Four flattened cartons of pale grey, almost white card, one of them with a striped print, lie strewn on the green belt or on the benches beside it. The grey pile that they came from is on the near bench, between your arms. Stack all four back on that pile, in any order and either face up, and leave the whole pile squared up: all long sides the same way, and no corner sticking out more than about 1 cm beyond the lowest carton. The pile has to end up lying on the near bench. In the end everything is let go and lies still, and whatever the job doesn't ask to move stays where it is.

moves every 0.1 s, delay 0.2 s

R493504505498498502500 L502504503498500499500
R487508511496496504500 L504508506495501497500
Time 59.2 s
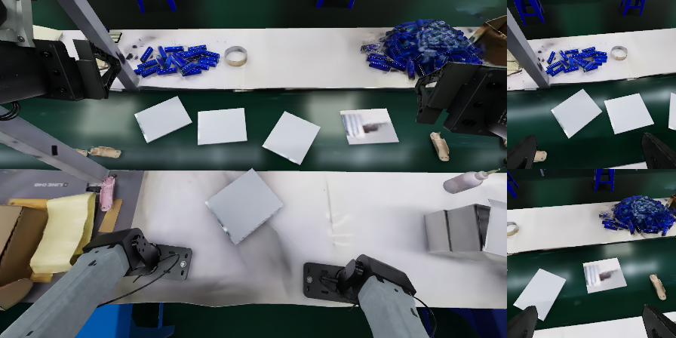C566 R571558306511552584599500487092 L436560322512556582599499487092

R472517522492493509494 L509518513490501494493
R460525531487492513494 L514524518486502491493
R449529538484491515491 L518528523483501490492
R445526541483492515494 L520526524482501489495
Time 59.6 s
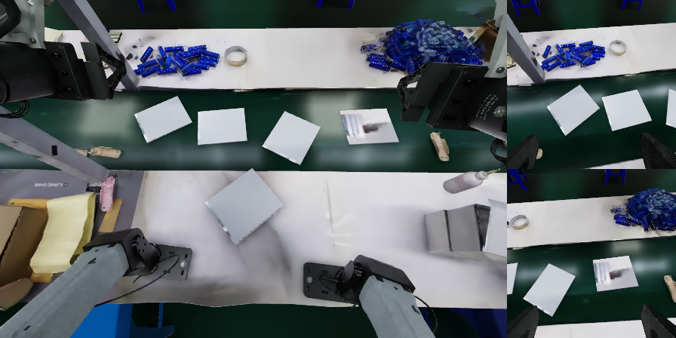C566 R565563310501558581600505495088 L437565324514562577599495486088

R442522542484493514492 L521522524483500490492
R441520541484494512495 L521521524484499490494
R439523539483495511493 L522524523484499490493
R437525538483495510495 L522526522483499491495
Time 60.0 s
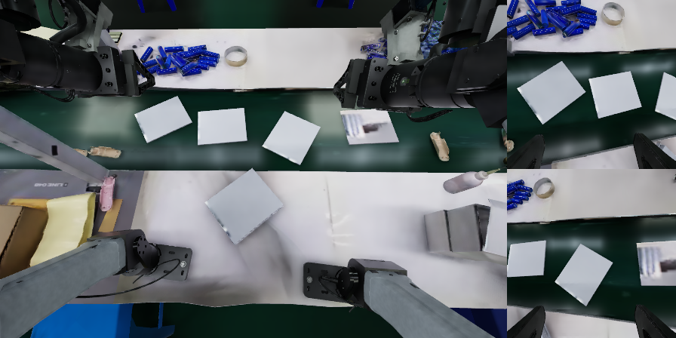C566 R545578323480576562598521507078 L443580331522578558597481488078

R435528536483495508493 L523528521483499492493
R433530534482494507495 L524531520483498492495
R432533530482494506493 L524534519484498493493
R432535528483494505495 L523537518484498493495
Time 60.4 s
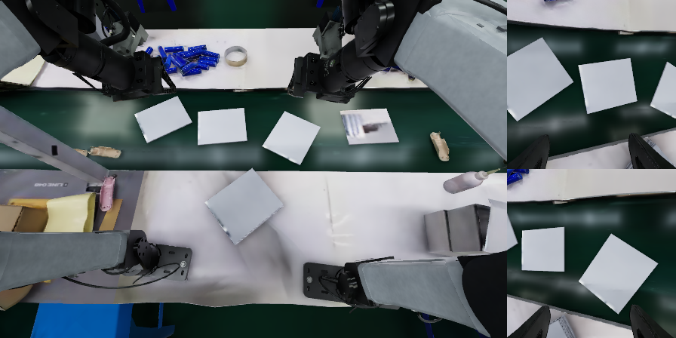C566 R525592335470587540595529509069 L449593336528588538596472494069

R433540523484494504493 L523542516484498494493
R435544521485495503495 L522545516484498495495
R444549516487496502500 L521548514487498496495
R452551513489497502500 L518550515491498497500
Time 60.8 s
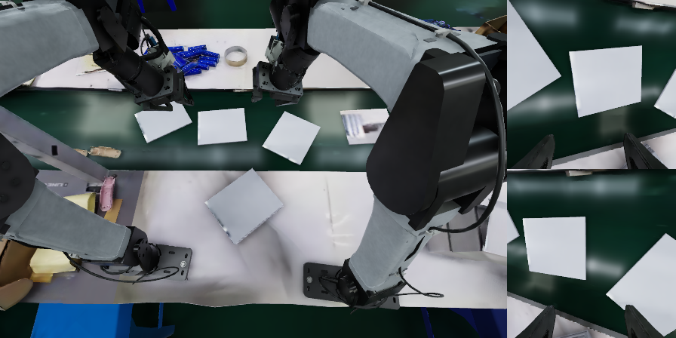C566 R504609342467593516594532510060 L455610339531593518595468502061

R468541508493498502500 L514540511495498497500
R478530507496500502500 L510533505496498498500
R486511508 L507519500497499498500
R488499510503501504500 L506511498497499498500
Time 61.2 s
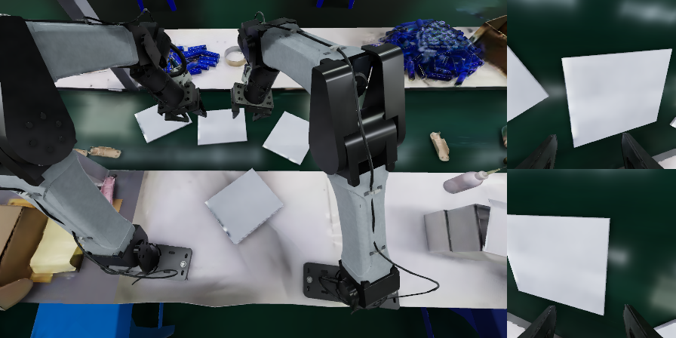C566 R492628344468595500594532509059 L459626343532594509594467507057

R489493509503500504500 L506505499
R490493507503500503500 L506504499
R490494506502500503500 L506504499
R491494506502500503500 L506504499
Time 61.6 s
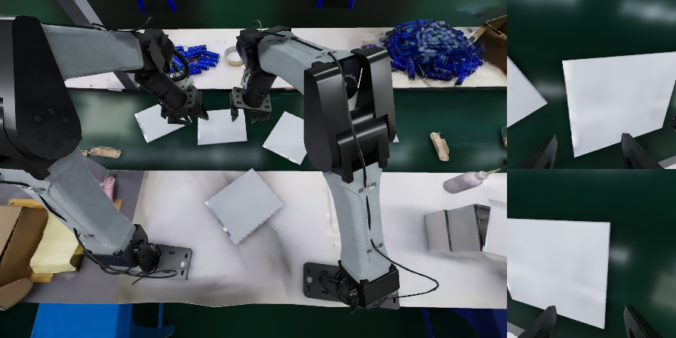C566 R491630344468595500594532508059 L459629343532594508594467508057

R492495505502500503500 L505503499
R495498503 L503502499
R497500502
R498501502
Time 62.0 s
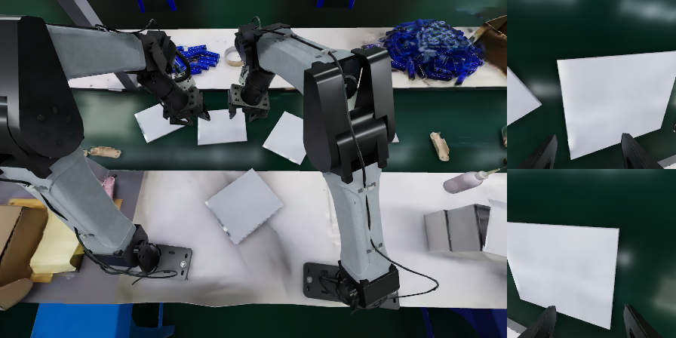C566 R489629346466594502594534509059 L461629343533594507594466509057

R499501501
hold
hold
hold
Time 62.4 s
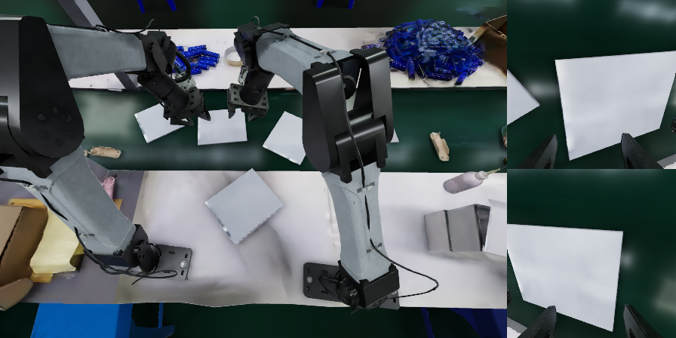C566 R489629346465594502593535509059 L461629343534594507593466509057

hold
R499504500499499500500 L500505500499501500500
R498507499 L500510499498501500500
R499513498498498500500 L500515499497501501500
R500517498497499500500 L500516500
R500517498 L500514500498501500500
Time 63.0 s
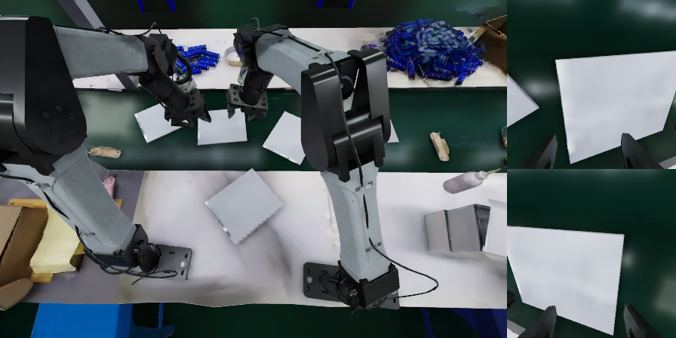C566 R488630346465594501593535509059 L461632343534594506593466510057

R501514498 L499511500
R502510498499499499500 L499509500
R503512496 L499511500498501501500
R503514495497499499473 L498513499497501500475
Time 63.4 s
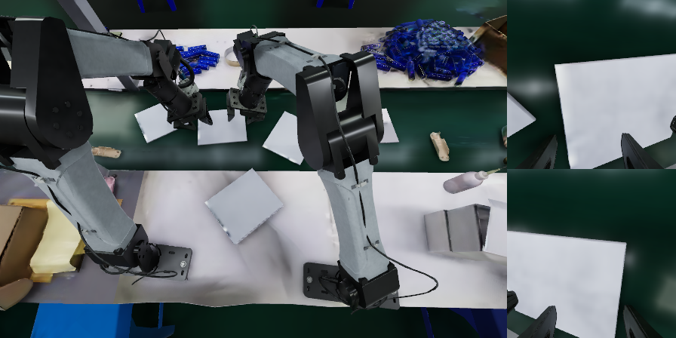C566 R488634347464593500593535508059 L461635343534594505593466510057

R502516494497498499473 L498515498497501500475
R498514492496497501487 L503512498497502498489
R486510487496495505500 L512509497498503494500
R485504487496495505500 L513505497499504494500
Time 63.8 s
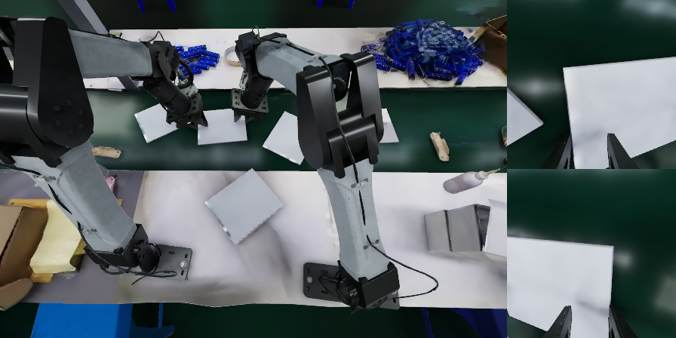C566 R489635348466594501594534508033 L460636343533594504594467511033

R485500486496495506500 L514501497499504494500
R482484491499495507500 L515486503502503493500
R480468495502494509500 L516471509506503493500
R480452490503492510500 L518458501505501492500
R480438484504490510500 L520446493504499491500
R487434466502486510500 L525436478505493491500
R493431455503483509500 L528433464505489491500
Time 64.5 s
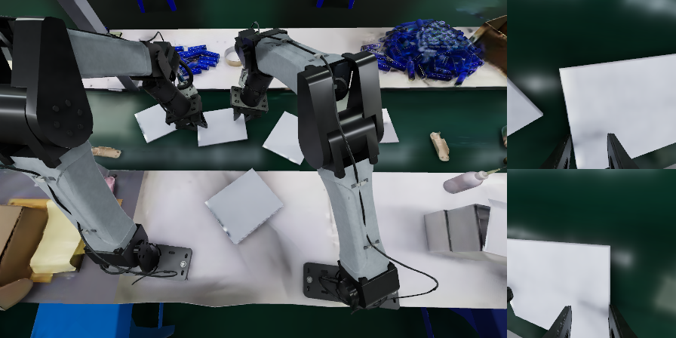C566 R489632347466594500594534508033 L460634341533594502594467512033

R497438441502479510500 L531442446503485491500
R498451433500478509500 L532453438501483491500
R498464427499476509500 L531465434500481492500
R498472425498476509500 L530470435501479492500
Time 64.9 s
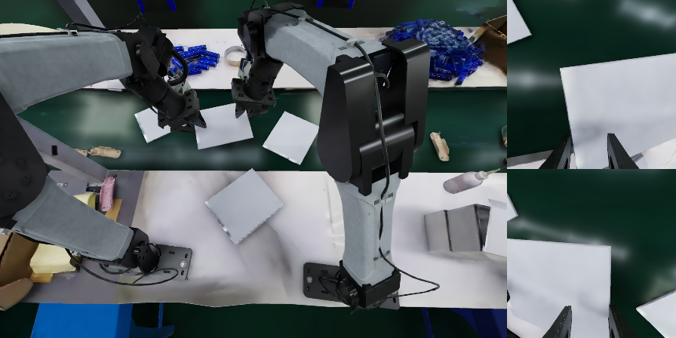C566 R493616337465594498592534519033 L465618327534594509591465521033

R498478426497477510500 L528476439501479492500
R498482428496478510500 L526479445502478492500
R497487432496480510500 L524484452502479492500
R496491434495481510500 L521487457502479493500
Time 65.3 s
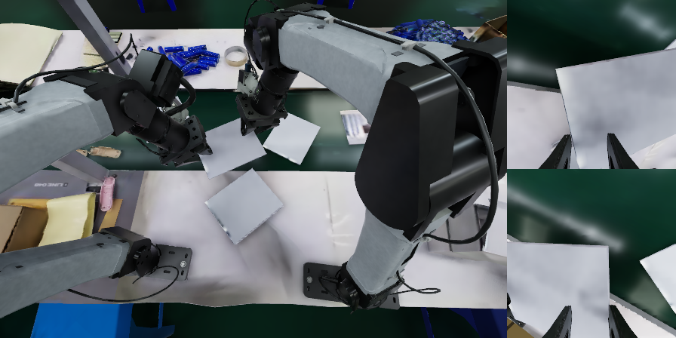C566 R498611319466594492587534536033 L472612304533593515586464536033

R495494438495483511500 L518490464503479493500
R494496441495484511500 L516491469504479493500
R494500446495485510500 L514495474504480494500
R495502449495486509500 L513497477504480494500
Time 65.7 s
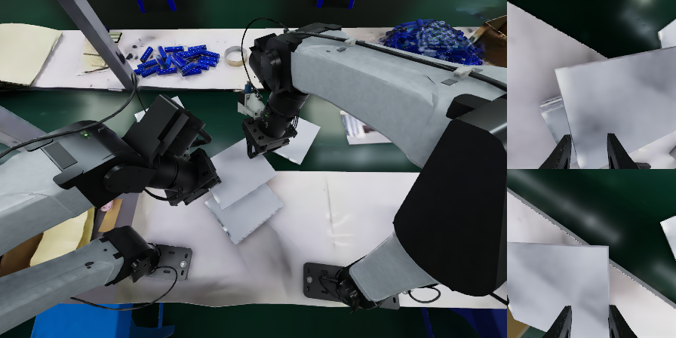C566 R502611304468594486581534547033 L479612286533593519580462547033

R498510456496489505500 L511507482502484498500
R501515463497492502500 L509515486501487501500
R500517471498494501500 L507516496502491502500
R499517476498496500500 L506513502503494501500
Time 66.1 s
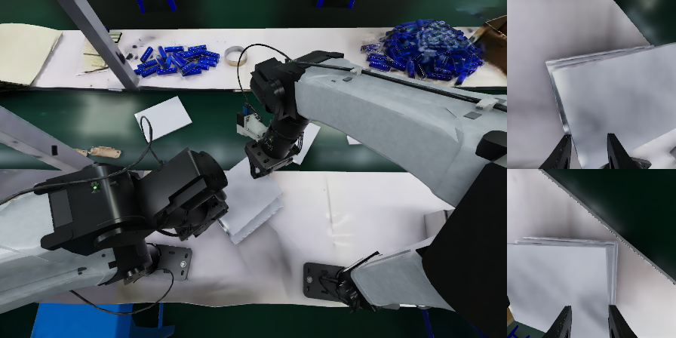C566 R503615294470594483576534555033 L483615273531593519576464554033

R499509481498497501500 L504504508505495499500
R500503482497498502500 L503496511506496498500
R500500484496499502500 L503492512507497498500
R500499484496499502500 L503492512507497498500
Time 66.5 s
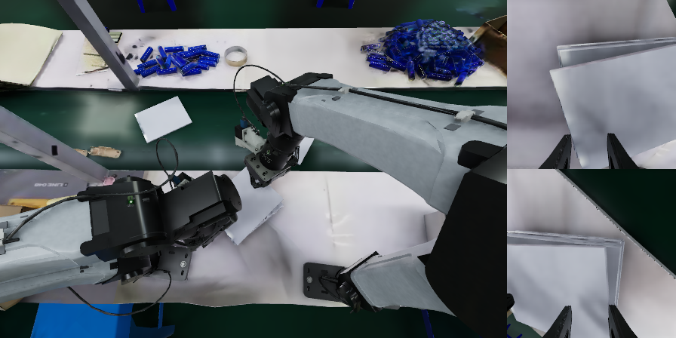C566 R503620292473595483575532558033 L484622269527595516575469558033

R500499484497499502500 L503492512507497498500
R500499485497499502500 L503492512507497498500
R498498486497499503500 L503492512507498498500
R495497489497499504500 L503492510506498498500
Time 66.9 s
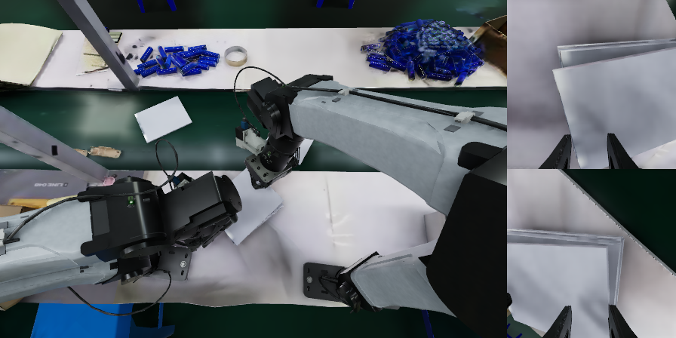C566 R504620291473595483575532558033 L484622270526595517575469559033

R494497491497499504500 L504493508505499497500
R493497492496499504500 L504493506503499497500
R492498492496499504500 L505493505503499497500
R491498493497499505500 L505493505503500497500
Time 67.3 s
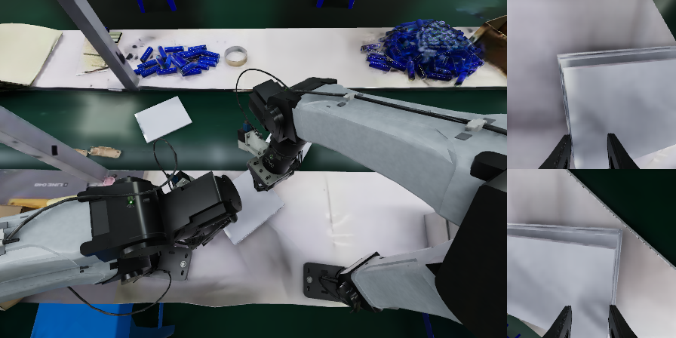C566 R505620290474595483575530558033 L483622271525595520574468559033

R491498493497499505500 L505494505503499497500
R492498493496499504500 L505494505503499497500
R493498492496499504500 L505494505502499497500
R492498493497499504500 L505494505502499497500
R492498493497499505500 L505494505502500497500
R492498493497499504500 L505494504502500497500
R492498492496499504500 L505494504502500497500
R492498492496499504500 L505494504502500497500
R492498493497499505500 L505494504502500497500
R492503494496499504500 L505498504501500499500
R492508493494499503500 L506503504501500501500
R492511492493499502505 L506506504500500503505
R492514492492499502505 L505507504500500503505
R492511492492499502531 L504503504500500501531
R494508493493499502528 L503500503501500500528
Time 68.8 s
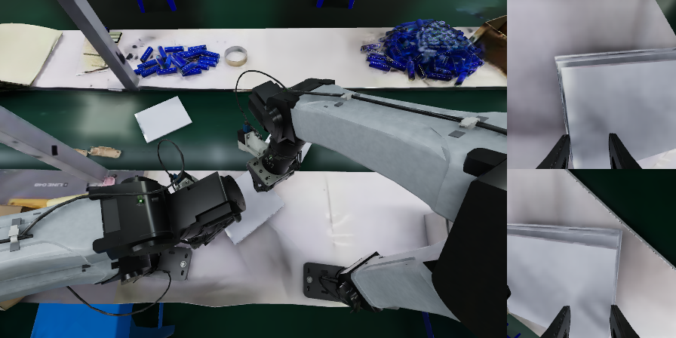C566 R505622290475595482575531558037 L484624271523595520575470559037

R498506497496500501514 L499501500499500502513
R504507502 L496502497497500503500
R505507502 L496502497497500503500
R505507502499501497500 L497502496497501502500
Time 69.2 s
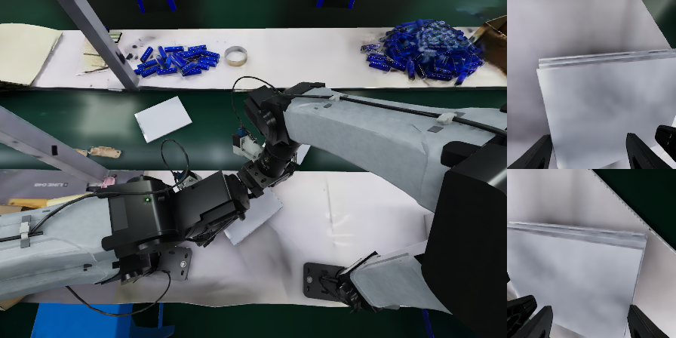C566 R502622287471593477573537558066 L486624273524594523574467558066

R507507504499501497500 L497501495
R509507505499501496500 L497500495
R513501509502501498500 L493495491499501497500
R517496513505500499500 L489490488501501493500
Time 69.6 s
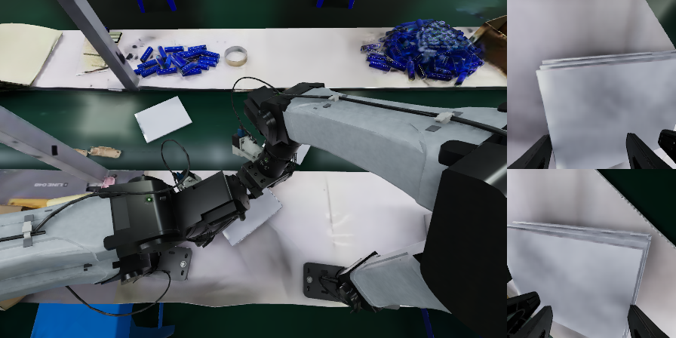C566 R501622287470592476573538557066 L485624273523595522575468558066

R508487525509503498500 L487481500502504494500
R497477535512505497500 L485481511502508500500
R478473553517508498500 L477486531501511506500
R465475569520511498500 L474485545501514506500
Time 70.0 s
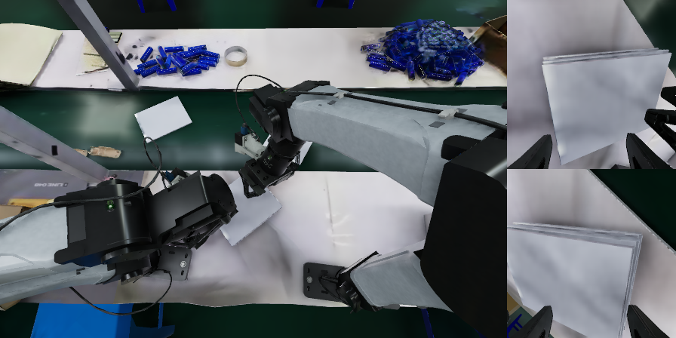C566 R502621288468592476573540556066 L483618274530592526572460557066

R457485573520513497496 L465492554500515507500
R454490577521514498500 L462496555499516507500
R454491577521516500495 L460499557499516505500
R455491577521517501500 L459499559500515503500
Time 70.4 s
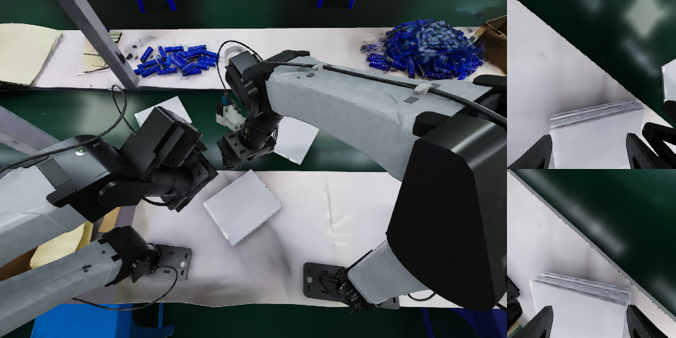C566 R488615305462592491574536556064 L470613293521593530573465559066

R455493575520517503500 L457500560502514501500
R455494573519518504500 L455502560502513501500
R457496571518518505500 L452505556502512500500
R458497569518518506500 L450506555503511500500
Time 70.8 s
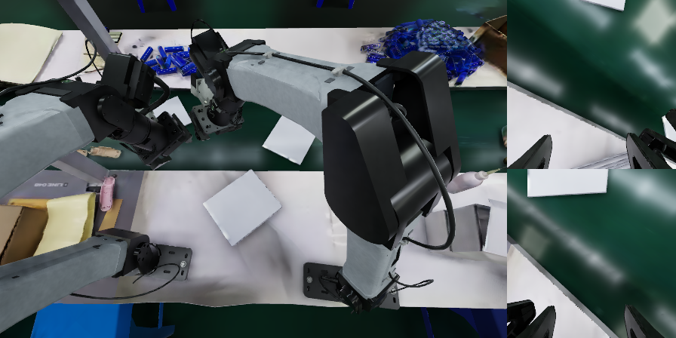C566 R468615326454588511577534554061 L453614315514595528576471558066

R459500567517518507495 L447510552504510499500
R459502566516518508495 L445513550504509499500
R463510560514517508500 L449521541503508498500
R468517555513516507500 L454528535503507498500
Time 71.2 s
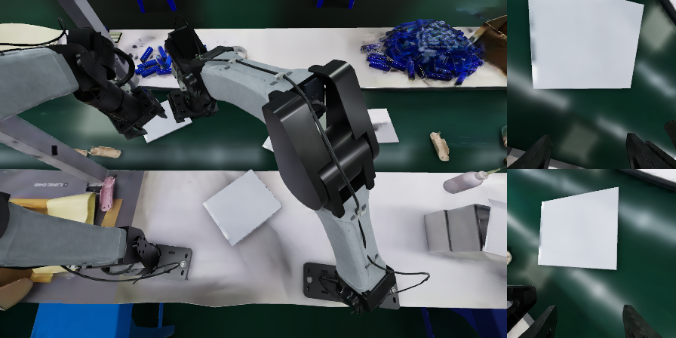C566 R450618343446580527578537550057 L432618335511595530578473556066

R482520543511514504500 L473530521502506497500
R492519534509511501500 L488531511501505496500
R501505527508510500500 L501519504500504495500
R503492525509509499500 L506511499499504494500
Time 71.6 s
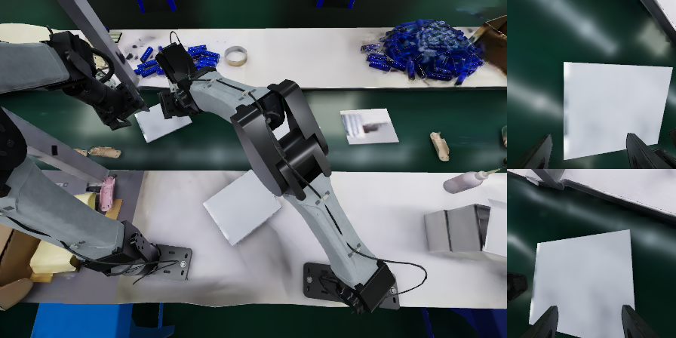C566 R438629354441573535578541547056 L415627346509594533580474554066

R506488522508509499500 L506505497499503494500
R506489522508508498500 L506504498500503494500
R506489521508508498500 L506504498500502495500
R506489521508508498500 L506504498500502495500
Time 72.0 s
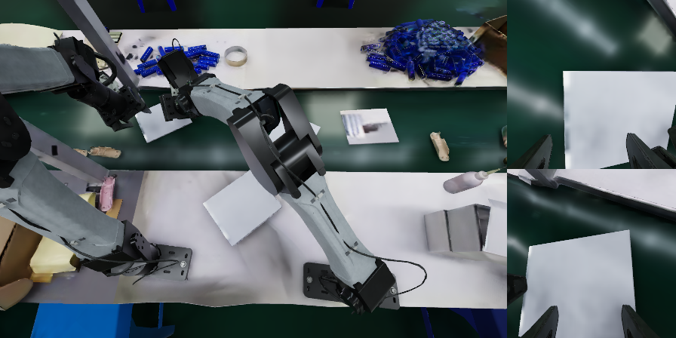C566 R437631355440572537578542546056 L415630347509594532581474553066

R506491519507507498500 L505504498499502495500
R506493515505506498500 L504503498499501497500
R506497510503505498500 L502502498
R506501507502503498500
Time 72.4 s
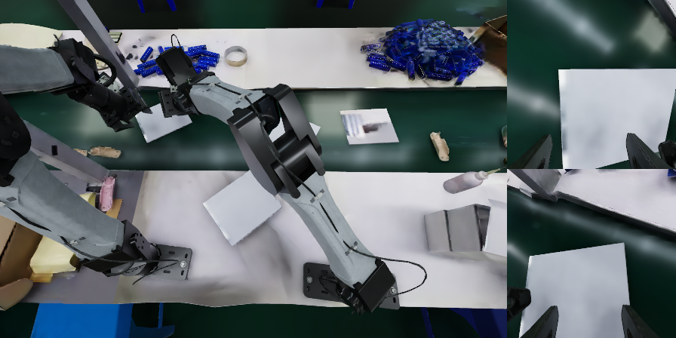C566 R437629358442570542580539545056 L416630347513594532581471552066

R504502503
R502502501
hold
hold
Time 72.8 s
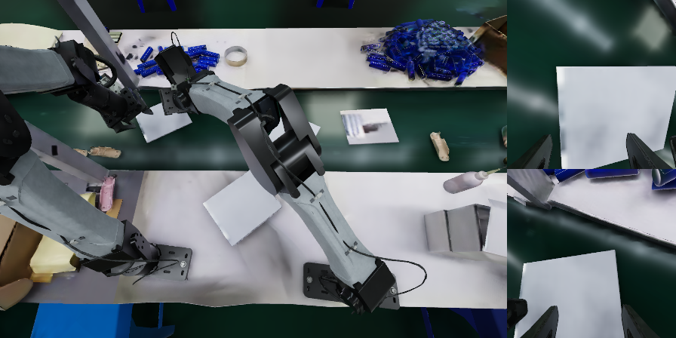C566 R438628360445570545582537543056 L416631347514594532581470551066

hold
R500505499499500500500 L500503498499499500500
R501510499498501499500 L500507496497499500500
R501514499 L500511496496499499500
R501516499 L500515497496499499500
R500514500 L499516497496499499500
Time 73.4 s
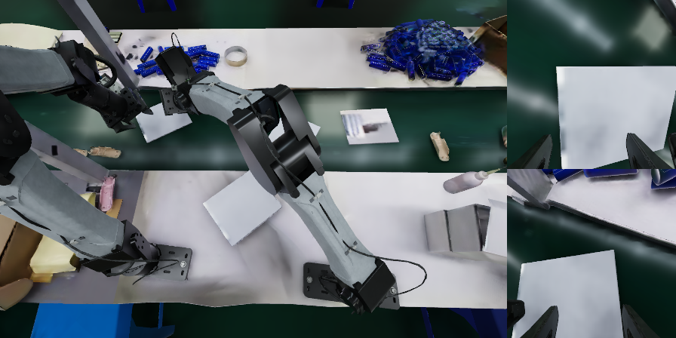C566 R438630360445570545582536543056 L416631347514594532580470551066

R501513500 L499514499497499500500
R502514498498500499500 L499512500
R502517497497500498500 L498511501
R501518495497500499474 L499512499498499499472
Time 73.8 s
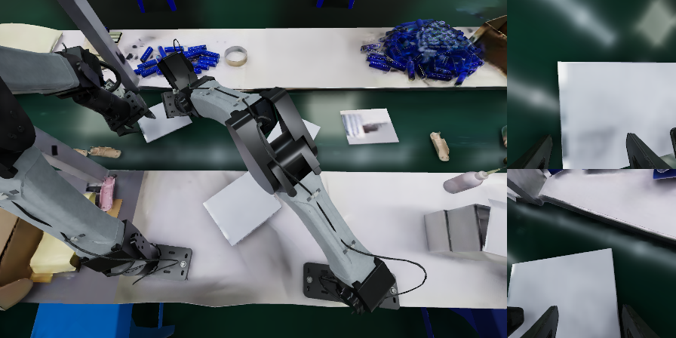C566 R438633361445570546582537543056 L416634346516595528580471552066

R501520494496499499474 L500514497497499498472
R496517489495497500487 L504511499499500497486
R487514480494493502500 L512508502500502495500
R487507479494493502500 L513504502501502495500
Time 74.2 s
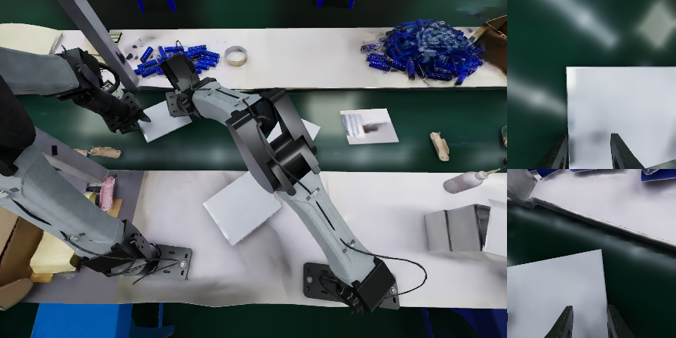C566 R439634362447570548584535542031 L415636346514595529580472553039

R486501478494493502500 L512500501501502495500
R485482480496492504500 L511483508505502496500
R483464481498492506500 L510467514508502497500
R487453474497491506500 L518453510509503496500
R491443468497490506500 L525440508510503496500
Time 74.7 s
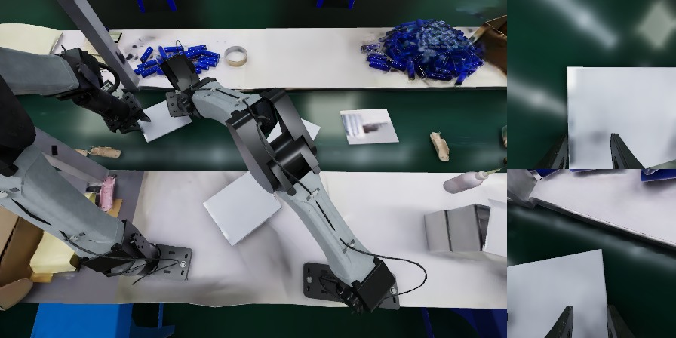C566 R439634362447570548584535542031 L415635346515595528580472554039

R506431460498490506500 L537439491509502496500
R519427454499490507500 L548445475506501495500
R529432446499489507500 L557456460504499493500
R532440443500488508500 L559468451502498492500
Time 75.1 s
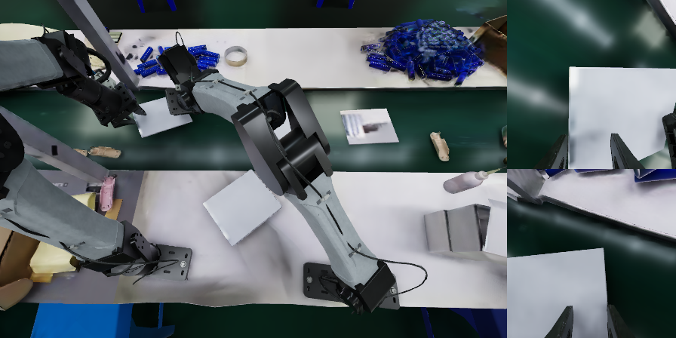C566 R444626357448572545584535541031 L419621342515594531580470552039

R532451437500487508500 L559477449501496492500
R532460434499486507500 L558481448501495492500
R533468431499486507500 L557485447501494493500
R532472430499485508500 L555488447501492492500
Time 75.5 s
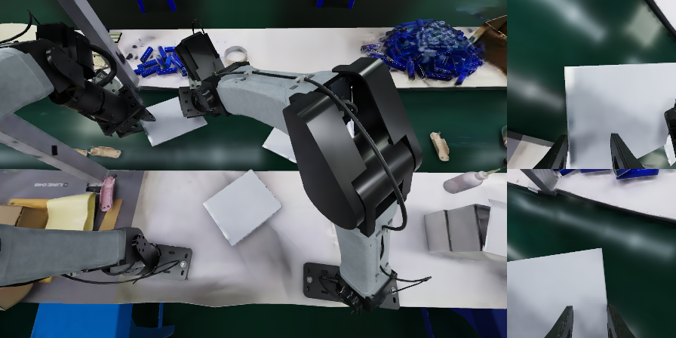C566 R459613343446572544583536543031 L435610326518593533579467551039

R532476429499485508500 L554491447501491492500
R531480429499484508500 L552494448501490492500
R527484431498484508500 L547498453500489493500
R523488434498484509500 L542500458500488493500
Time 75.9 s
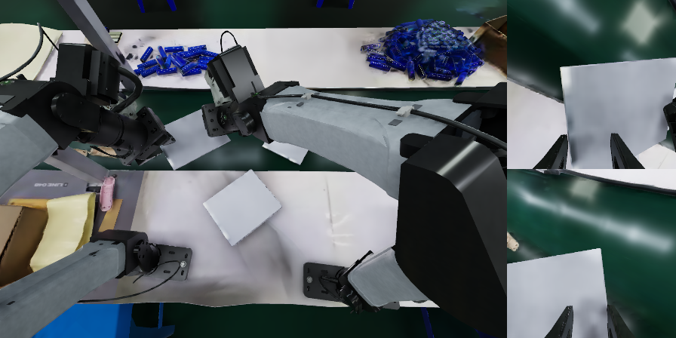C566 R475608326444571542581536547031 L453605308520591535578464551039

R519491438498484509500 L536502463500487493500
R517495439497484509500 L533503467501487493500
R515497441497484509500 L531505470501486494500
R515501441496484508500 L529507473501486495500
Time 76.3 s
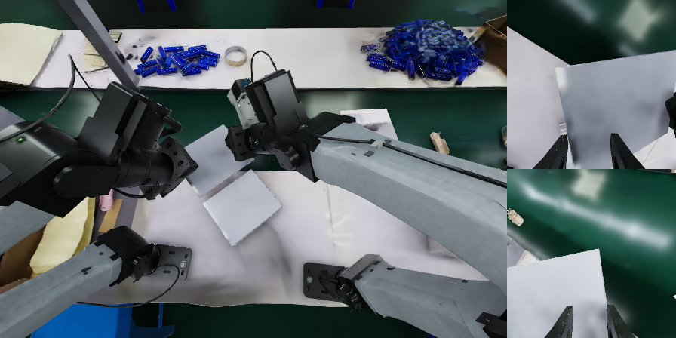C566 R489607312442570541579536550031 L468605292522591536576461552039

R517507443495485507500 L528512473501487497500
R519512446495487506500 L527515474502488498500
R517520453496491503500 L523523479501490501500
R515526461497495499500 L519527484500492502500
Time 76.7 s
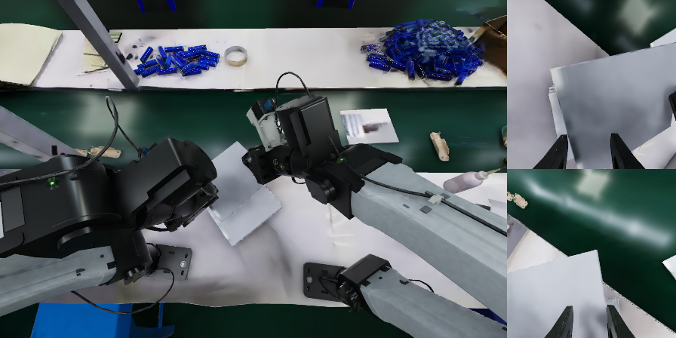C566 R498608301440569540577536553031 L479607279524591534575460553039

R506525469497495499500 L511524495501493502500
R499523475497495500500 L506519502503495501500
R494514480498494502500 L502509506504496500500
R494509480496494503500 L501504506504497500500
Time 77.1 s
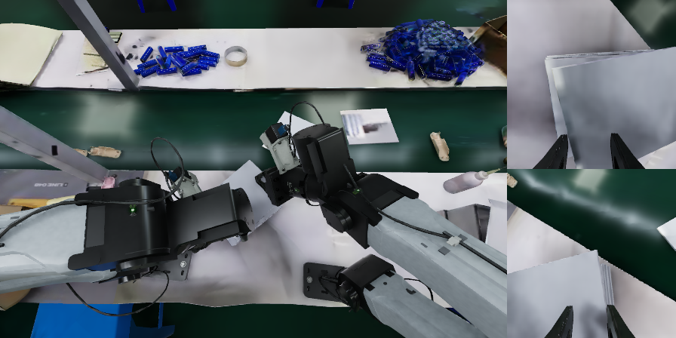C566 R505615294442571540578534553031 L485616272519593530575467556039

R494506481496494503500 L502500506505497499500
R493505482496494503500 L502500506505497499500
R493505482496494503500 L501499506505498499500
R494505482496494504500 L501499507505498499500
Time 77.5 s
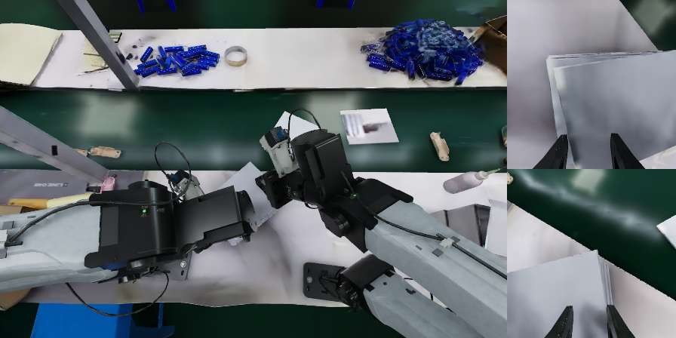C566 R505617293443571540578532553031 L485618272517594530575468558039

R493503483496494504500 L502498507505498498500
R492500486497494504500 L502497507505498498500
R491498489497494504500 L503496506504498498500
R491499489497494504500 L503496506503499498500
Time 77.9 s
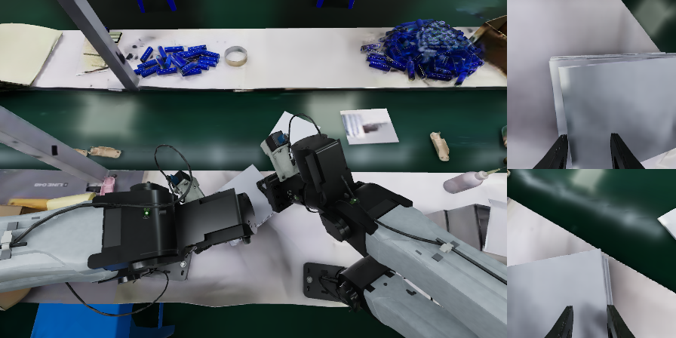C566 R505618292443572540578532553031 L484619272516594531575468558039

R491499489497494504500 L504495505503499498500
R492499489496494504500 L504495505503499498500
R492499489496494504500 L504495505503499498500
R491499489497494504500 L504495505503499498500
R491499489497494504500 L504495506503499498500
R492499489496494504500 L504495506503499498500
R492499489496494504500 L504495505503499498500
R491499490497494504500 L504495505503499498500
R491504490495494503500 L504501506502499500500
R491510490493494502500 L504506506502499503500
R491513490492494502512 L504509505501499504500
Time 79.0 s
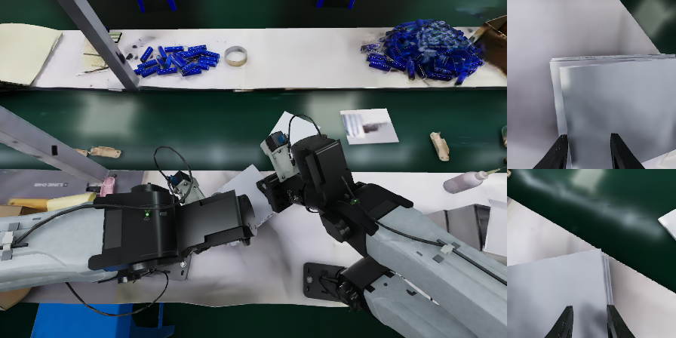C566 R505618292443572540578532553031 L484619272516594531575468558039

R491512490493494502512 L504508505501499504500
R491506491495495503537 L503503505502499502533
R492503492496495503531 L502500504501499501533
R497503496497498502515 L498501500499500502517
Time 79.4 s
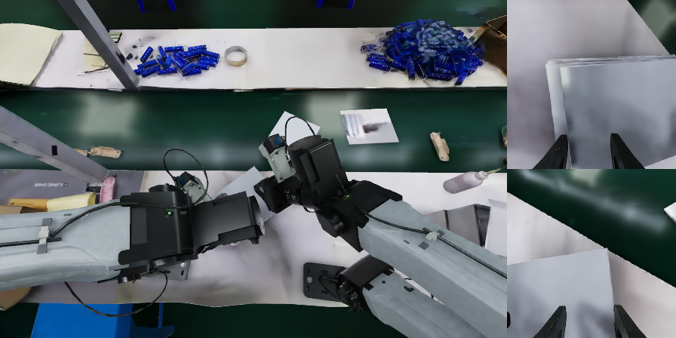C566 R504622290443574535578534553050 L486622273512594532576470558047

R503503503 L493504495497500503500
R504503503 L493504495496500503500
R504503504 L493505495496500503500
R505502505 L493504494496501503500
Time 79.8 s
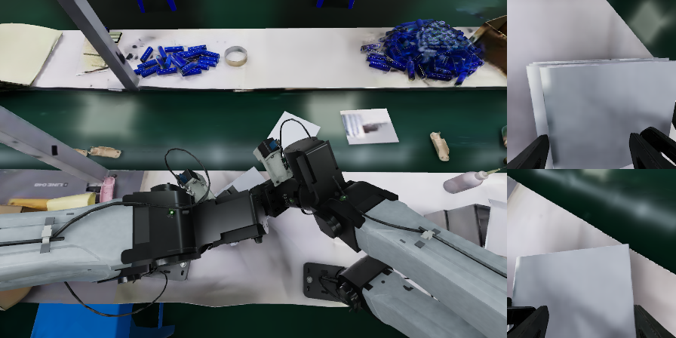C566 R502622288439574530574538556073 L487622275514592536575467557072

R506502506 L494504492497501502500
R510495509504502500500 L490497489498501497500
R516489513507503501500 L486491487499500493500
R517477527511499497500 L499482497498499491500
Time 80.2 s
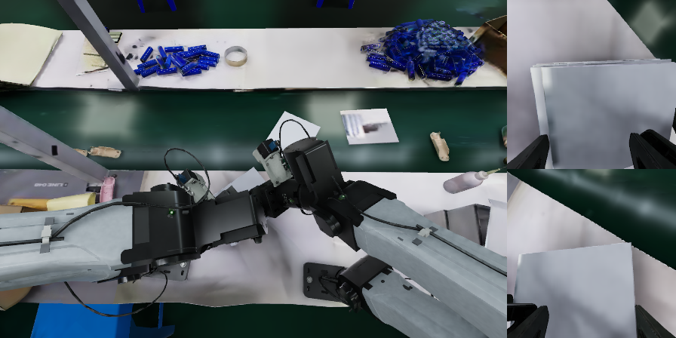C566 R502622287438573528573540556073 L486622274513593535575468557072

R516468539514495492500 L514475509497498492500
R519467560513490485500 L531478526496496494496
R523469577513486480500 L544478540495494494500
R531482583508483477493 L551486550495493494494
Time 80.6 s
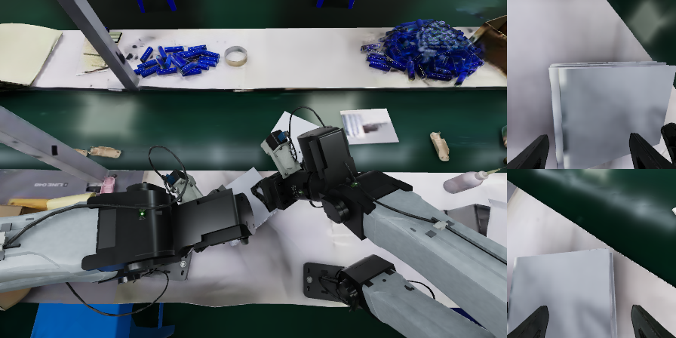C566 R506618293440574529573537557073 L485617275516592535571465561071

R536489584506480477493 L553490555495493493500
R541496584504479479493 L552495558495493492495
R544501583503478481500 L551499561496493491500
R548509577501477483495 L549505562497493491495
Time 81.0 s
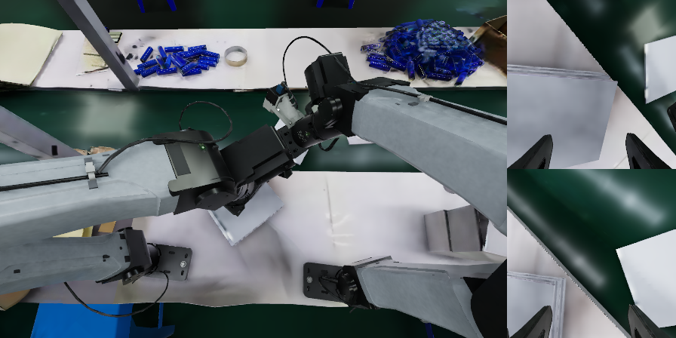C566 R514614316451585517570528565066 L500614292516593532561465571065

R550515572499477486500 L547510563497493492500
R546525557497479489500 L539520555497494493500
R541533545495482492500 L533528547497495494500
R529534525496487493500 L522529528498498496500
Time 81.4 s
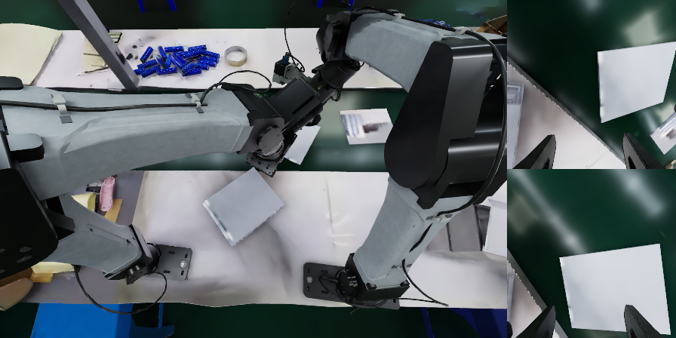C566 R526618339458591499559528575061 L515619313518593531550464579060

R520531515499492494500 L516526516499500496500
R515516506501495494500 L510512507500501496500
R514504507503496494500 L505503504
R514500507503497494500 L502501502
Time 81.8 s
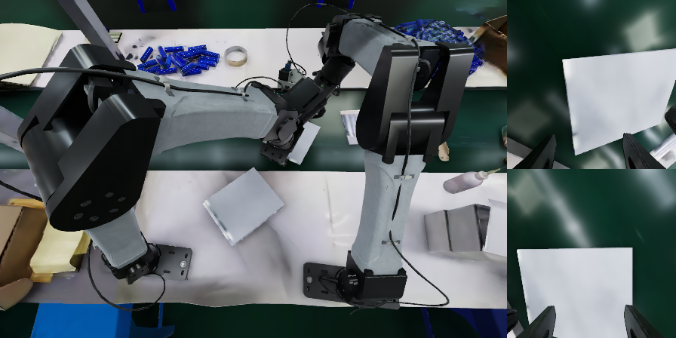C566 R531630345460591487552534578061 L522629322519593531547464581060

R514499508503498494500 L501501502
R513500507503498494500 L501501502
R513501506502498495500 L501501502
R512502504501499495500
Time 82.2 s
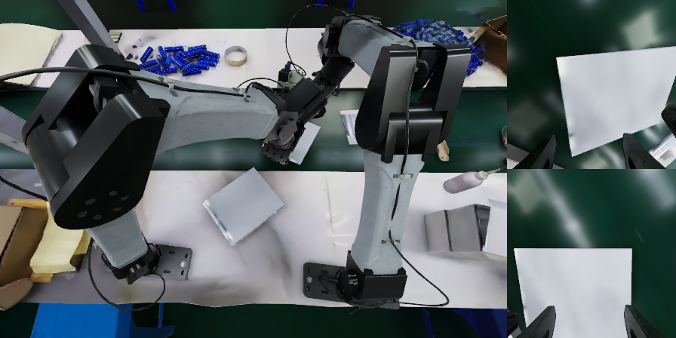C566 R531630346460591487551533580061 L523630322520593531546463581060

R510502502500499497500
R506501500
R502500500
hold
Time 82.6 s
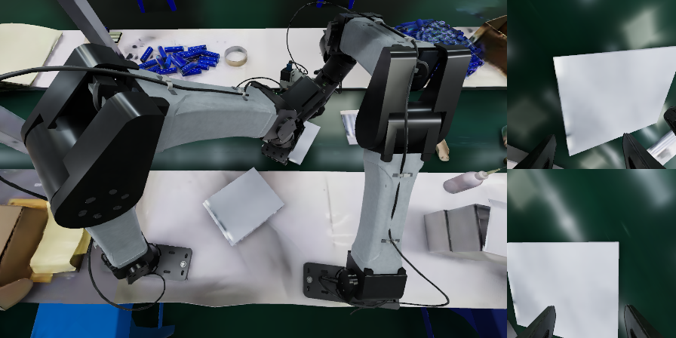C566 R534630347464593488551530581061 L523630323522593530546463581060

hold
hold
hold
R499503499 L499505500499499502500
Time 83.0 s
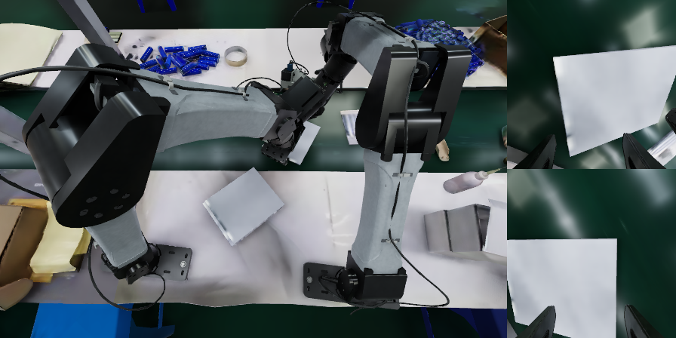C566 R535630348465593488551530581061 L523630323522593530546463581060

R499505499499501500500 L497510500499499503500
R499510499 L498512501499499503500
R499514499497501500500 L499511501
R499515498497501500500 L500509502500499502500
R499514499 L499509502
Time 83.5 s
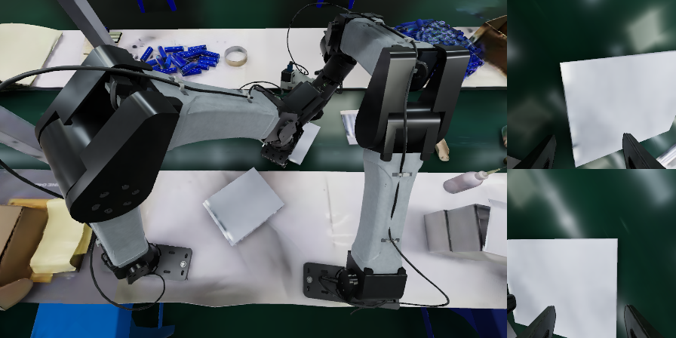C566 R535631347465593487551530581061 L522634322519594528547466581060

R499510500499501500500 L499509501
R499510501 L499512501
R498512501498501501474 L497514500499499503473
R497515501497501501474 L496516500500499504473
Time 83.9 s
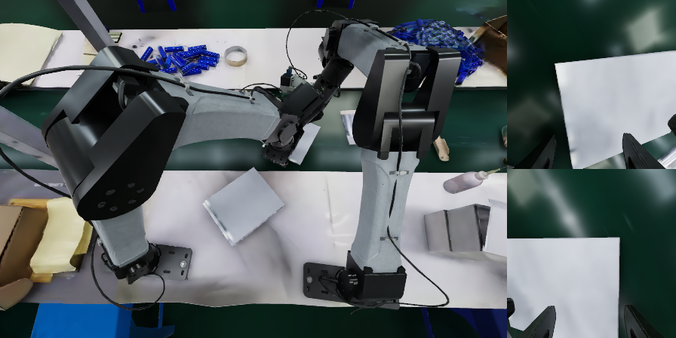C566 R535634347465592485551532580061 L523634323520594529547465581059

R493513496496501502487 L497513504502498503487
R488511487493500504500 L499510510504497501500
R488506486493500504500 L498505509504497501500
R487502485493500504500 L497501509505497501500
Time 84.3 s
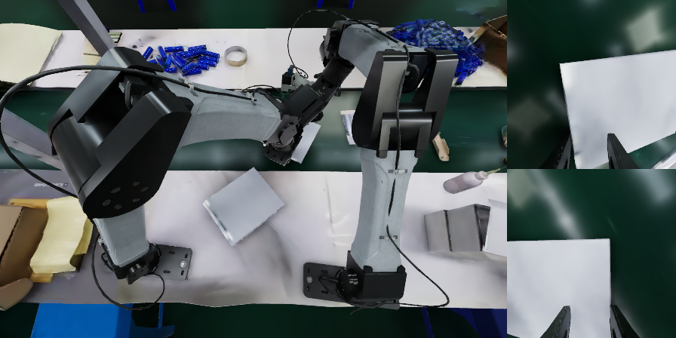C566 R536635349465593487551530580035 L524635323520594529547465581033

R485493489495500505500 L502482513507497498500
R484485493498500505500 L507463518509497495500
R477467489498501506500 L505447515510498495500
R471452484499501506500 L504430512511499495500
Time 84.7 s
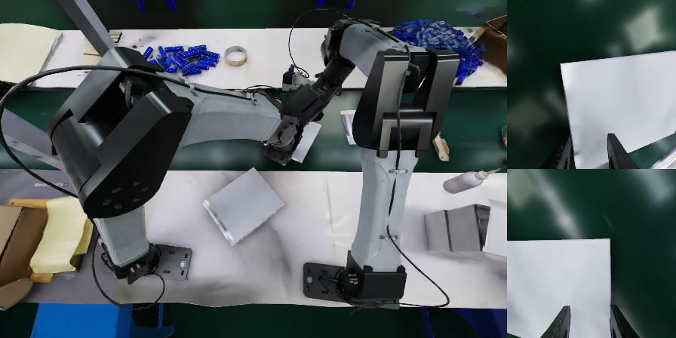C566 R537634349465593487552530580035 L524635323521593529547464581033

R462438470498504507500 L497420496511503494500
R456428456498507507500 L491418480511507494500
R451433437495511508500 L480427465510510494500
R447447425492513509500 L473440456509511494500
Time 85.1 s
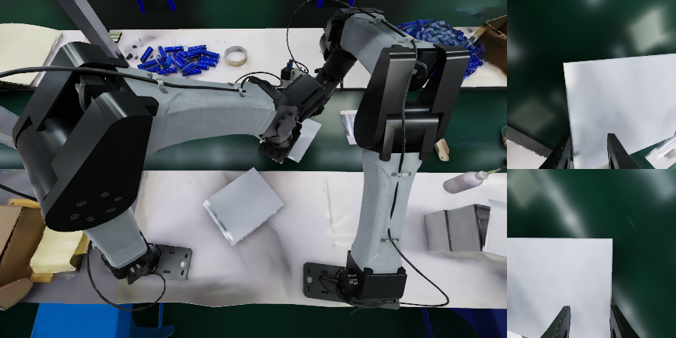C566 R534625345465593486553532579035 L519625320519594527549467581033

R444463419491514510500 L469455452508512495500
R443471417490515511500 L467464450507513495500
R443478414490516511500 L466472449507513494500
R444484413489517511500 L466478448507513494500
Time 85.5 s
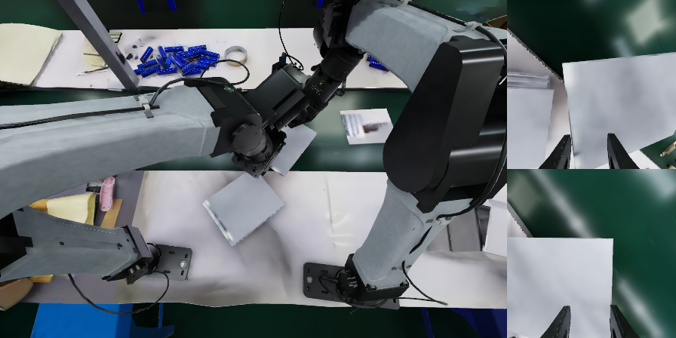C566 R524610326464593490561531573035 L507611303523594527557465574033

R446493413489516511500 L467489448506513494500
R449501415490515511500 L468497449506512494500
R460512431492513507500 L475509460503510497500
R472519448494511503500 L482518472500507499500
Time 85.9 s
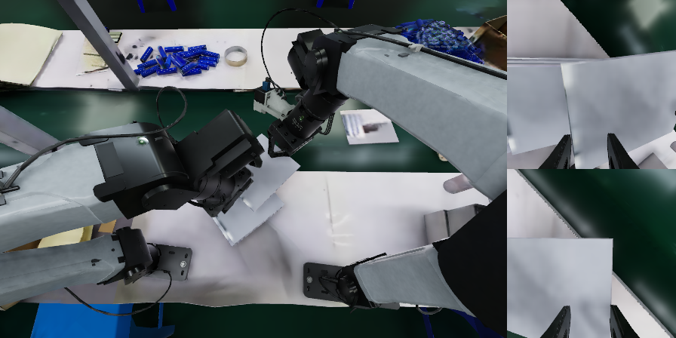C566 R511608304462592495569532565035 L492608282528593524567463564033

R482521466494508502500 L492519488500503500500
R487520476495505503500 L498517496500501500500
R490510483496503504500 L504506501
R491504484496501504500 L505500501
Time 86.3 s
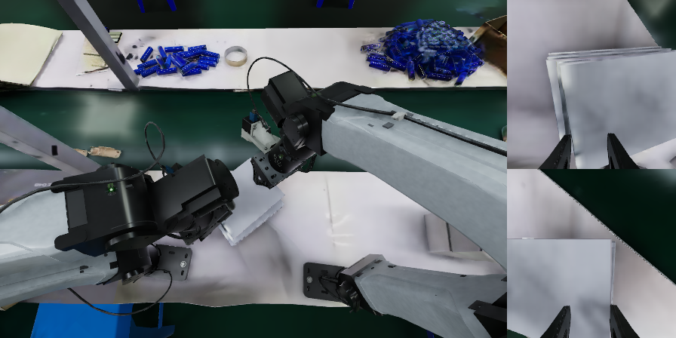C566 R505615292463593499575531558035 L484616272527595519574467559033

R491500485497500505500 L505496502502500497500
R491500485497499505500 L505495502502500497500
R491500485497499505500 L505495502502500497500
R491499485497498505500 L505495502503500497500
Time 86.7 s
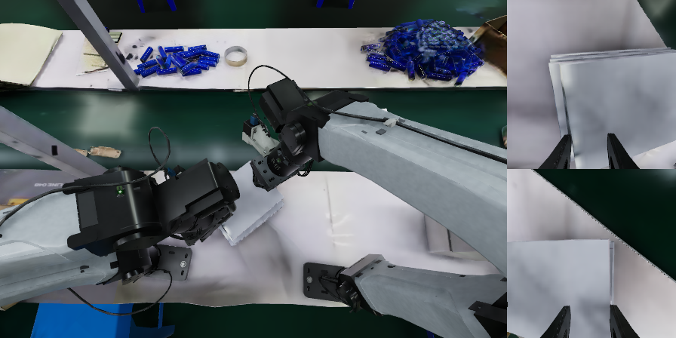C566 R505617292463593500577530556035 L483618272526595518574468560033

R491498486497498505500 L505495502503499497500
R491496489497498506500 L505494503503499497500
R491496491497498506500 L504494505503499497500
R490496492497498506500 L504494505503499497500
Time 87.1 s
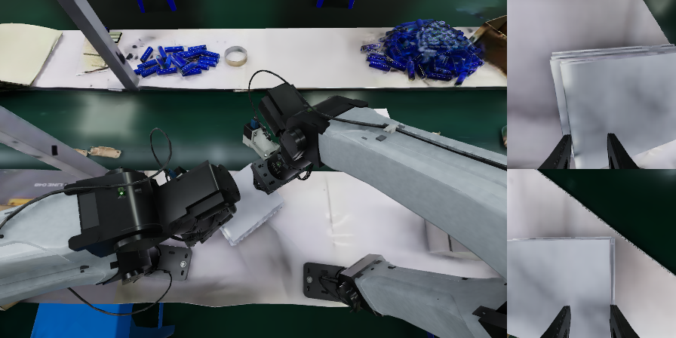C566 R505618291464593500578530556035 L484618271526595517575469559033

R490496492497498505500 L504494505503499497500
R490496492497498505500 L504494505503499497500
R490497492496498505500 L504494505503499498500
R490496492496498506500 L504494505503499498500
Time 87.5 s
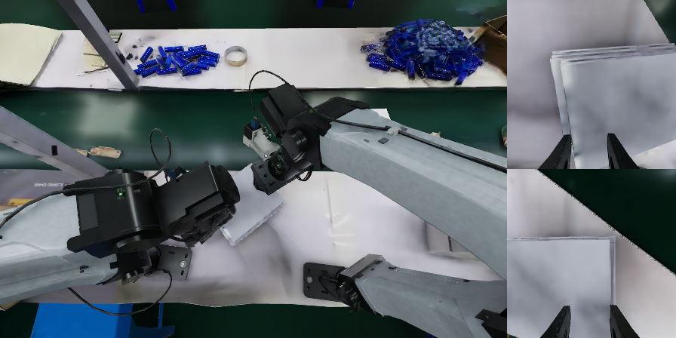C566 R505618290464593500578530555035 L484618271526595517575469559033

R490496492497497506500 L504494506503499497500
R490497492496497506500 L504494505503499497500
R490496492496498506500 L504494505503499498500
R490496492496498506500 L504494505503499498500
R490497492496497506500 L504494505503499498500
R490501492495497505500 L504499506502499500500
R490506492494498504500 L504504506501499502500
R490509493493498503510 L504507506500499504500
R491512492492498503510 L504508505500499504500
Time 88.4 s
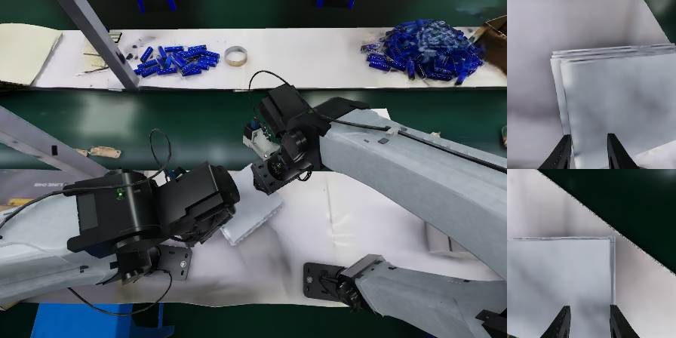C566 R505618291464593501578529555035 L484619271526595517575469559033

R492510492492498503536 L504504505501499502533
R493506493494498503531 L503500505502499500533
R497505498496499501515 L498499502501499502516
R506506505499501497500 L495501499499499503500
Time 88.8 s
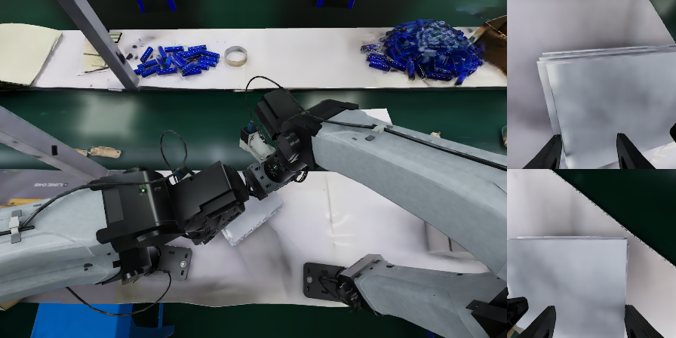C566 R502619288461592495575535556068 L486621273524595517575470559057

R506506505499501497500 L495501500499499503500
R506506505500501497500 L495500500499499503500
R507506506500502497500 L495500499
R509505508501502497500 L496499497
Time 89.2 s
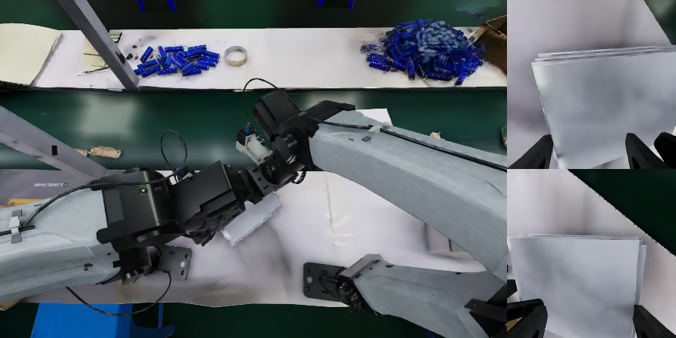C566 R500619287459591492574538556075 L486621273524595518575470559065

R513500510503501498500 L493493494501500497500
R517495513506501499500 L489487491503499492500
R523483524509501499500 L501477500504502491500
R527471532511502499500 L512476510503505496500
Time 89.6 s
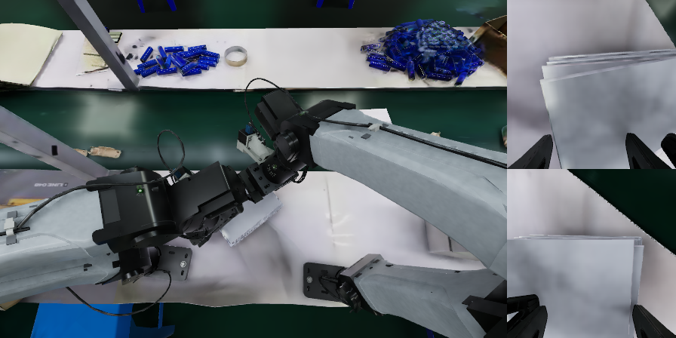C566 R501619288458590492574539554075 L484620272524595519575469559065

R540467546513504498500 L532479526503509500500
R550467557514506498500 L548480538504513500500
R563476559512508496495 L558486546505515500500
R569484557509508494495 L560492548504516500500
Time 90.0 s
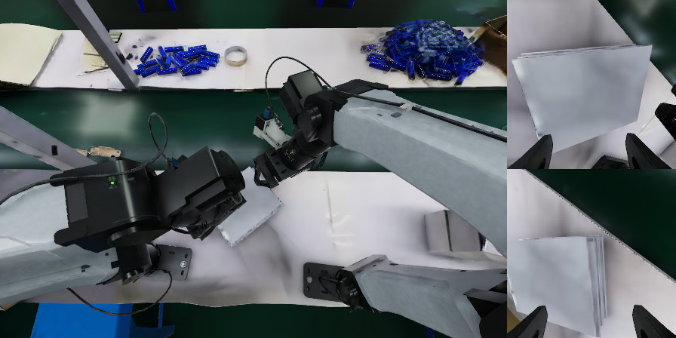C566 R511614296458591497578538550075 L491611278531592523574462555065

R573490554507508493494 L562493550505516499495
R576492552507508493500 L561495550505516499495
R578494549507508492500 L560498551505516499495
R580496546506509491500 L560500552506516499500
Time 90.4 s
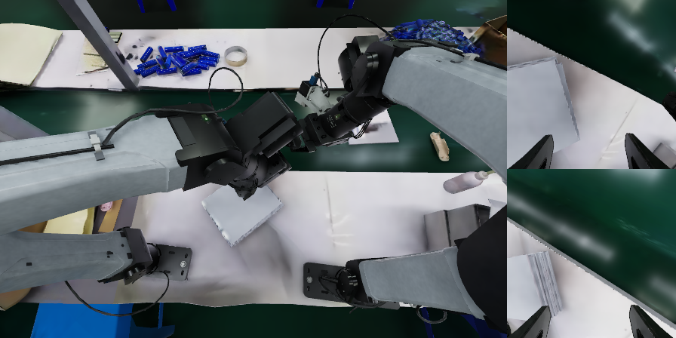C566 R532610314459591506585535539069 L511609295532591525580460544063

R582499543505509491495 L559503553506516499500
R584501540504509491495 L557505553506516499500
R585504536503509491495 L554508553506515499500
R585506533503509491500 L552510553506515500500
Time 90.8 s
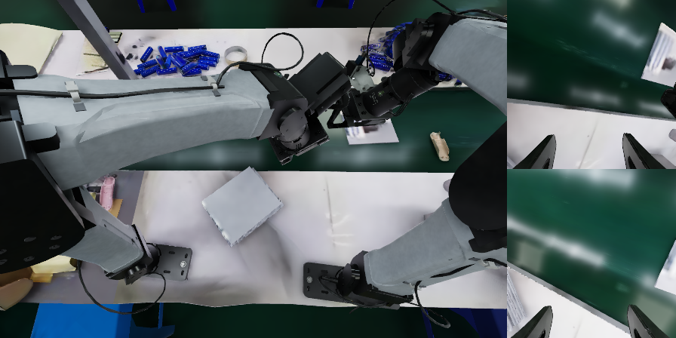C566 R557611328463592514591532527065 L532610313536590526585457531059

R585510529502509491500 L549516551506515501494
R585514525501510492500 L547522550506515501494
R576523519500508492495 L540533542504513501495
R566531514499507493495 L533542534503512502500
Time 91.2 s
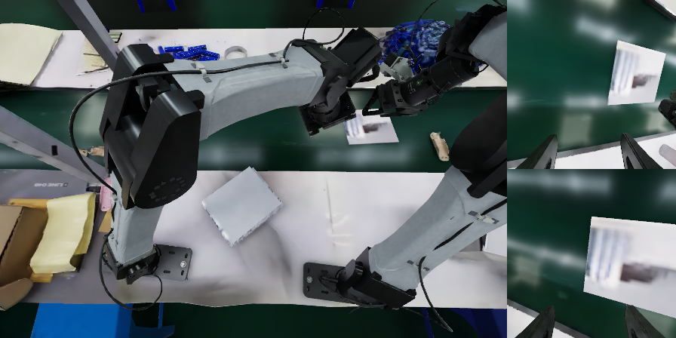C566 R582616339468593519594530515062 L551613332540587529587455517055

R543531508498504494500 L521543518501509502500
R527528505499501494500 L512540507499507502500
R517513504500500494500 L506523502499505500500
R514502502501499494500 L505509501499504499500
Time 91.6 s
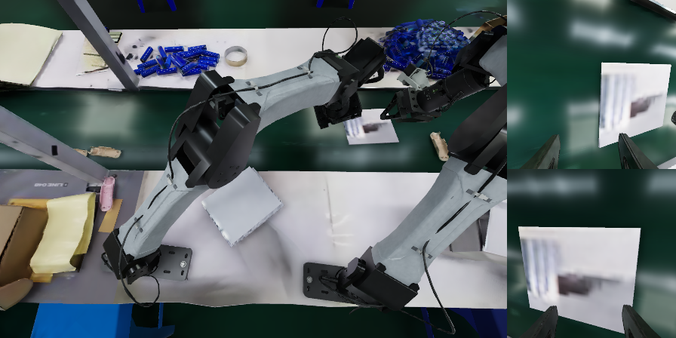C566 R599628343469593519595530506057 L561626342539587529590457508052

R512498501501499494500 L504502501499503498500
R512497501501499494500 L503502500499503498500
R512497500501500494500 L502504499499503499500
R512497500500500494500 L502505499498503499500
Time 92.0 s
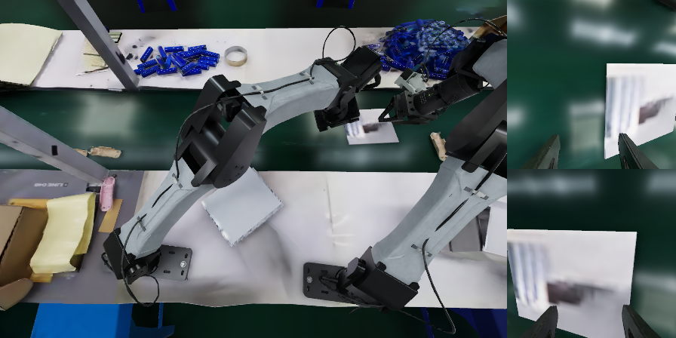C566 R599631344469593519595530506057 L561629342540587529590457507052

R511497499500500495500 L500505499
R509497499500500496500 L500505500
R507496500 L499503501
R504496502 L499501502
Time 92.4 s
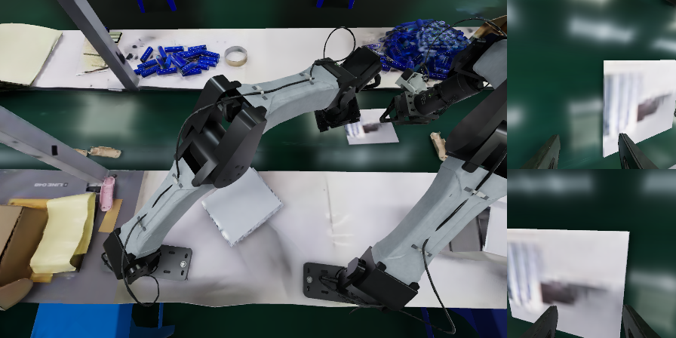C566 R601631344472594518596527507057 L562630342541587527590456505052

R502495503
R500496502
R499497501
R499498501
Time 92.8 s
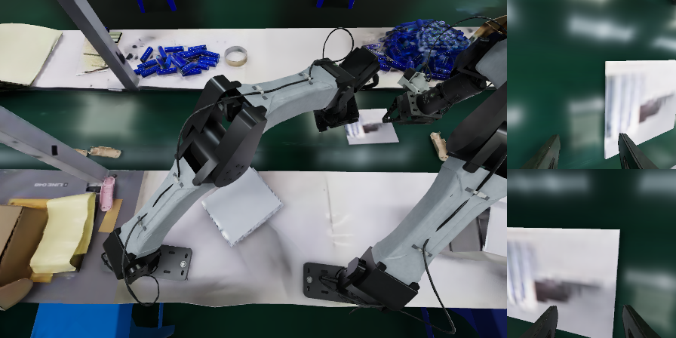C566 R602631344474595519597525507057 L562630342542587526590456505052

R499498501
R499498501
R499498501
R499498501
R499498501
R499498501
R499498501
R500498501
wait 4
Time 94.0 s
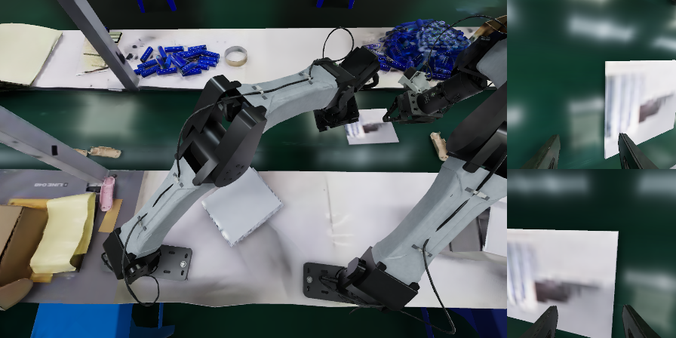C566 R603630344475595519597524507057 L562630342541587526590456505052

R499503501
R500506502501499501500
R500510502
R500515502500499501500
R498518500
R497521498497499503500
R496523497496499503500
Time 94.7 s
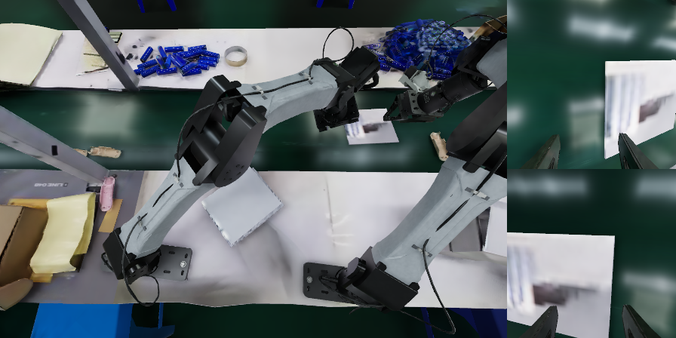C566 R603630345476595521597523507057 L562630342541587526590456505052

R496525496496499504500
R490524498496498504500 L500504501501499500500
R484522500495498504500 L500507502501498501500
R477520499494498505500 L500512502
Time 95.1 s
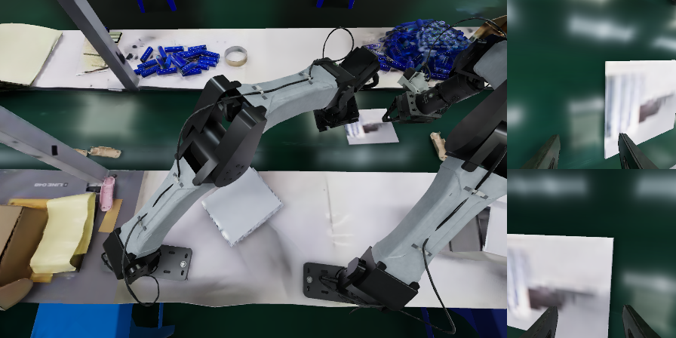C566 R603632345475595520597524507057 L562630342541587526590456505052

R470519499492498506500 L500517501499498502500
R465517498491499507500 L500517501
R465516496490500507500 L501513501
R469516495491501507500 L500513500
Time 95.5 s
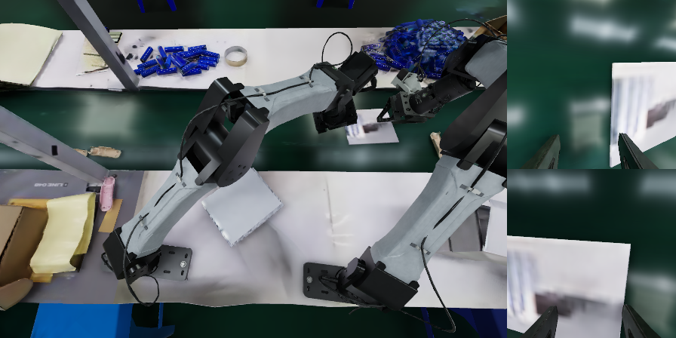C566 R599633346474595517596525509057 L562634342540588526590457505052

R472516495491501507500 L499516499
R480517495492501506476 L496519497498499502476
R488517495494501505476 L493522496497499503476
R490516497495501505488 L496520493497500502488
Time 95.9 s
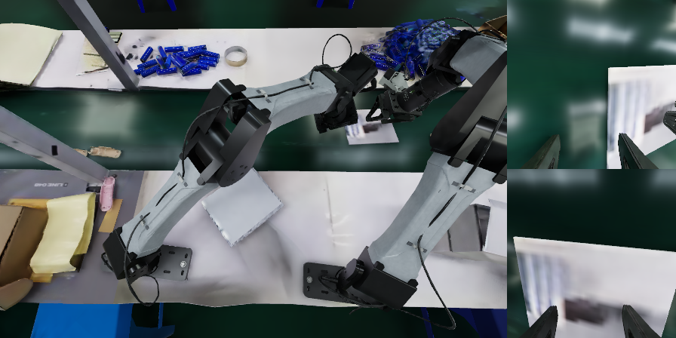C566 R591633346470595512595529508051 L563634344542586528589455505046

R487514497496501507500 L501516492497501500500
R486514497496501507500 L502516490497502500500
R486513496496501507500 L503515488497502500500
R488509495496501506500 L502509487497502500500
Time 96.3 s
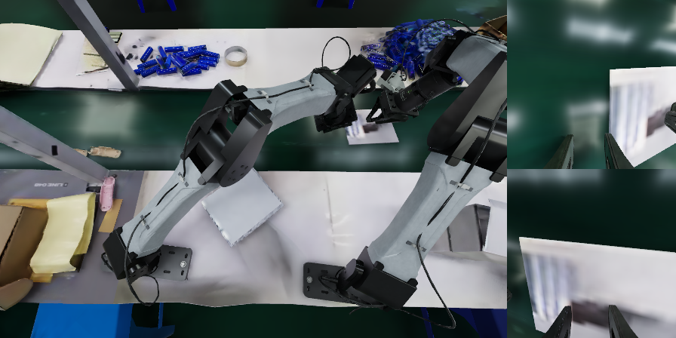C566 R590633346468594511595531508033 L564635344543586528589454504028

R489505495497501506500 L501503486497502500500
R493495500499501504500 L504484489498502498500
R497485504502501502500 L507466492500502496500
R489469505504499501500 L503454484499501496500
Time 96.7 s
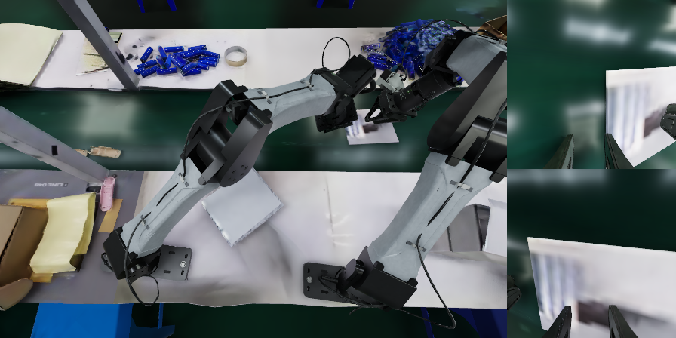C566 R588633346465593511594534507033 L564635344544585528588453504028

R479456502504496502500 L501442479500500495500
R464448488502494503500 L489428469501497494500
R454445478502491503500 L478421457501495495500
R445453465500490503500 L467428449502493495500
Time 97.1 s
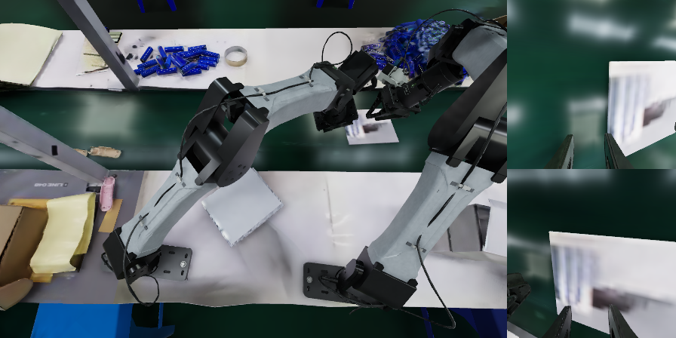C566 R585625345464593510593536508033 L562630341542587525589456506028

R441465457498489504500 L458440449502490496500
R438478453497488505500 L449456449502488497500
R437484451496487505500 L446466450501486497500
R436488451496487504500 L444473450501485498500
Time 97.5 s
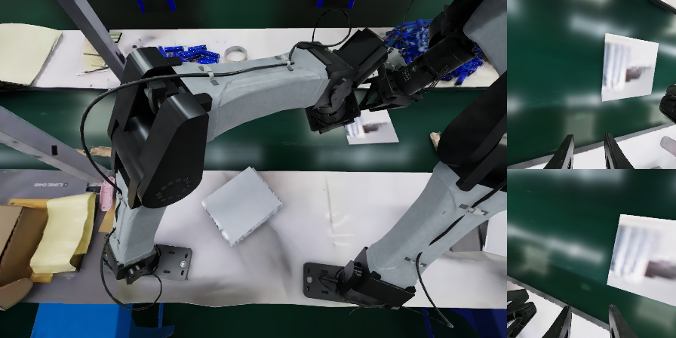C566 R569608336462592509591536519033 L550611327542586528588453512028

R436490451497487504500 L443476449502485497500
R435494450496488504500 L443481450502484497500
R436497450495489504500 L441485450502484497500
R437502451495490504500 L441490451502483497500
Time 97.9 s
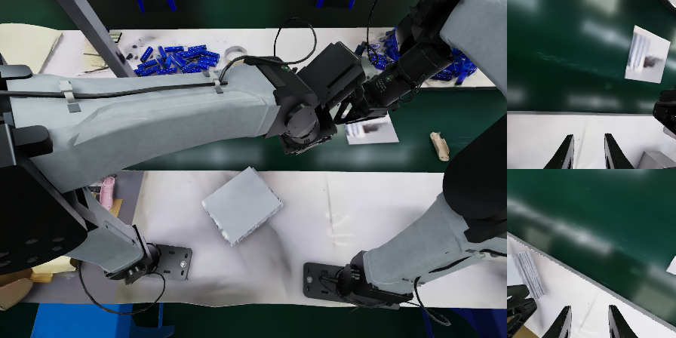C566 R548602321459591501586538533033 L531604311538586533585453523028

R438505450495491504500 L438496451502482497500
R439508449494491503500 L439501452502482497500
R439510448493491502500 L438506453501481497500
R443516450493492501500 L440513454501482498500
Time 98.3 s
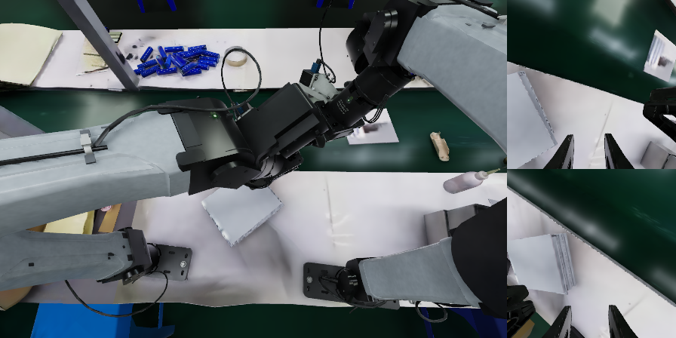C566 R527600306458590494579540546033 L513601295534585539581452534028

R447522452493492499500 L442519454501483498500
R464530463494496495500 L451529463499487501500
R477536474497499491500 L460536473497490504500
R492536485498502491500 L473536486497493506500
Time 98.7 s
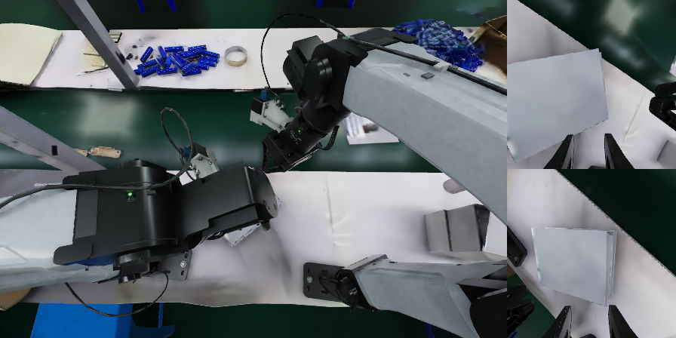C566 R507603293458590487570541558033 L494604278528586542577454544028

R501535491498502491500 L481532493498496506500
R506527494497503492500 L489521497499498503500
R507522494496502493500 L492514497
R506518493496501494500 L494509498
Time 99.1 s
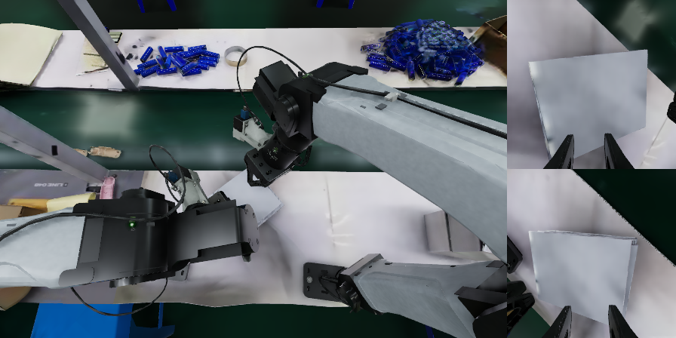C566 R501610290462592488571538560033 L487613273520589541577460550028

R506518493496501495500 L494508498
R505517493496501495500 L494508498
R505517492495500495500 L494508497
R504513494496500496500 L496505498
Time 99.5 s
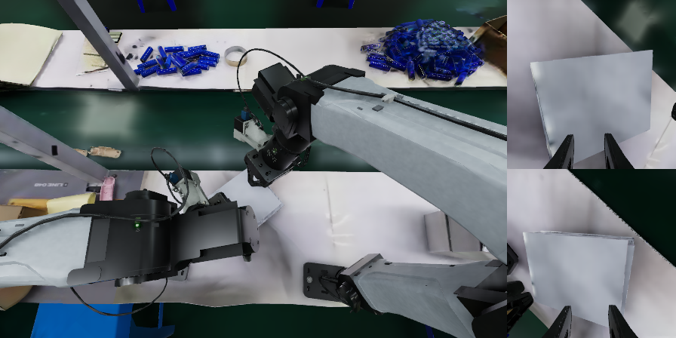C566 R502611290463592489572536559033 L486615273519589541577461550028

R503508496 L499501498
R502503498
hold
hold
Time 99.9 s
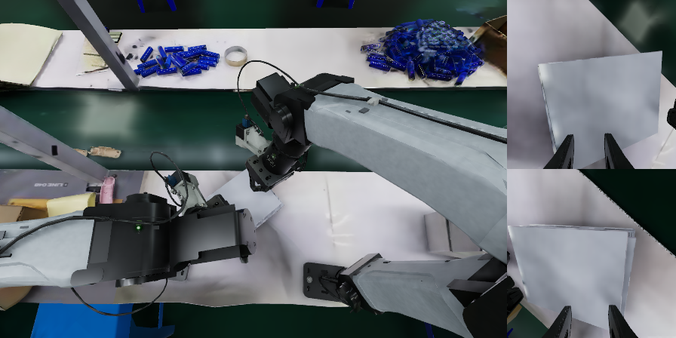C566 R503615288466593485574536557033 L485616272518590540577461551028

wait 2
R505497505501501500500 L505496505
R510494509501502500500 L510492508500501501500
R525491523502506501500 L525489518499504501500
R538489536504508501500 L541484528499507500500
R551487550506510501500 L555484537498512500500
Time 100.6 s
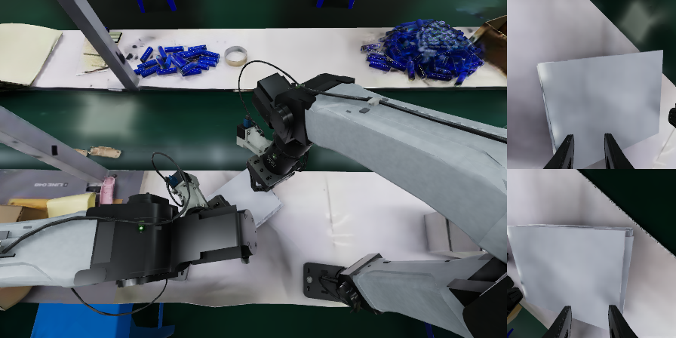C566 R504615289467593486575536556033 L486616273518590540577462551028

R558487557508509501500 L561487542497515501500
R566490558509509501500 L565491545497517500500
R569492557509508500500 L566493547497518500500
R572493553508508499500 L564495548497518499500
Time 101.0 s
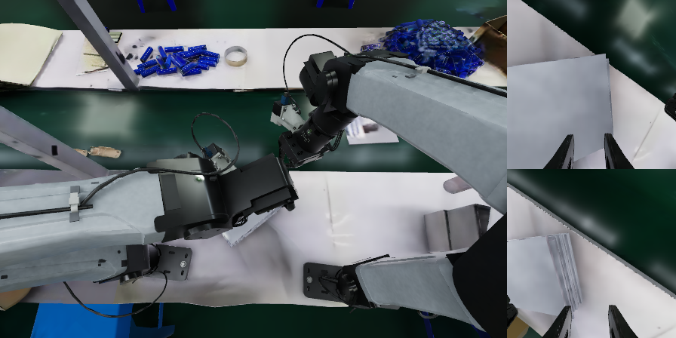C566 R522613303465593493583534544033 L503613286520590539579462547028

R573494552508507498500 L564495551498518498500
R576495548508508498500 L562497552499518497500
R577497546508508498500 L561498554500518497500
R579498542507508497500 L559501555501518497500
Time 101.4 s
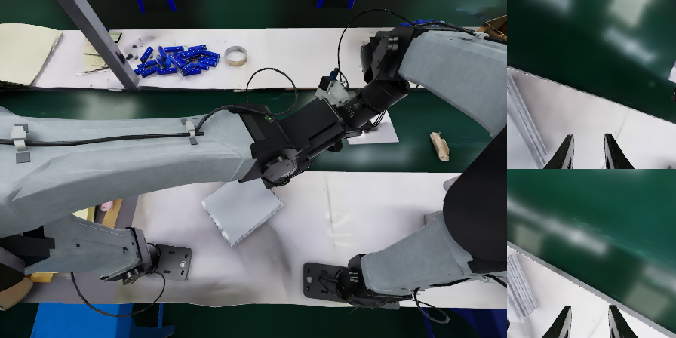C566 R546614320465594504589532532033 L523613302525591534585463537028

R581500540506508497500 L557502557502517497500
R582503536506509496500 L552506557502517497500
R584506534506509496500 L549509558503517497500
R580510528505509496500 L544514555503516497500
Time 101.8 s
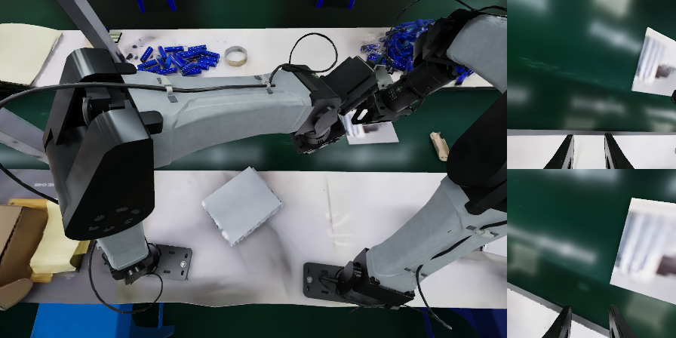C566 R572616334469594513594528521033 L542614320532589532588459525028

R576514525505509496500 L540519553504515497500
R557518517503506497500 L529523540503513498500
R541521511502504498500 L519527529502511498500
R523518506 L510524516500508499500
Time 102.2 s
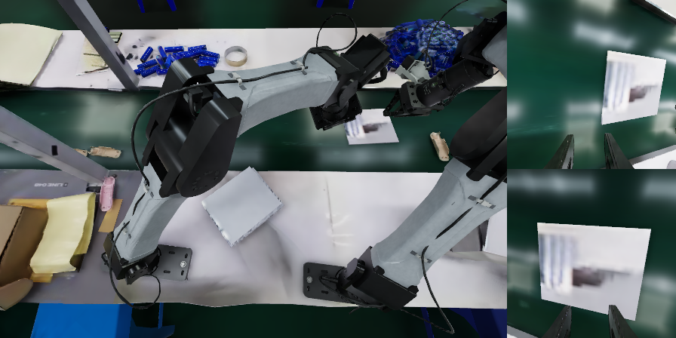C566 R597622343474595520597524510033 L557619337539587532589456512028

R514514504501500500500 L506520511499505499500
R511508505 L504514509499504499500
R510506504 L504510509499503499500
R510503505 L503508509
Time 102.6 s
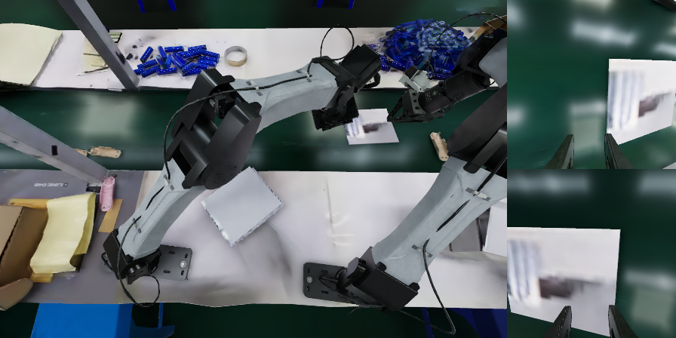C566 R602630344474595518597525507033 L559628341539587529590457507028

R509501504502500499500 L502508509
R508500502 L502506508
R508500502 L501506508
R509498502 L501505508
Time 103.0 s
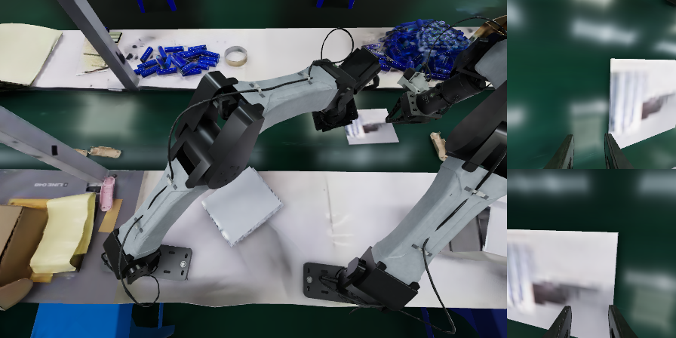C566 R603632344474595519597525507033 L560629341539587529590457506028

R509497502 L501504508
R509497502 L501504508
R508497502 L501504508
R505497501 L501504507
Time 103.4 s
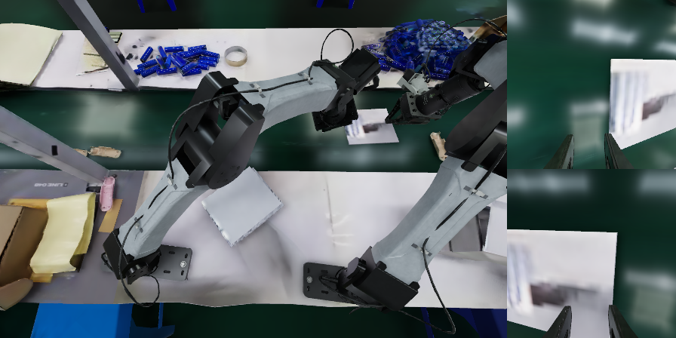C566 R603632344474595519597525507033 L560630341540587529590457506028

R502498500 L501502504
L502499502
L502498500
hold
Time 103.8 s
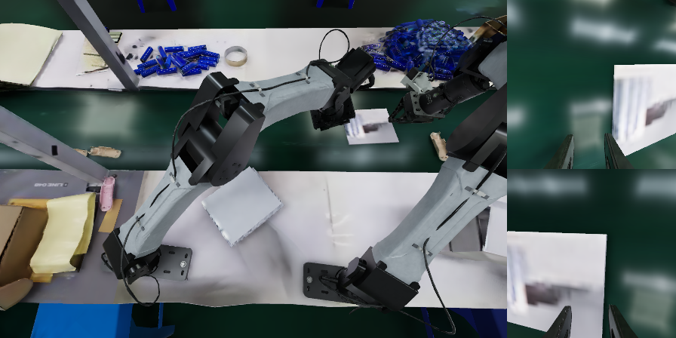C566 R605631345475595520597524507033 L560631343540587527590457506028

hold
hold
R500503501 L500503499
R500506501 L500507498498499500500
R499508500499500501500 L499510498
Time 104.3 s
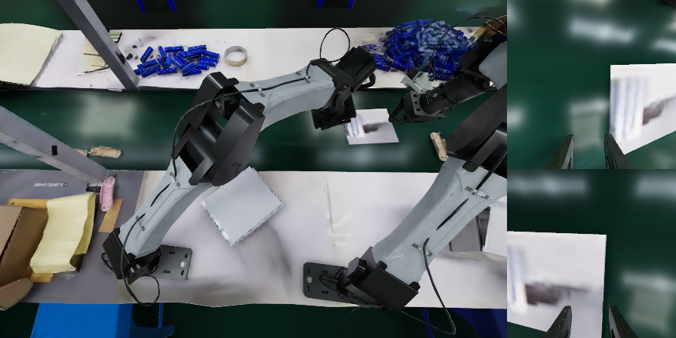C566 R605631345475595520597524508033 L561630343541587527590456505028

R499509500 L499513498
R499506500 L498511498
R500503501 L498508498
L497507498
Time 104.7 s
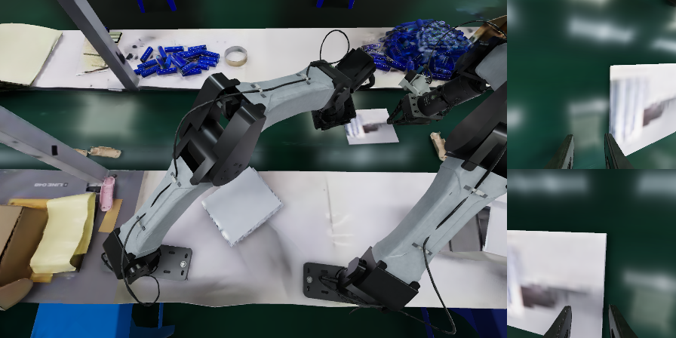C566 R605633344474595519597525507033 L561632343542587527589455505028

L497507498
L497507498
L497507498
L497507498
L497507498
L497506498
L497505498
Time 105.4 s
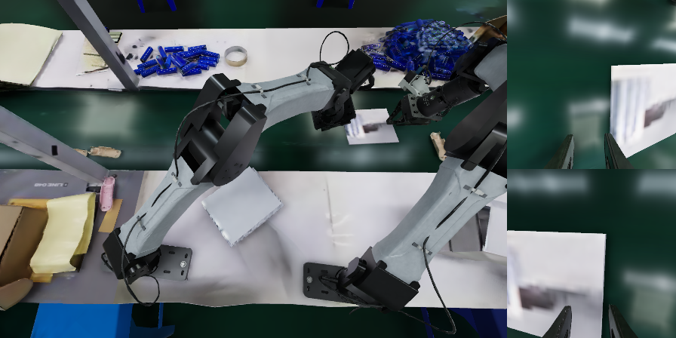C566 R605634345474595519597525507033 L561632343542587527589455505028

L498503499
hold
hold
hold
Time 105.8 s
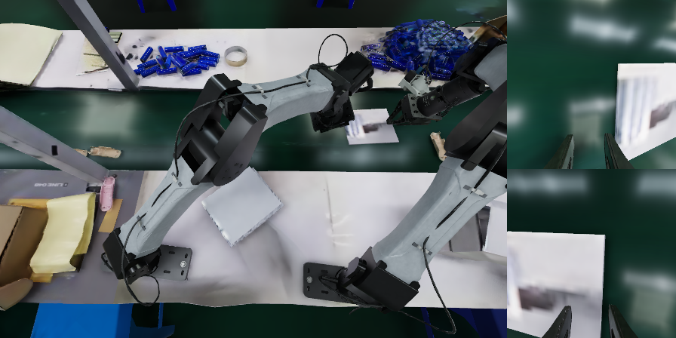C566 R605634345474595519597525507033 L560633342541587526590456506028

R499504500499499501500
R499508499
R499511500
R499511500499500501500
R498514499
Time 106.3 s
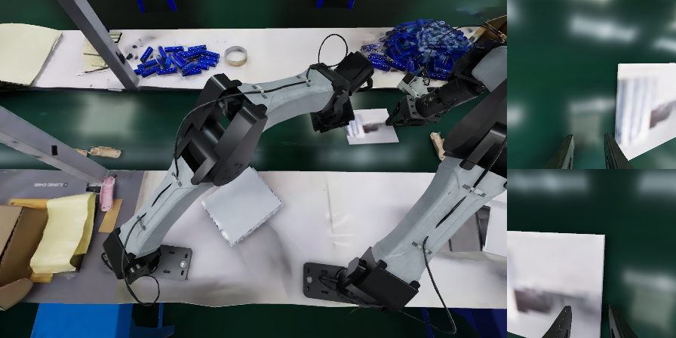C566 R605635345474595519597525508033 L560633342541587526590456506028

R498517498497500502500
R493518498496499502500
R488518498495499503500
R481517496493498504500 L500503500500500501500
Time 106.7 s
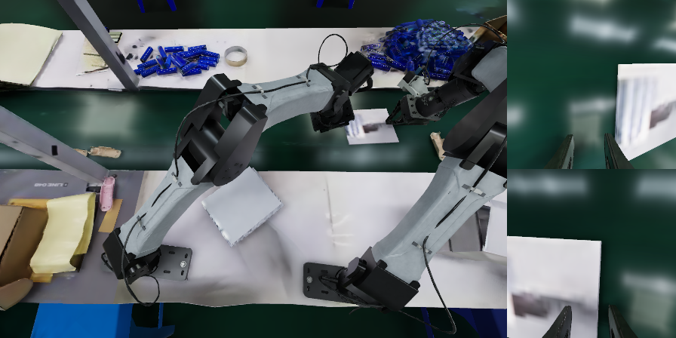C566 R606635346475595520597524508033 L560633343541587526590456506028

R476516495492498504500 L500507500
R469515495491499505500 L501509501
R463514494490499506500 L501510501500500502500
R460514492488499507500 L501510501
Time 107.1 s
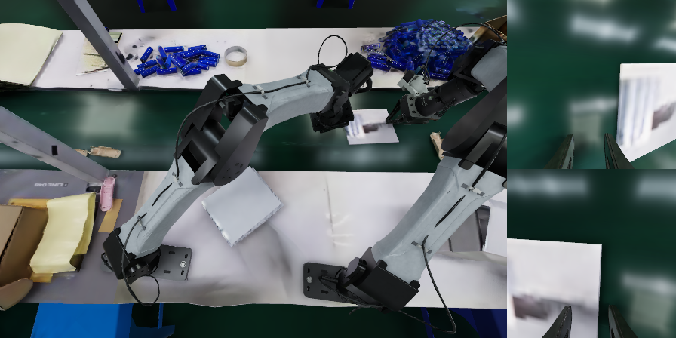C566 R605635347474594520597524509033 L560635342541588526590456506028

R460514490487500507500 L501512501
R464514490488501507500 L501515501
R467514491489501506500 L500518500
R472513491490501505500 L500518498499501503500
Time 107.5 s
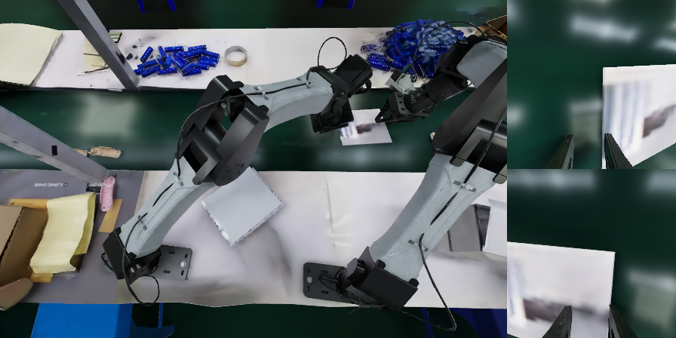C566 R597635347471595515596528509033 L561635343541587526590456506028

R475513491492501505500 L500518497498501503500
R477512490493501506500 L503517495498502502500
R477512489493500507500 L506516493498502501500
R477510488493500508500 L507515491497503501500
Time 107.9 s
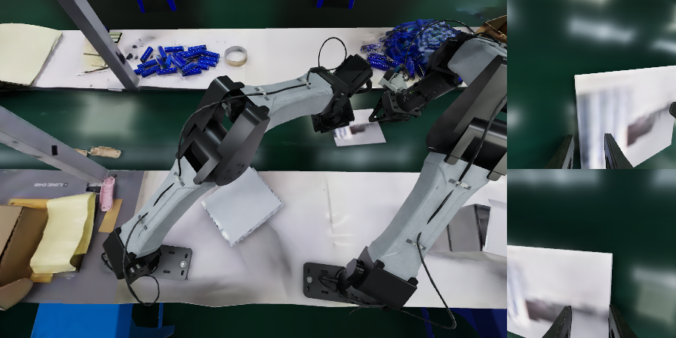C566 R593635348469594512595530508033 L562635344542586527589455506028

R477509489493500507500 L508513490497503500500
R477504489494500507500 L508507490498503500500
R477499489495500507500 L508501490498503499500
R480489493497500506500 L511482494500503497500
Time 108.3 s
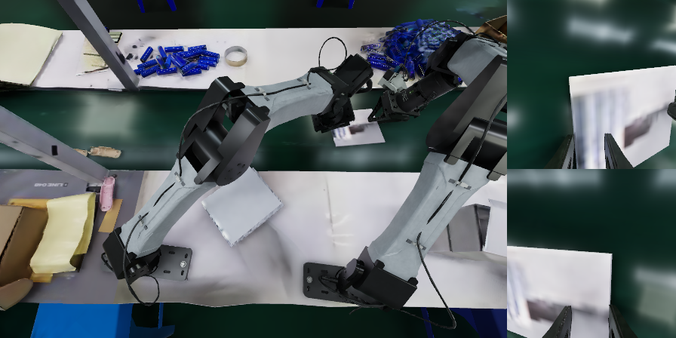C566 R592635348468594512595531508033 L562635344543586527589454506028

R483479497499500506500 L514464496502503494500
R475462498501498505500 L511451490502502494500
R468444502505496504500 L509439484502502493500
R453435491504493505500 L497424471502499493500
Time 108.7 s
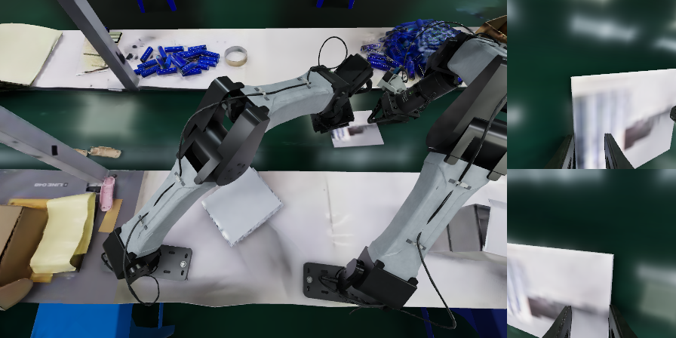C566 R591635346466594509594533507033 L561635343541588526590456506028

R442428482504491505500 L489411460503497492500
R432434470503489506500 L478411453505494491500
R428446461501488507500 L472419451505492491500
R423460456500487508500 L466433449505491492500
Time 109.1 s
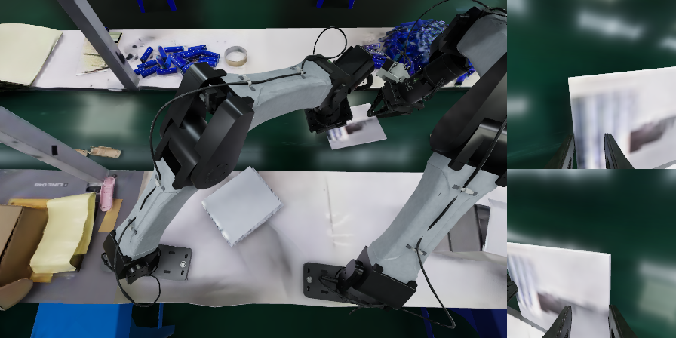C566 R582620341466594508594534512033 L553625335537589524591459511028

R420467453499486508500 L463443450505490492500
R418471452499486509500 L462450451506489491500
R418473452500486509500 L462453452506488490500
R418478451500487509500 L461458453506487490500
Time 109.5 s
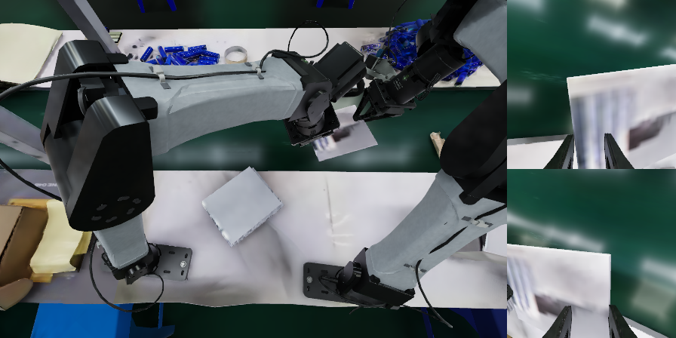C566 R564609329464593502591534523033 L536612319533590528589460521028

R417481449499488510500 L461462455506487490500
R417485446497488511500 L459467455506486490500
R417488444495489511500 L459471456506485490500
R417492443494489512500 L458477458506484490500
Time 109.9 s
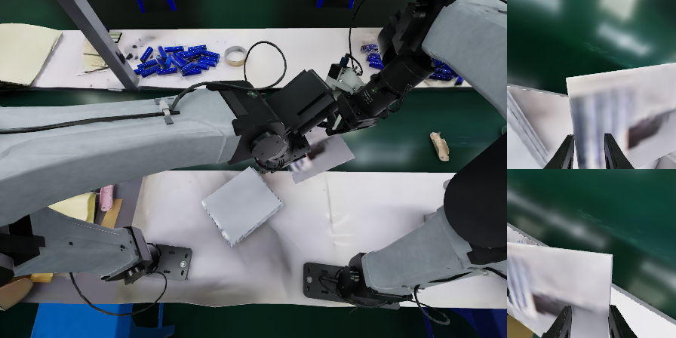C566 R544605316465594497586533538033 L517607302529589534586460532028

R418494441493490512500 L458482460506483490500
R422500440493490511500 L458490461506484491500
R427504440492491509500 L459495462506485491500
R443512451494494505500 L467506472504488495500
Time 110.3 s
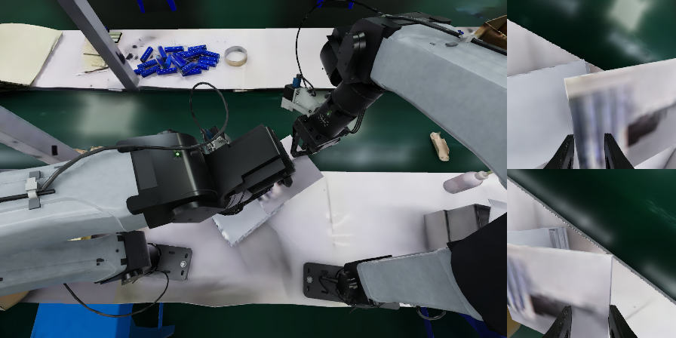C566 R523605302466594491579534552033 L499607285524590537582460542028

R458518462495497502500 L475515481502491498500
R474519473496500501500 L488516494502493500500
R483517479495500501500 L495513501503496500500
R490510483495501501500 L502502505505498498500
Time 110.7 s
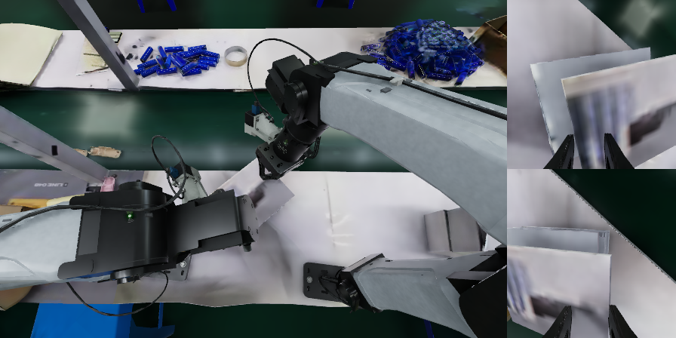C566 R507612293468594488574533559033 L485614273518591537579464550028

R493506484495500502500 L504496505505499497500
R494503484495500502500 L505492505506500496500
R494502484495500502500 L506491506506500496500
R494501485495500502500 L506491506506500497500
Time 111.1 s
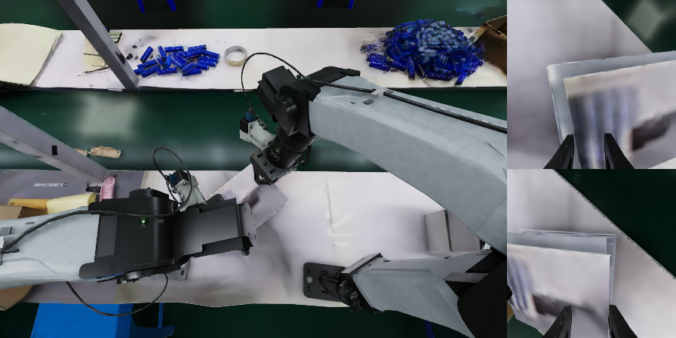C566 R505614292468594489574532559033 L483618272515592536579467552028

R494501485495499502500 L506490506506500497500
R493500486496499503500 L505490506506500497500
R492498488496499503500 L505491507505499497500
R492497490497499504500 L505491507504499497500
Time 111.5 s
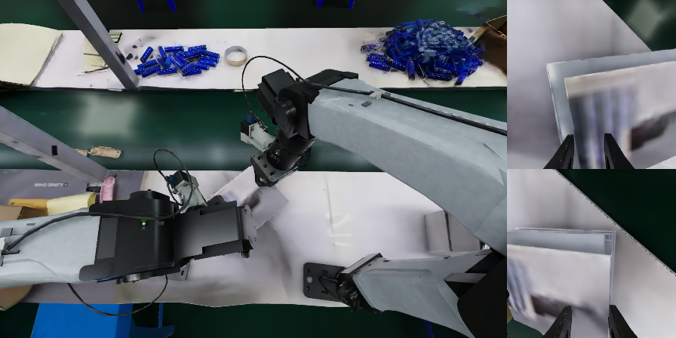C566 R506616291470595488575532558033 L484618272515592537579466551028

R491495491497499505500 L505491506504499496500
R491495491497498505500 L505491506504499496500
R490495492497498506500 L505492506504499497500
R490495491497498506500 L505492506504499497500
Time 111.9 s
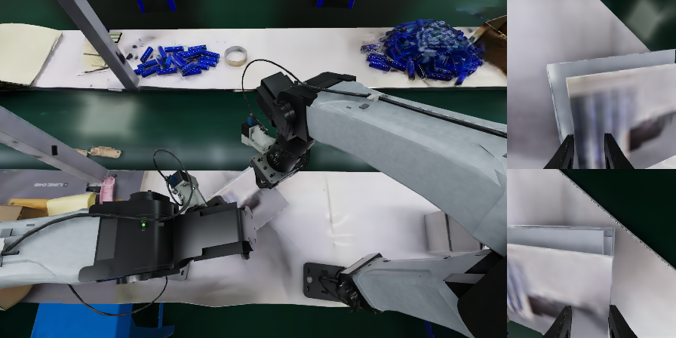C566 R506616291471595488576531557033 L484618272515592537579466551028

R490495491497498506500 L505493506503499497500
R490495491497498506500 L505493505503499497500
R490494491497498506500 L505493505503499497500
R490494492497498506500 L505493505503499497500
R490494492497498506500 L505493505503499497500
R490494492497498506500 L505493505503499497500
R490494492497498506500 L505493505503499497500
R490494492497498506500 L505493505503499497500
R490494492497498506500 L505493505503499497500
R486496496499498507500 L502494508505499499500
R483497501500498509500 L500495511507498501500
R483500500499498508500 L501497510506499502500
R486502495496498506500 L502499508504499502500
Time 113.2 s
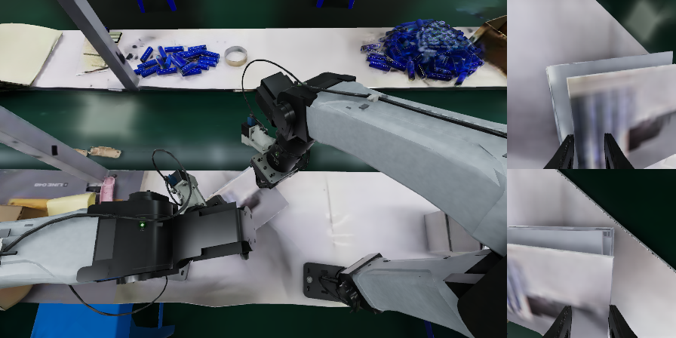C566 R506616291471595489576530557033 L483617272515591539579465551028

R488503492494498505511 L503500505503500501500
R489503492494498505511 L504499504
R490501493495499505536 L504498504502500500534
R491500494496499505530 L504498503502500500534
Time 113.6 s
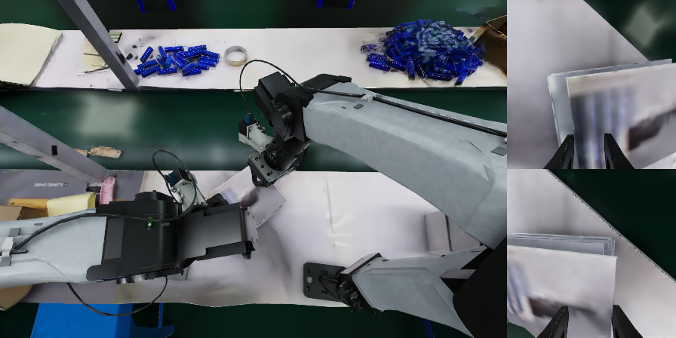C566 R505617292469595489575531558041 L483618274512590542579466551028

R496501498498500502515 L499500501500500502516
R506503505 L499501497498501502500
R509505508502502496500 L499502496497501502500
R509505508503502496500 L500502496497501502500
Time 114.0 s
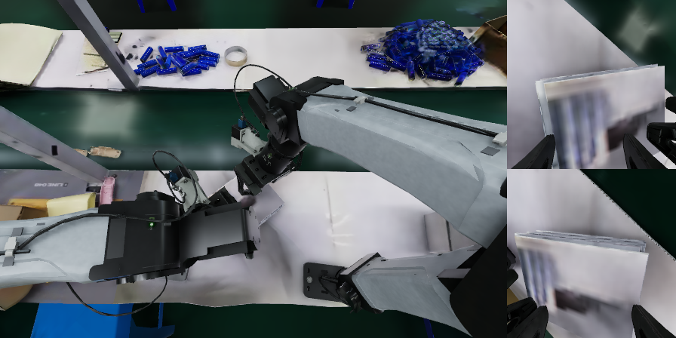C566 R500616289462591483571540558074 L484617276513588546578462550061

R509504508503501496500 L499501495497501501505
R510503508503501496500 L498500494497501500505
R514498510504501497506 L494496491498501498506
R518492513505501498506 L490492488498501495500
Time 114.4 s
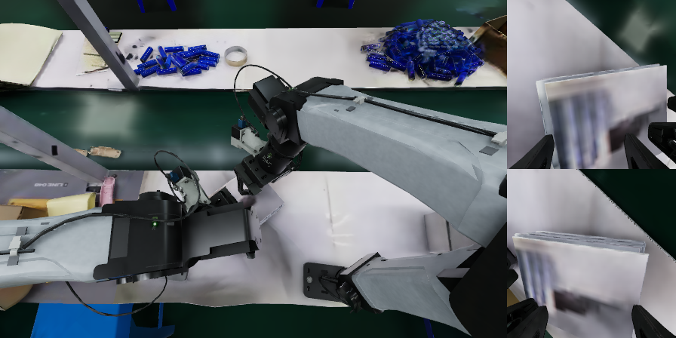C566 R500616289462591483571540558074 L484617276512588545579464550064

R518479513504500499509 L491480492499500495511
R515466513504499500507 L492472497499499497509
R516450524507498501509 L493462503499499498515
R521442532510498502506 L492455508499500496511
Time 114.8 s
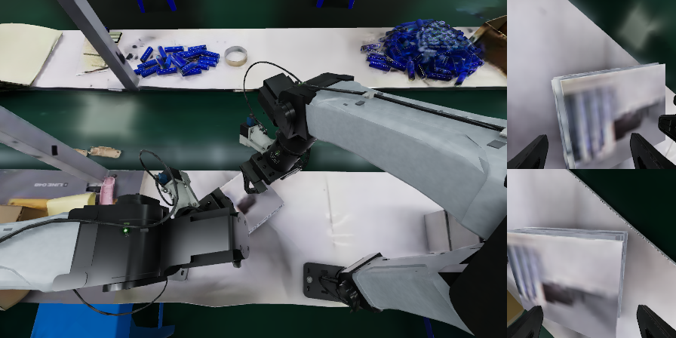C566 R505616290465592482574539555084 L480613274513588545579463549075

R521452531510497502500 L491463508499500497509
R518465526509496502500 L492474506
R511480517507496501500 L495489502498503500500
R507488512505496500500 L497496500498503500500
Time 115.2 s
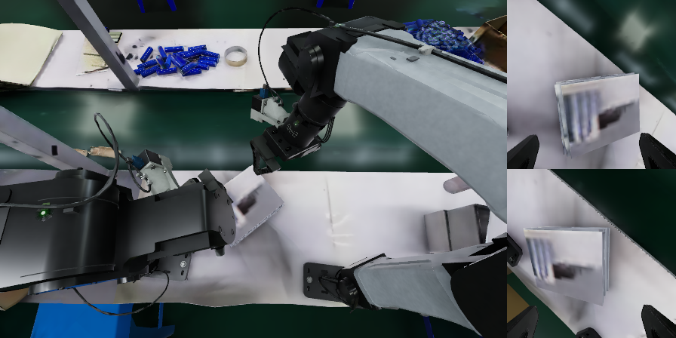C566 R511602296463592485574539555091 L477600276515588545577461551090

R504491507504497500500 L498499499498503500500
R503491507504498500500
R503491507504499500500
R503491507504499500500
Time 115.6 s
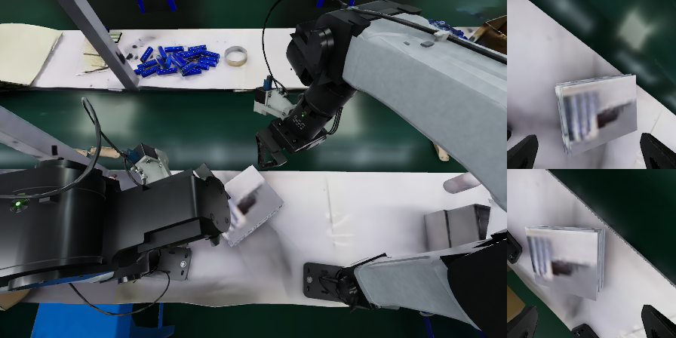C566 R512600298463592485573538557091 L477598277515588545578462550091

R503493506504499500500
R502496503
R501498501
R501498501
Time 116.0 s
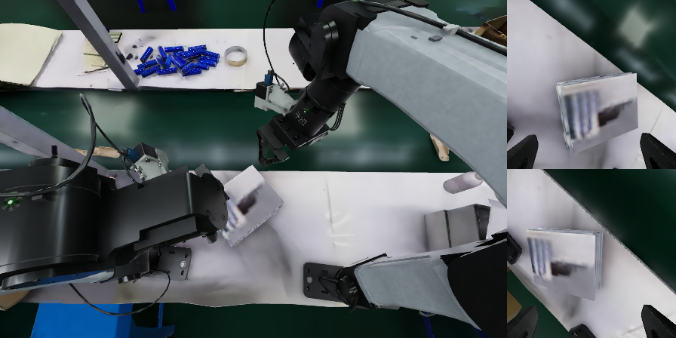C566 R513598300463592487572537559091 L477598276516589543578462549091

R500498501
R500497500
R500498500
hold
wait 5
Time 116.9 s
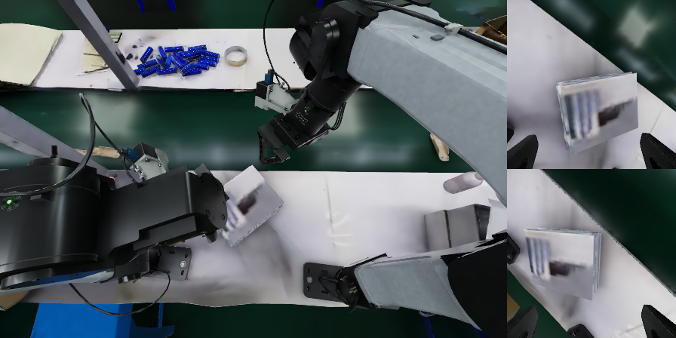C566 R513598300463592488572536559091 L476598276516589543578462549091

hold
hold
hold
hold
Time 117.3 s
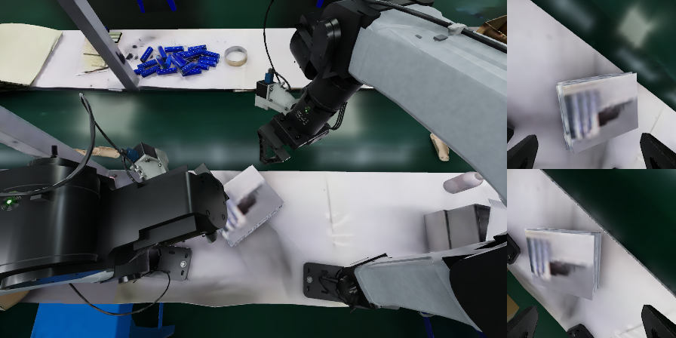C566 R513598300463592488572536560091 L476598276516589543578462549091

hold
hold
hold
hold
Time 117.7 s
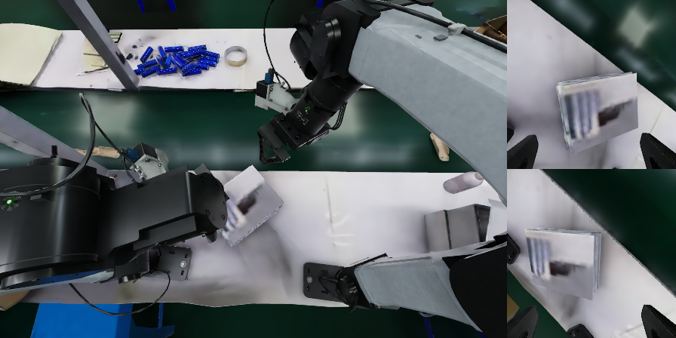C566 R513598300463592488572536560091 L476598276516589543578462549091

hold
hold
hold
hold
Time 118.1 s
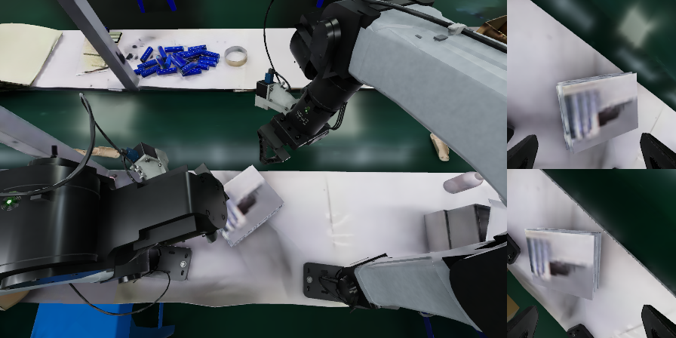C566 R513598300463592488572536560091 L476598276516589543578462549091

hold
hold
hold
hold
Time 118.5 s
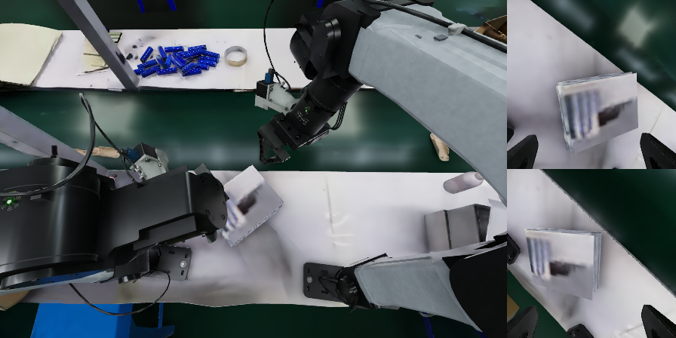C566 R513598300463592489572536560091 L476598276516589543578462549091

done
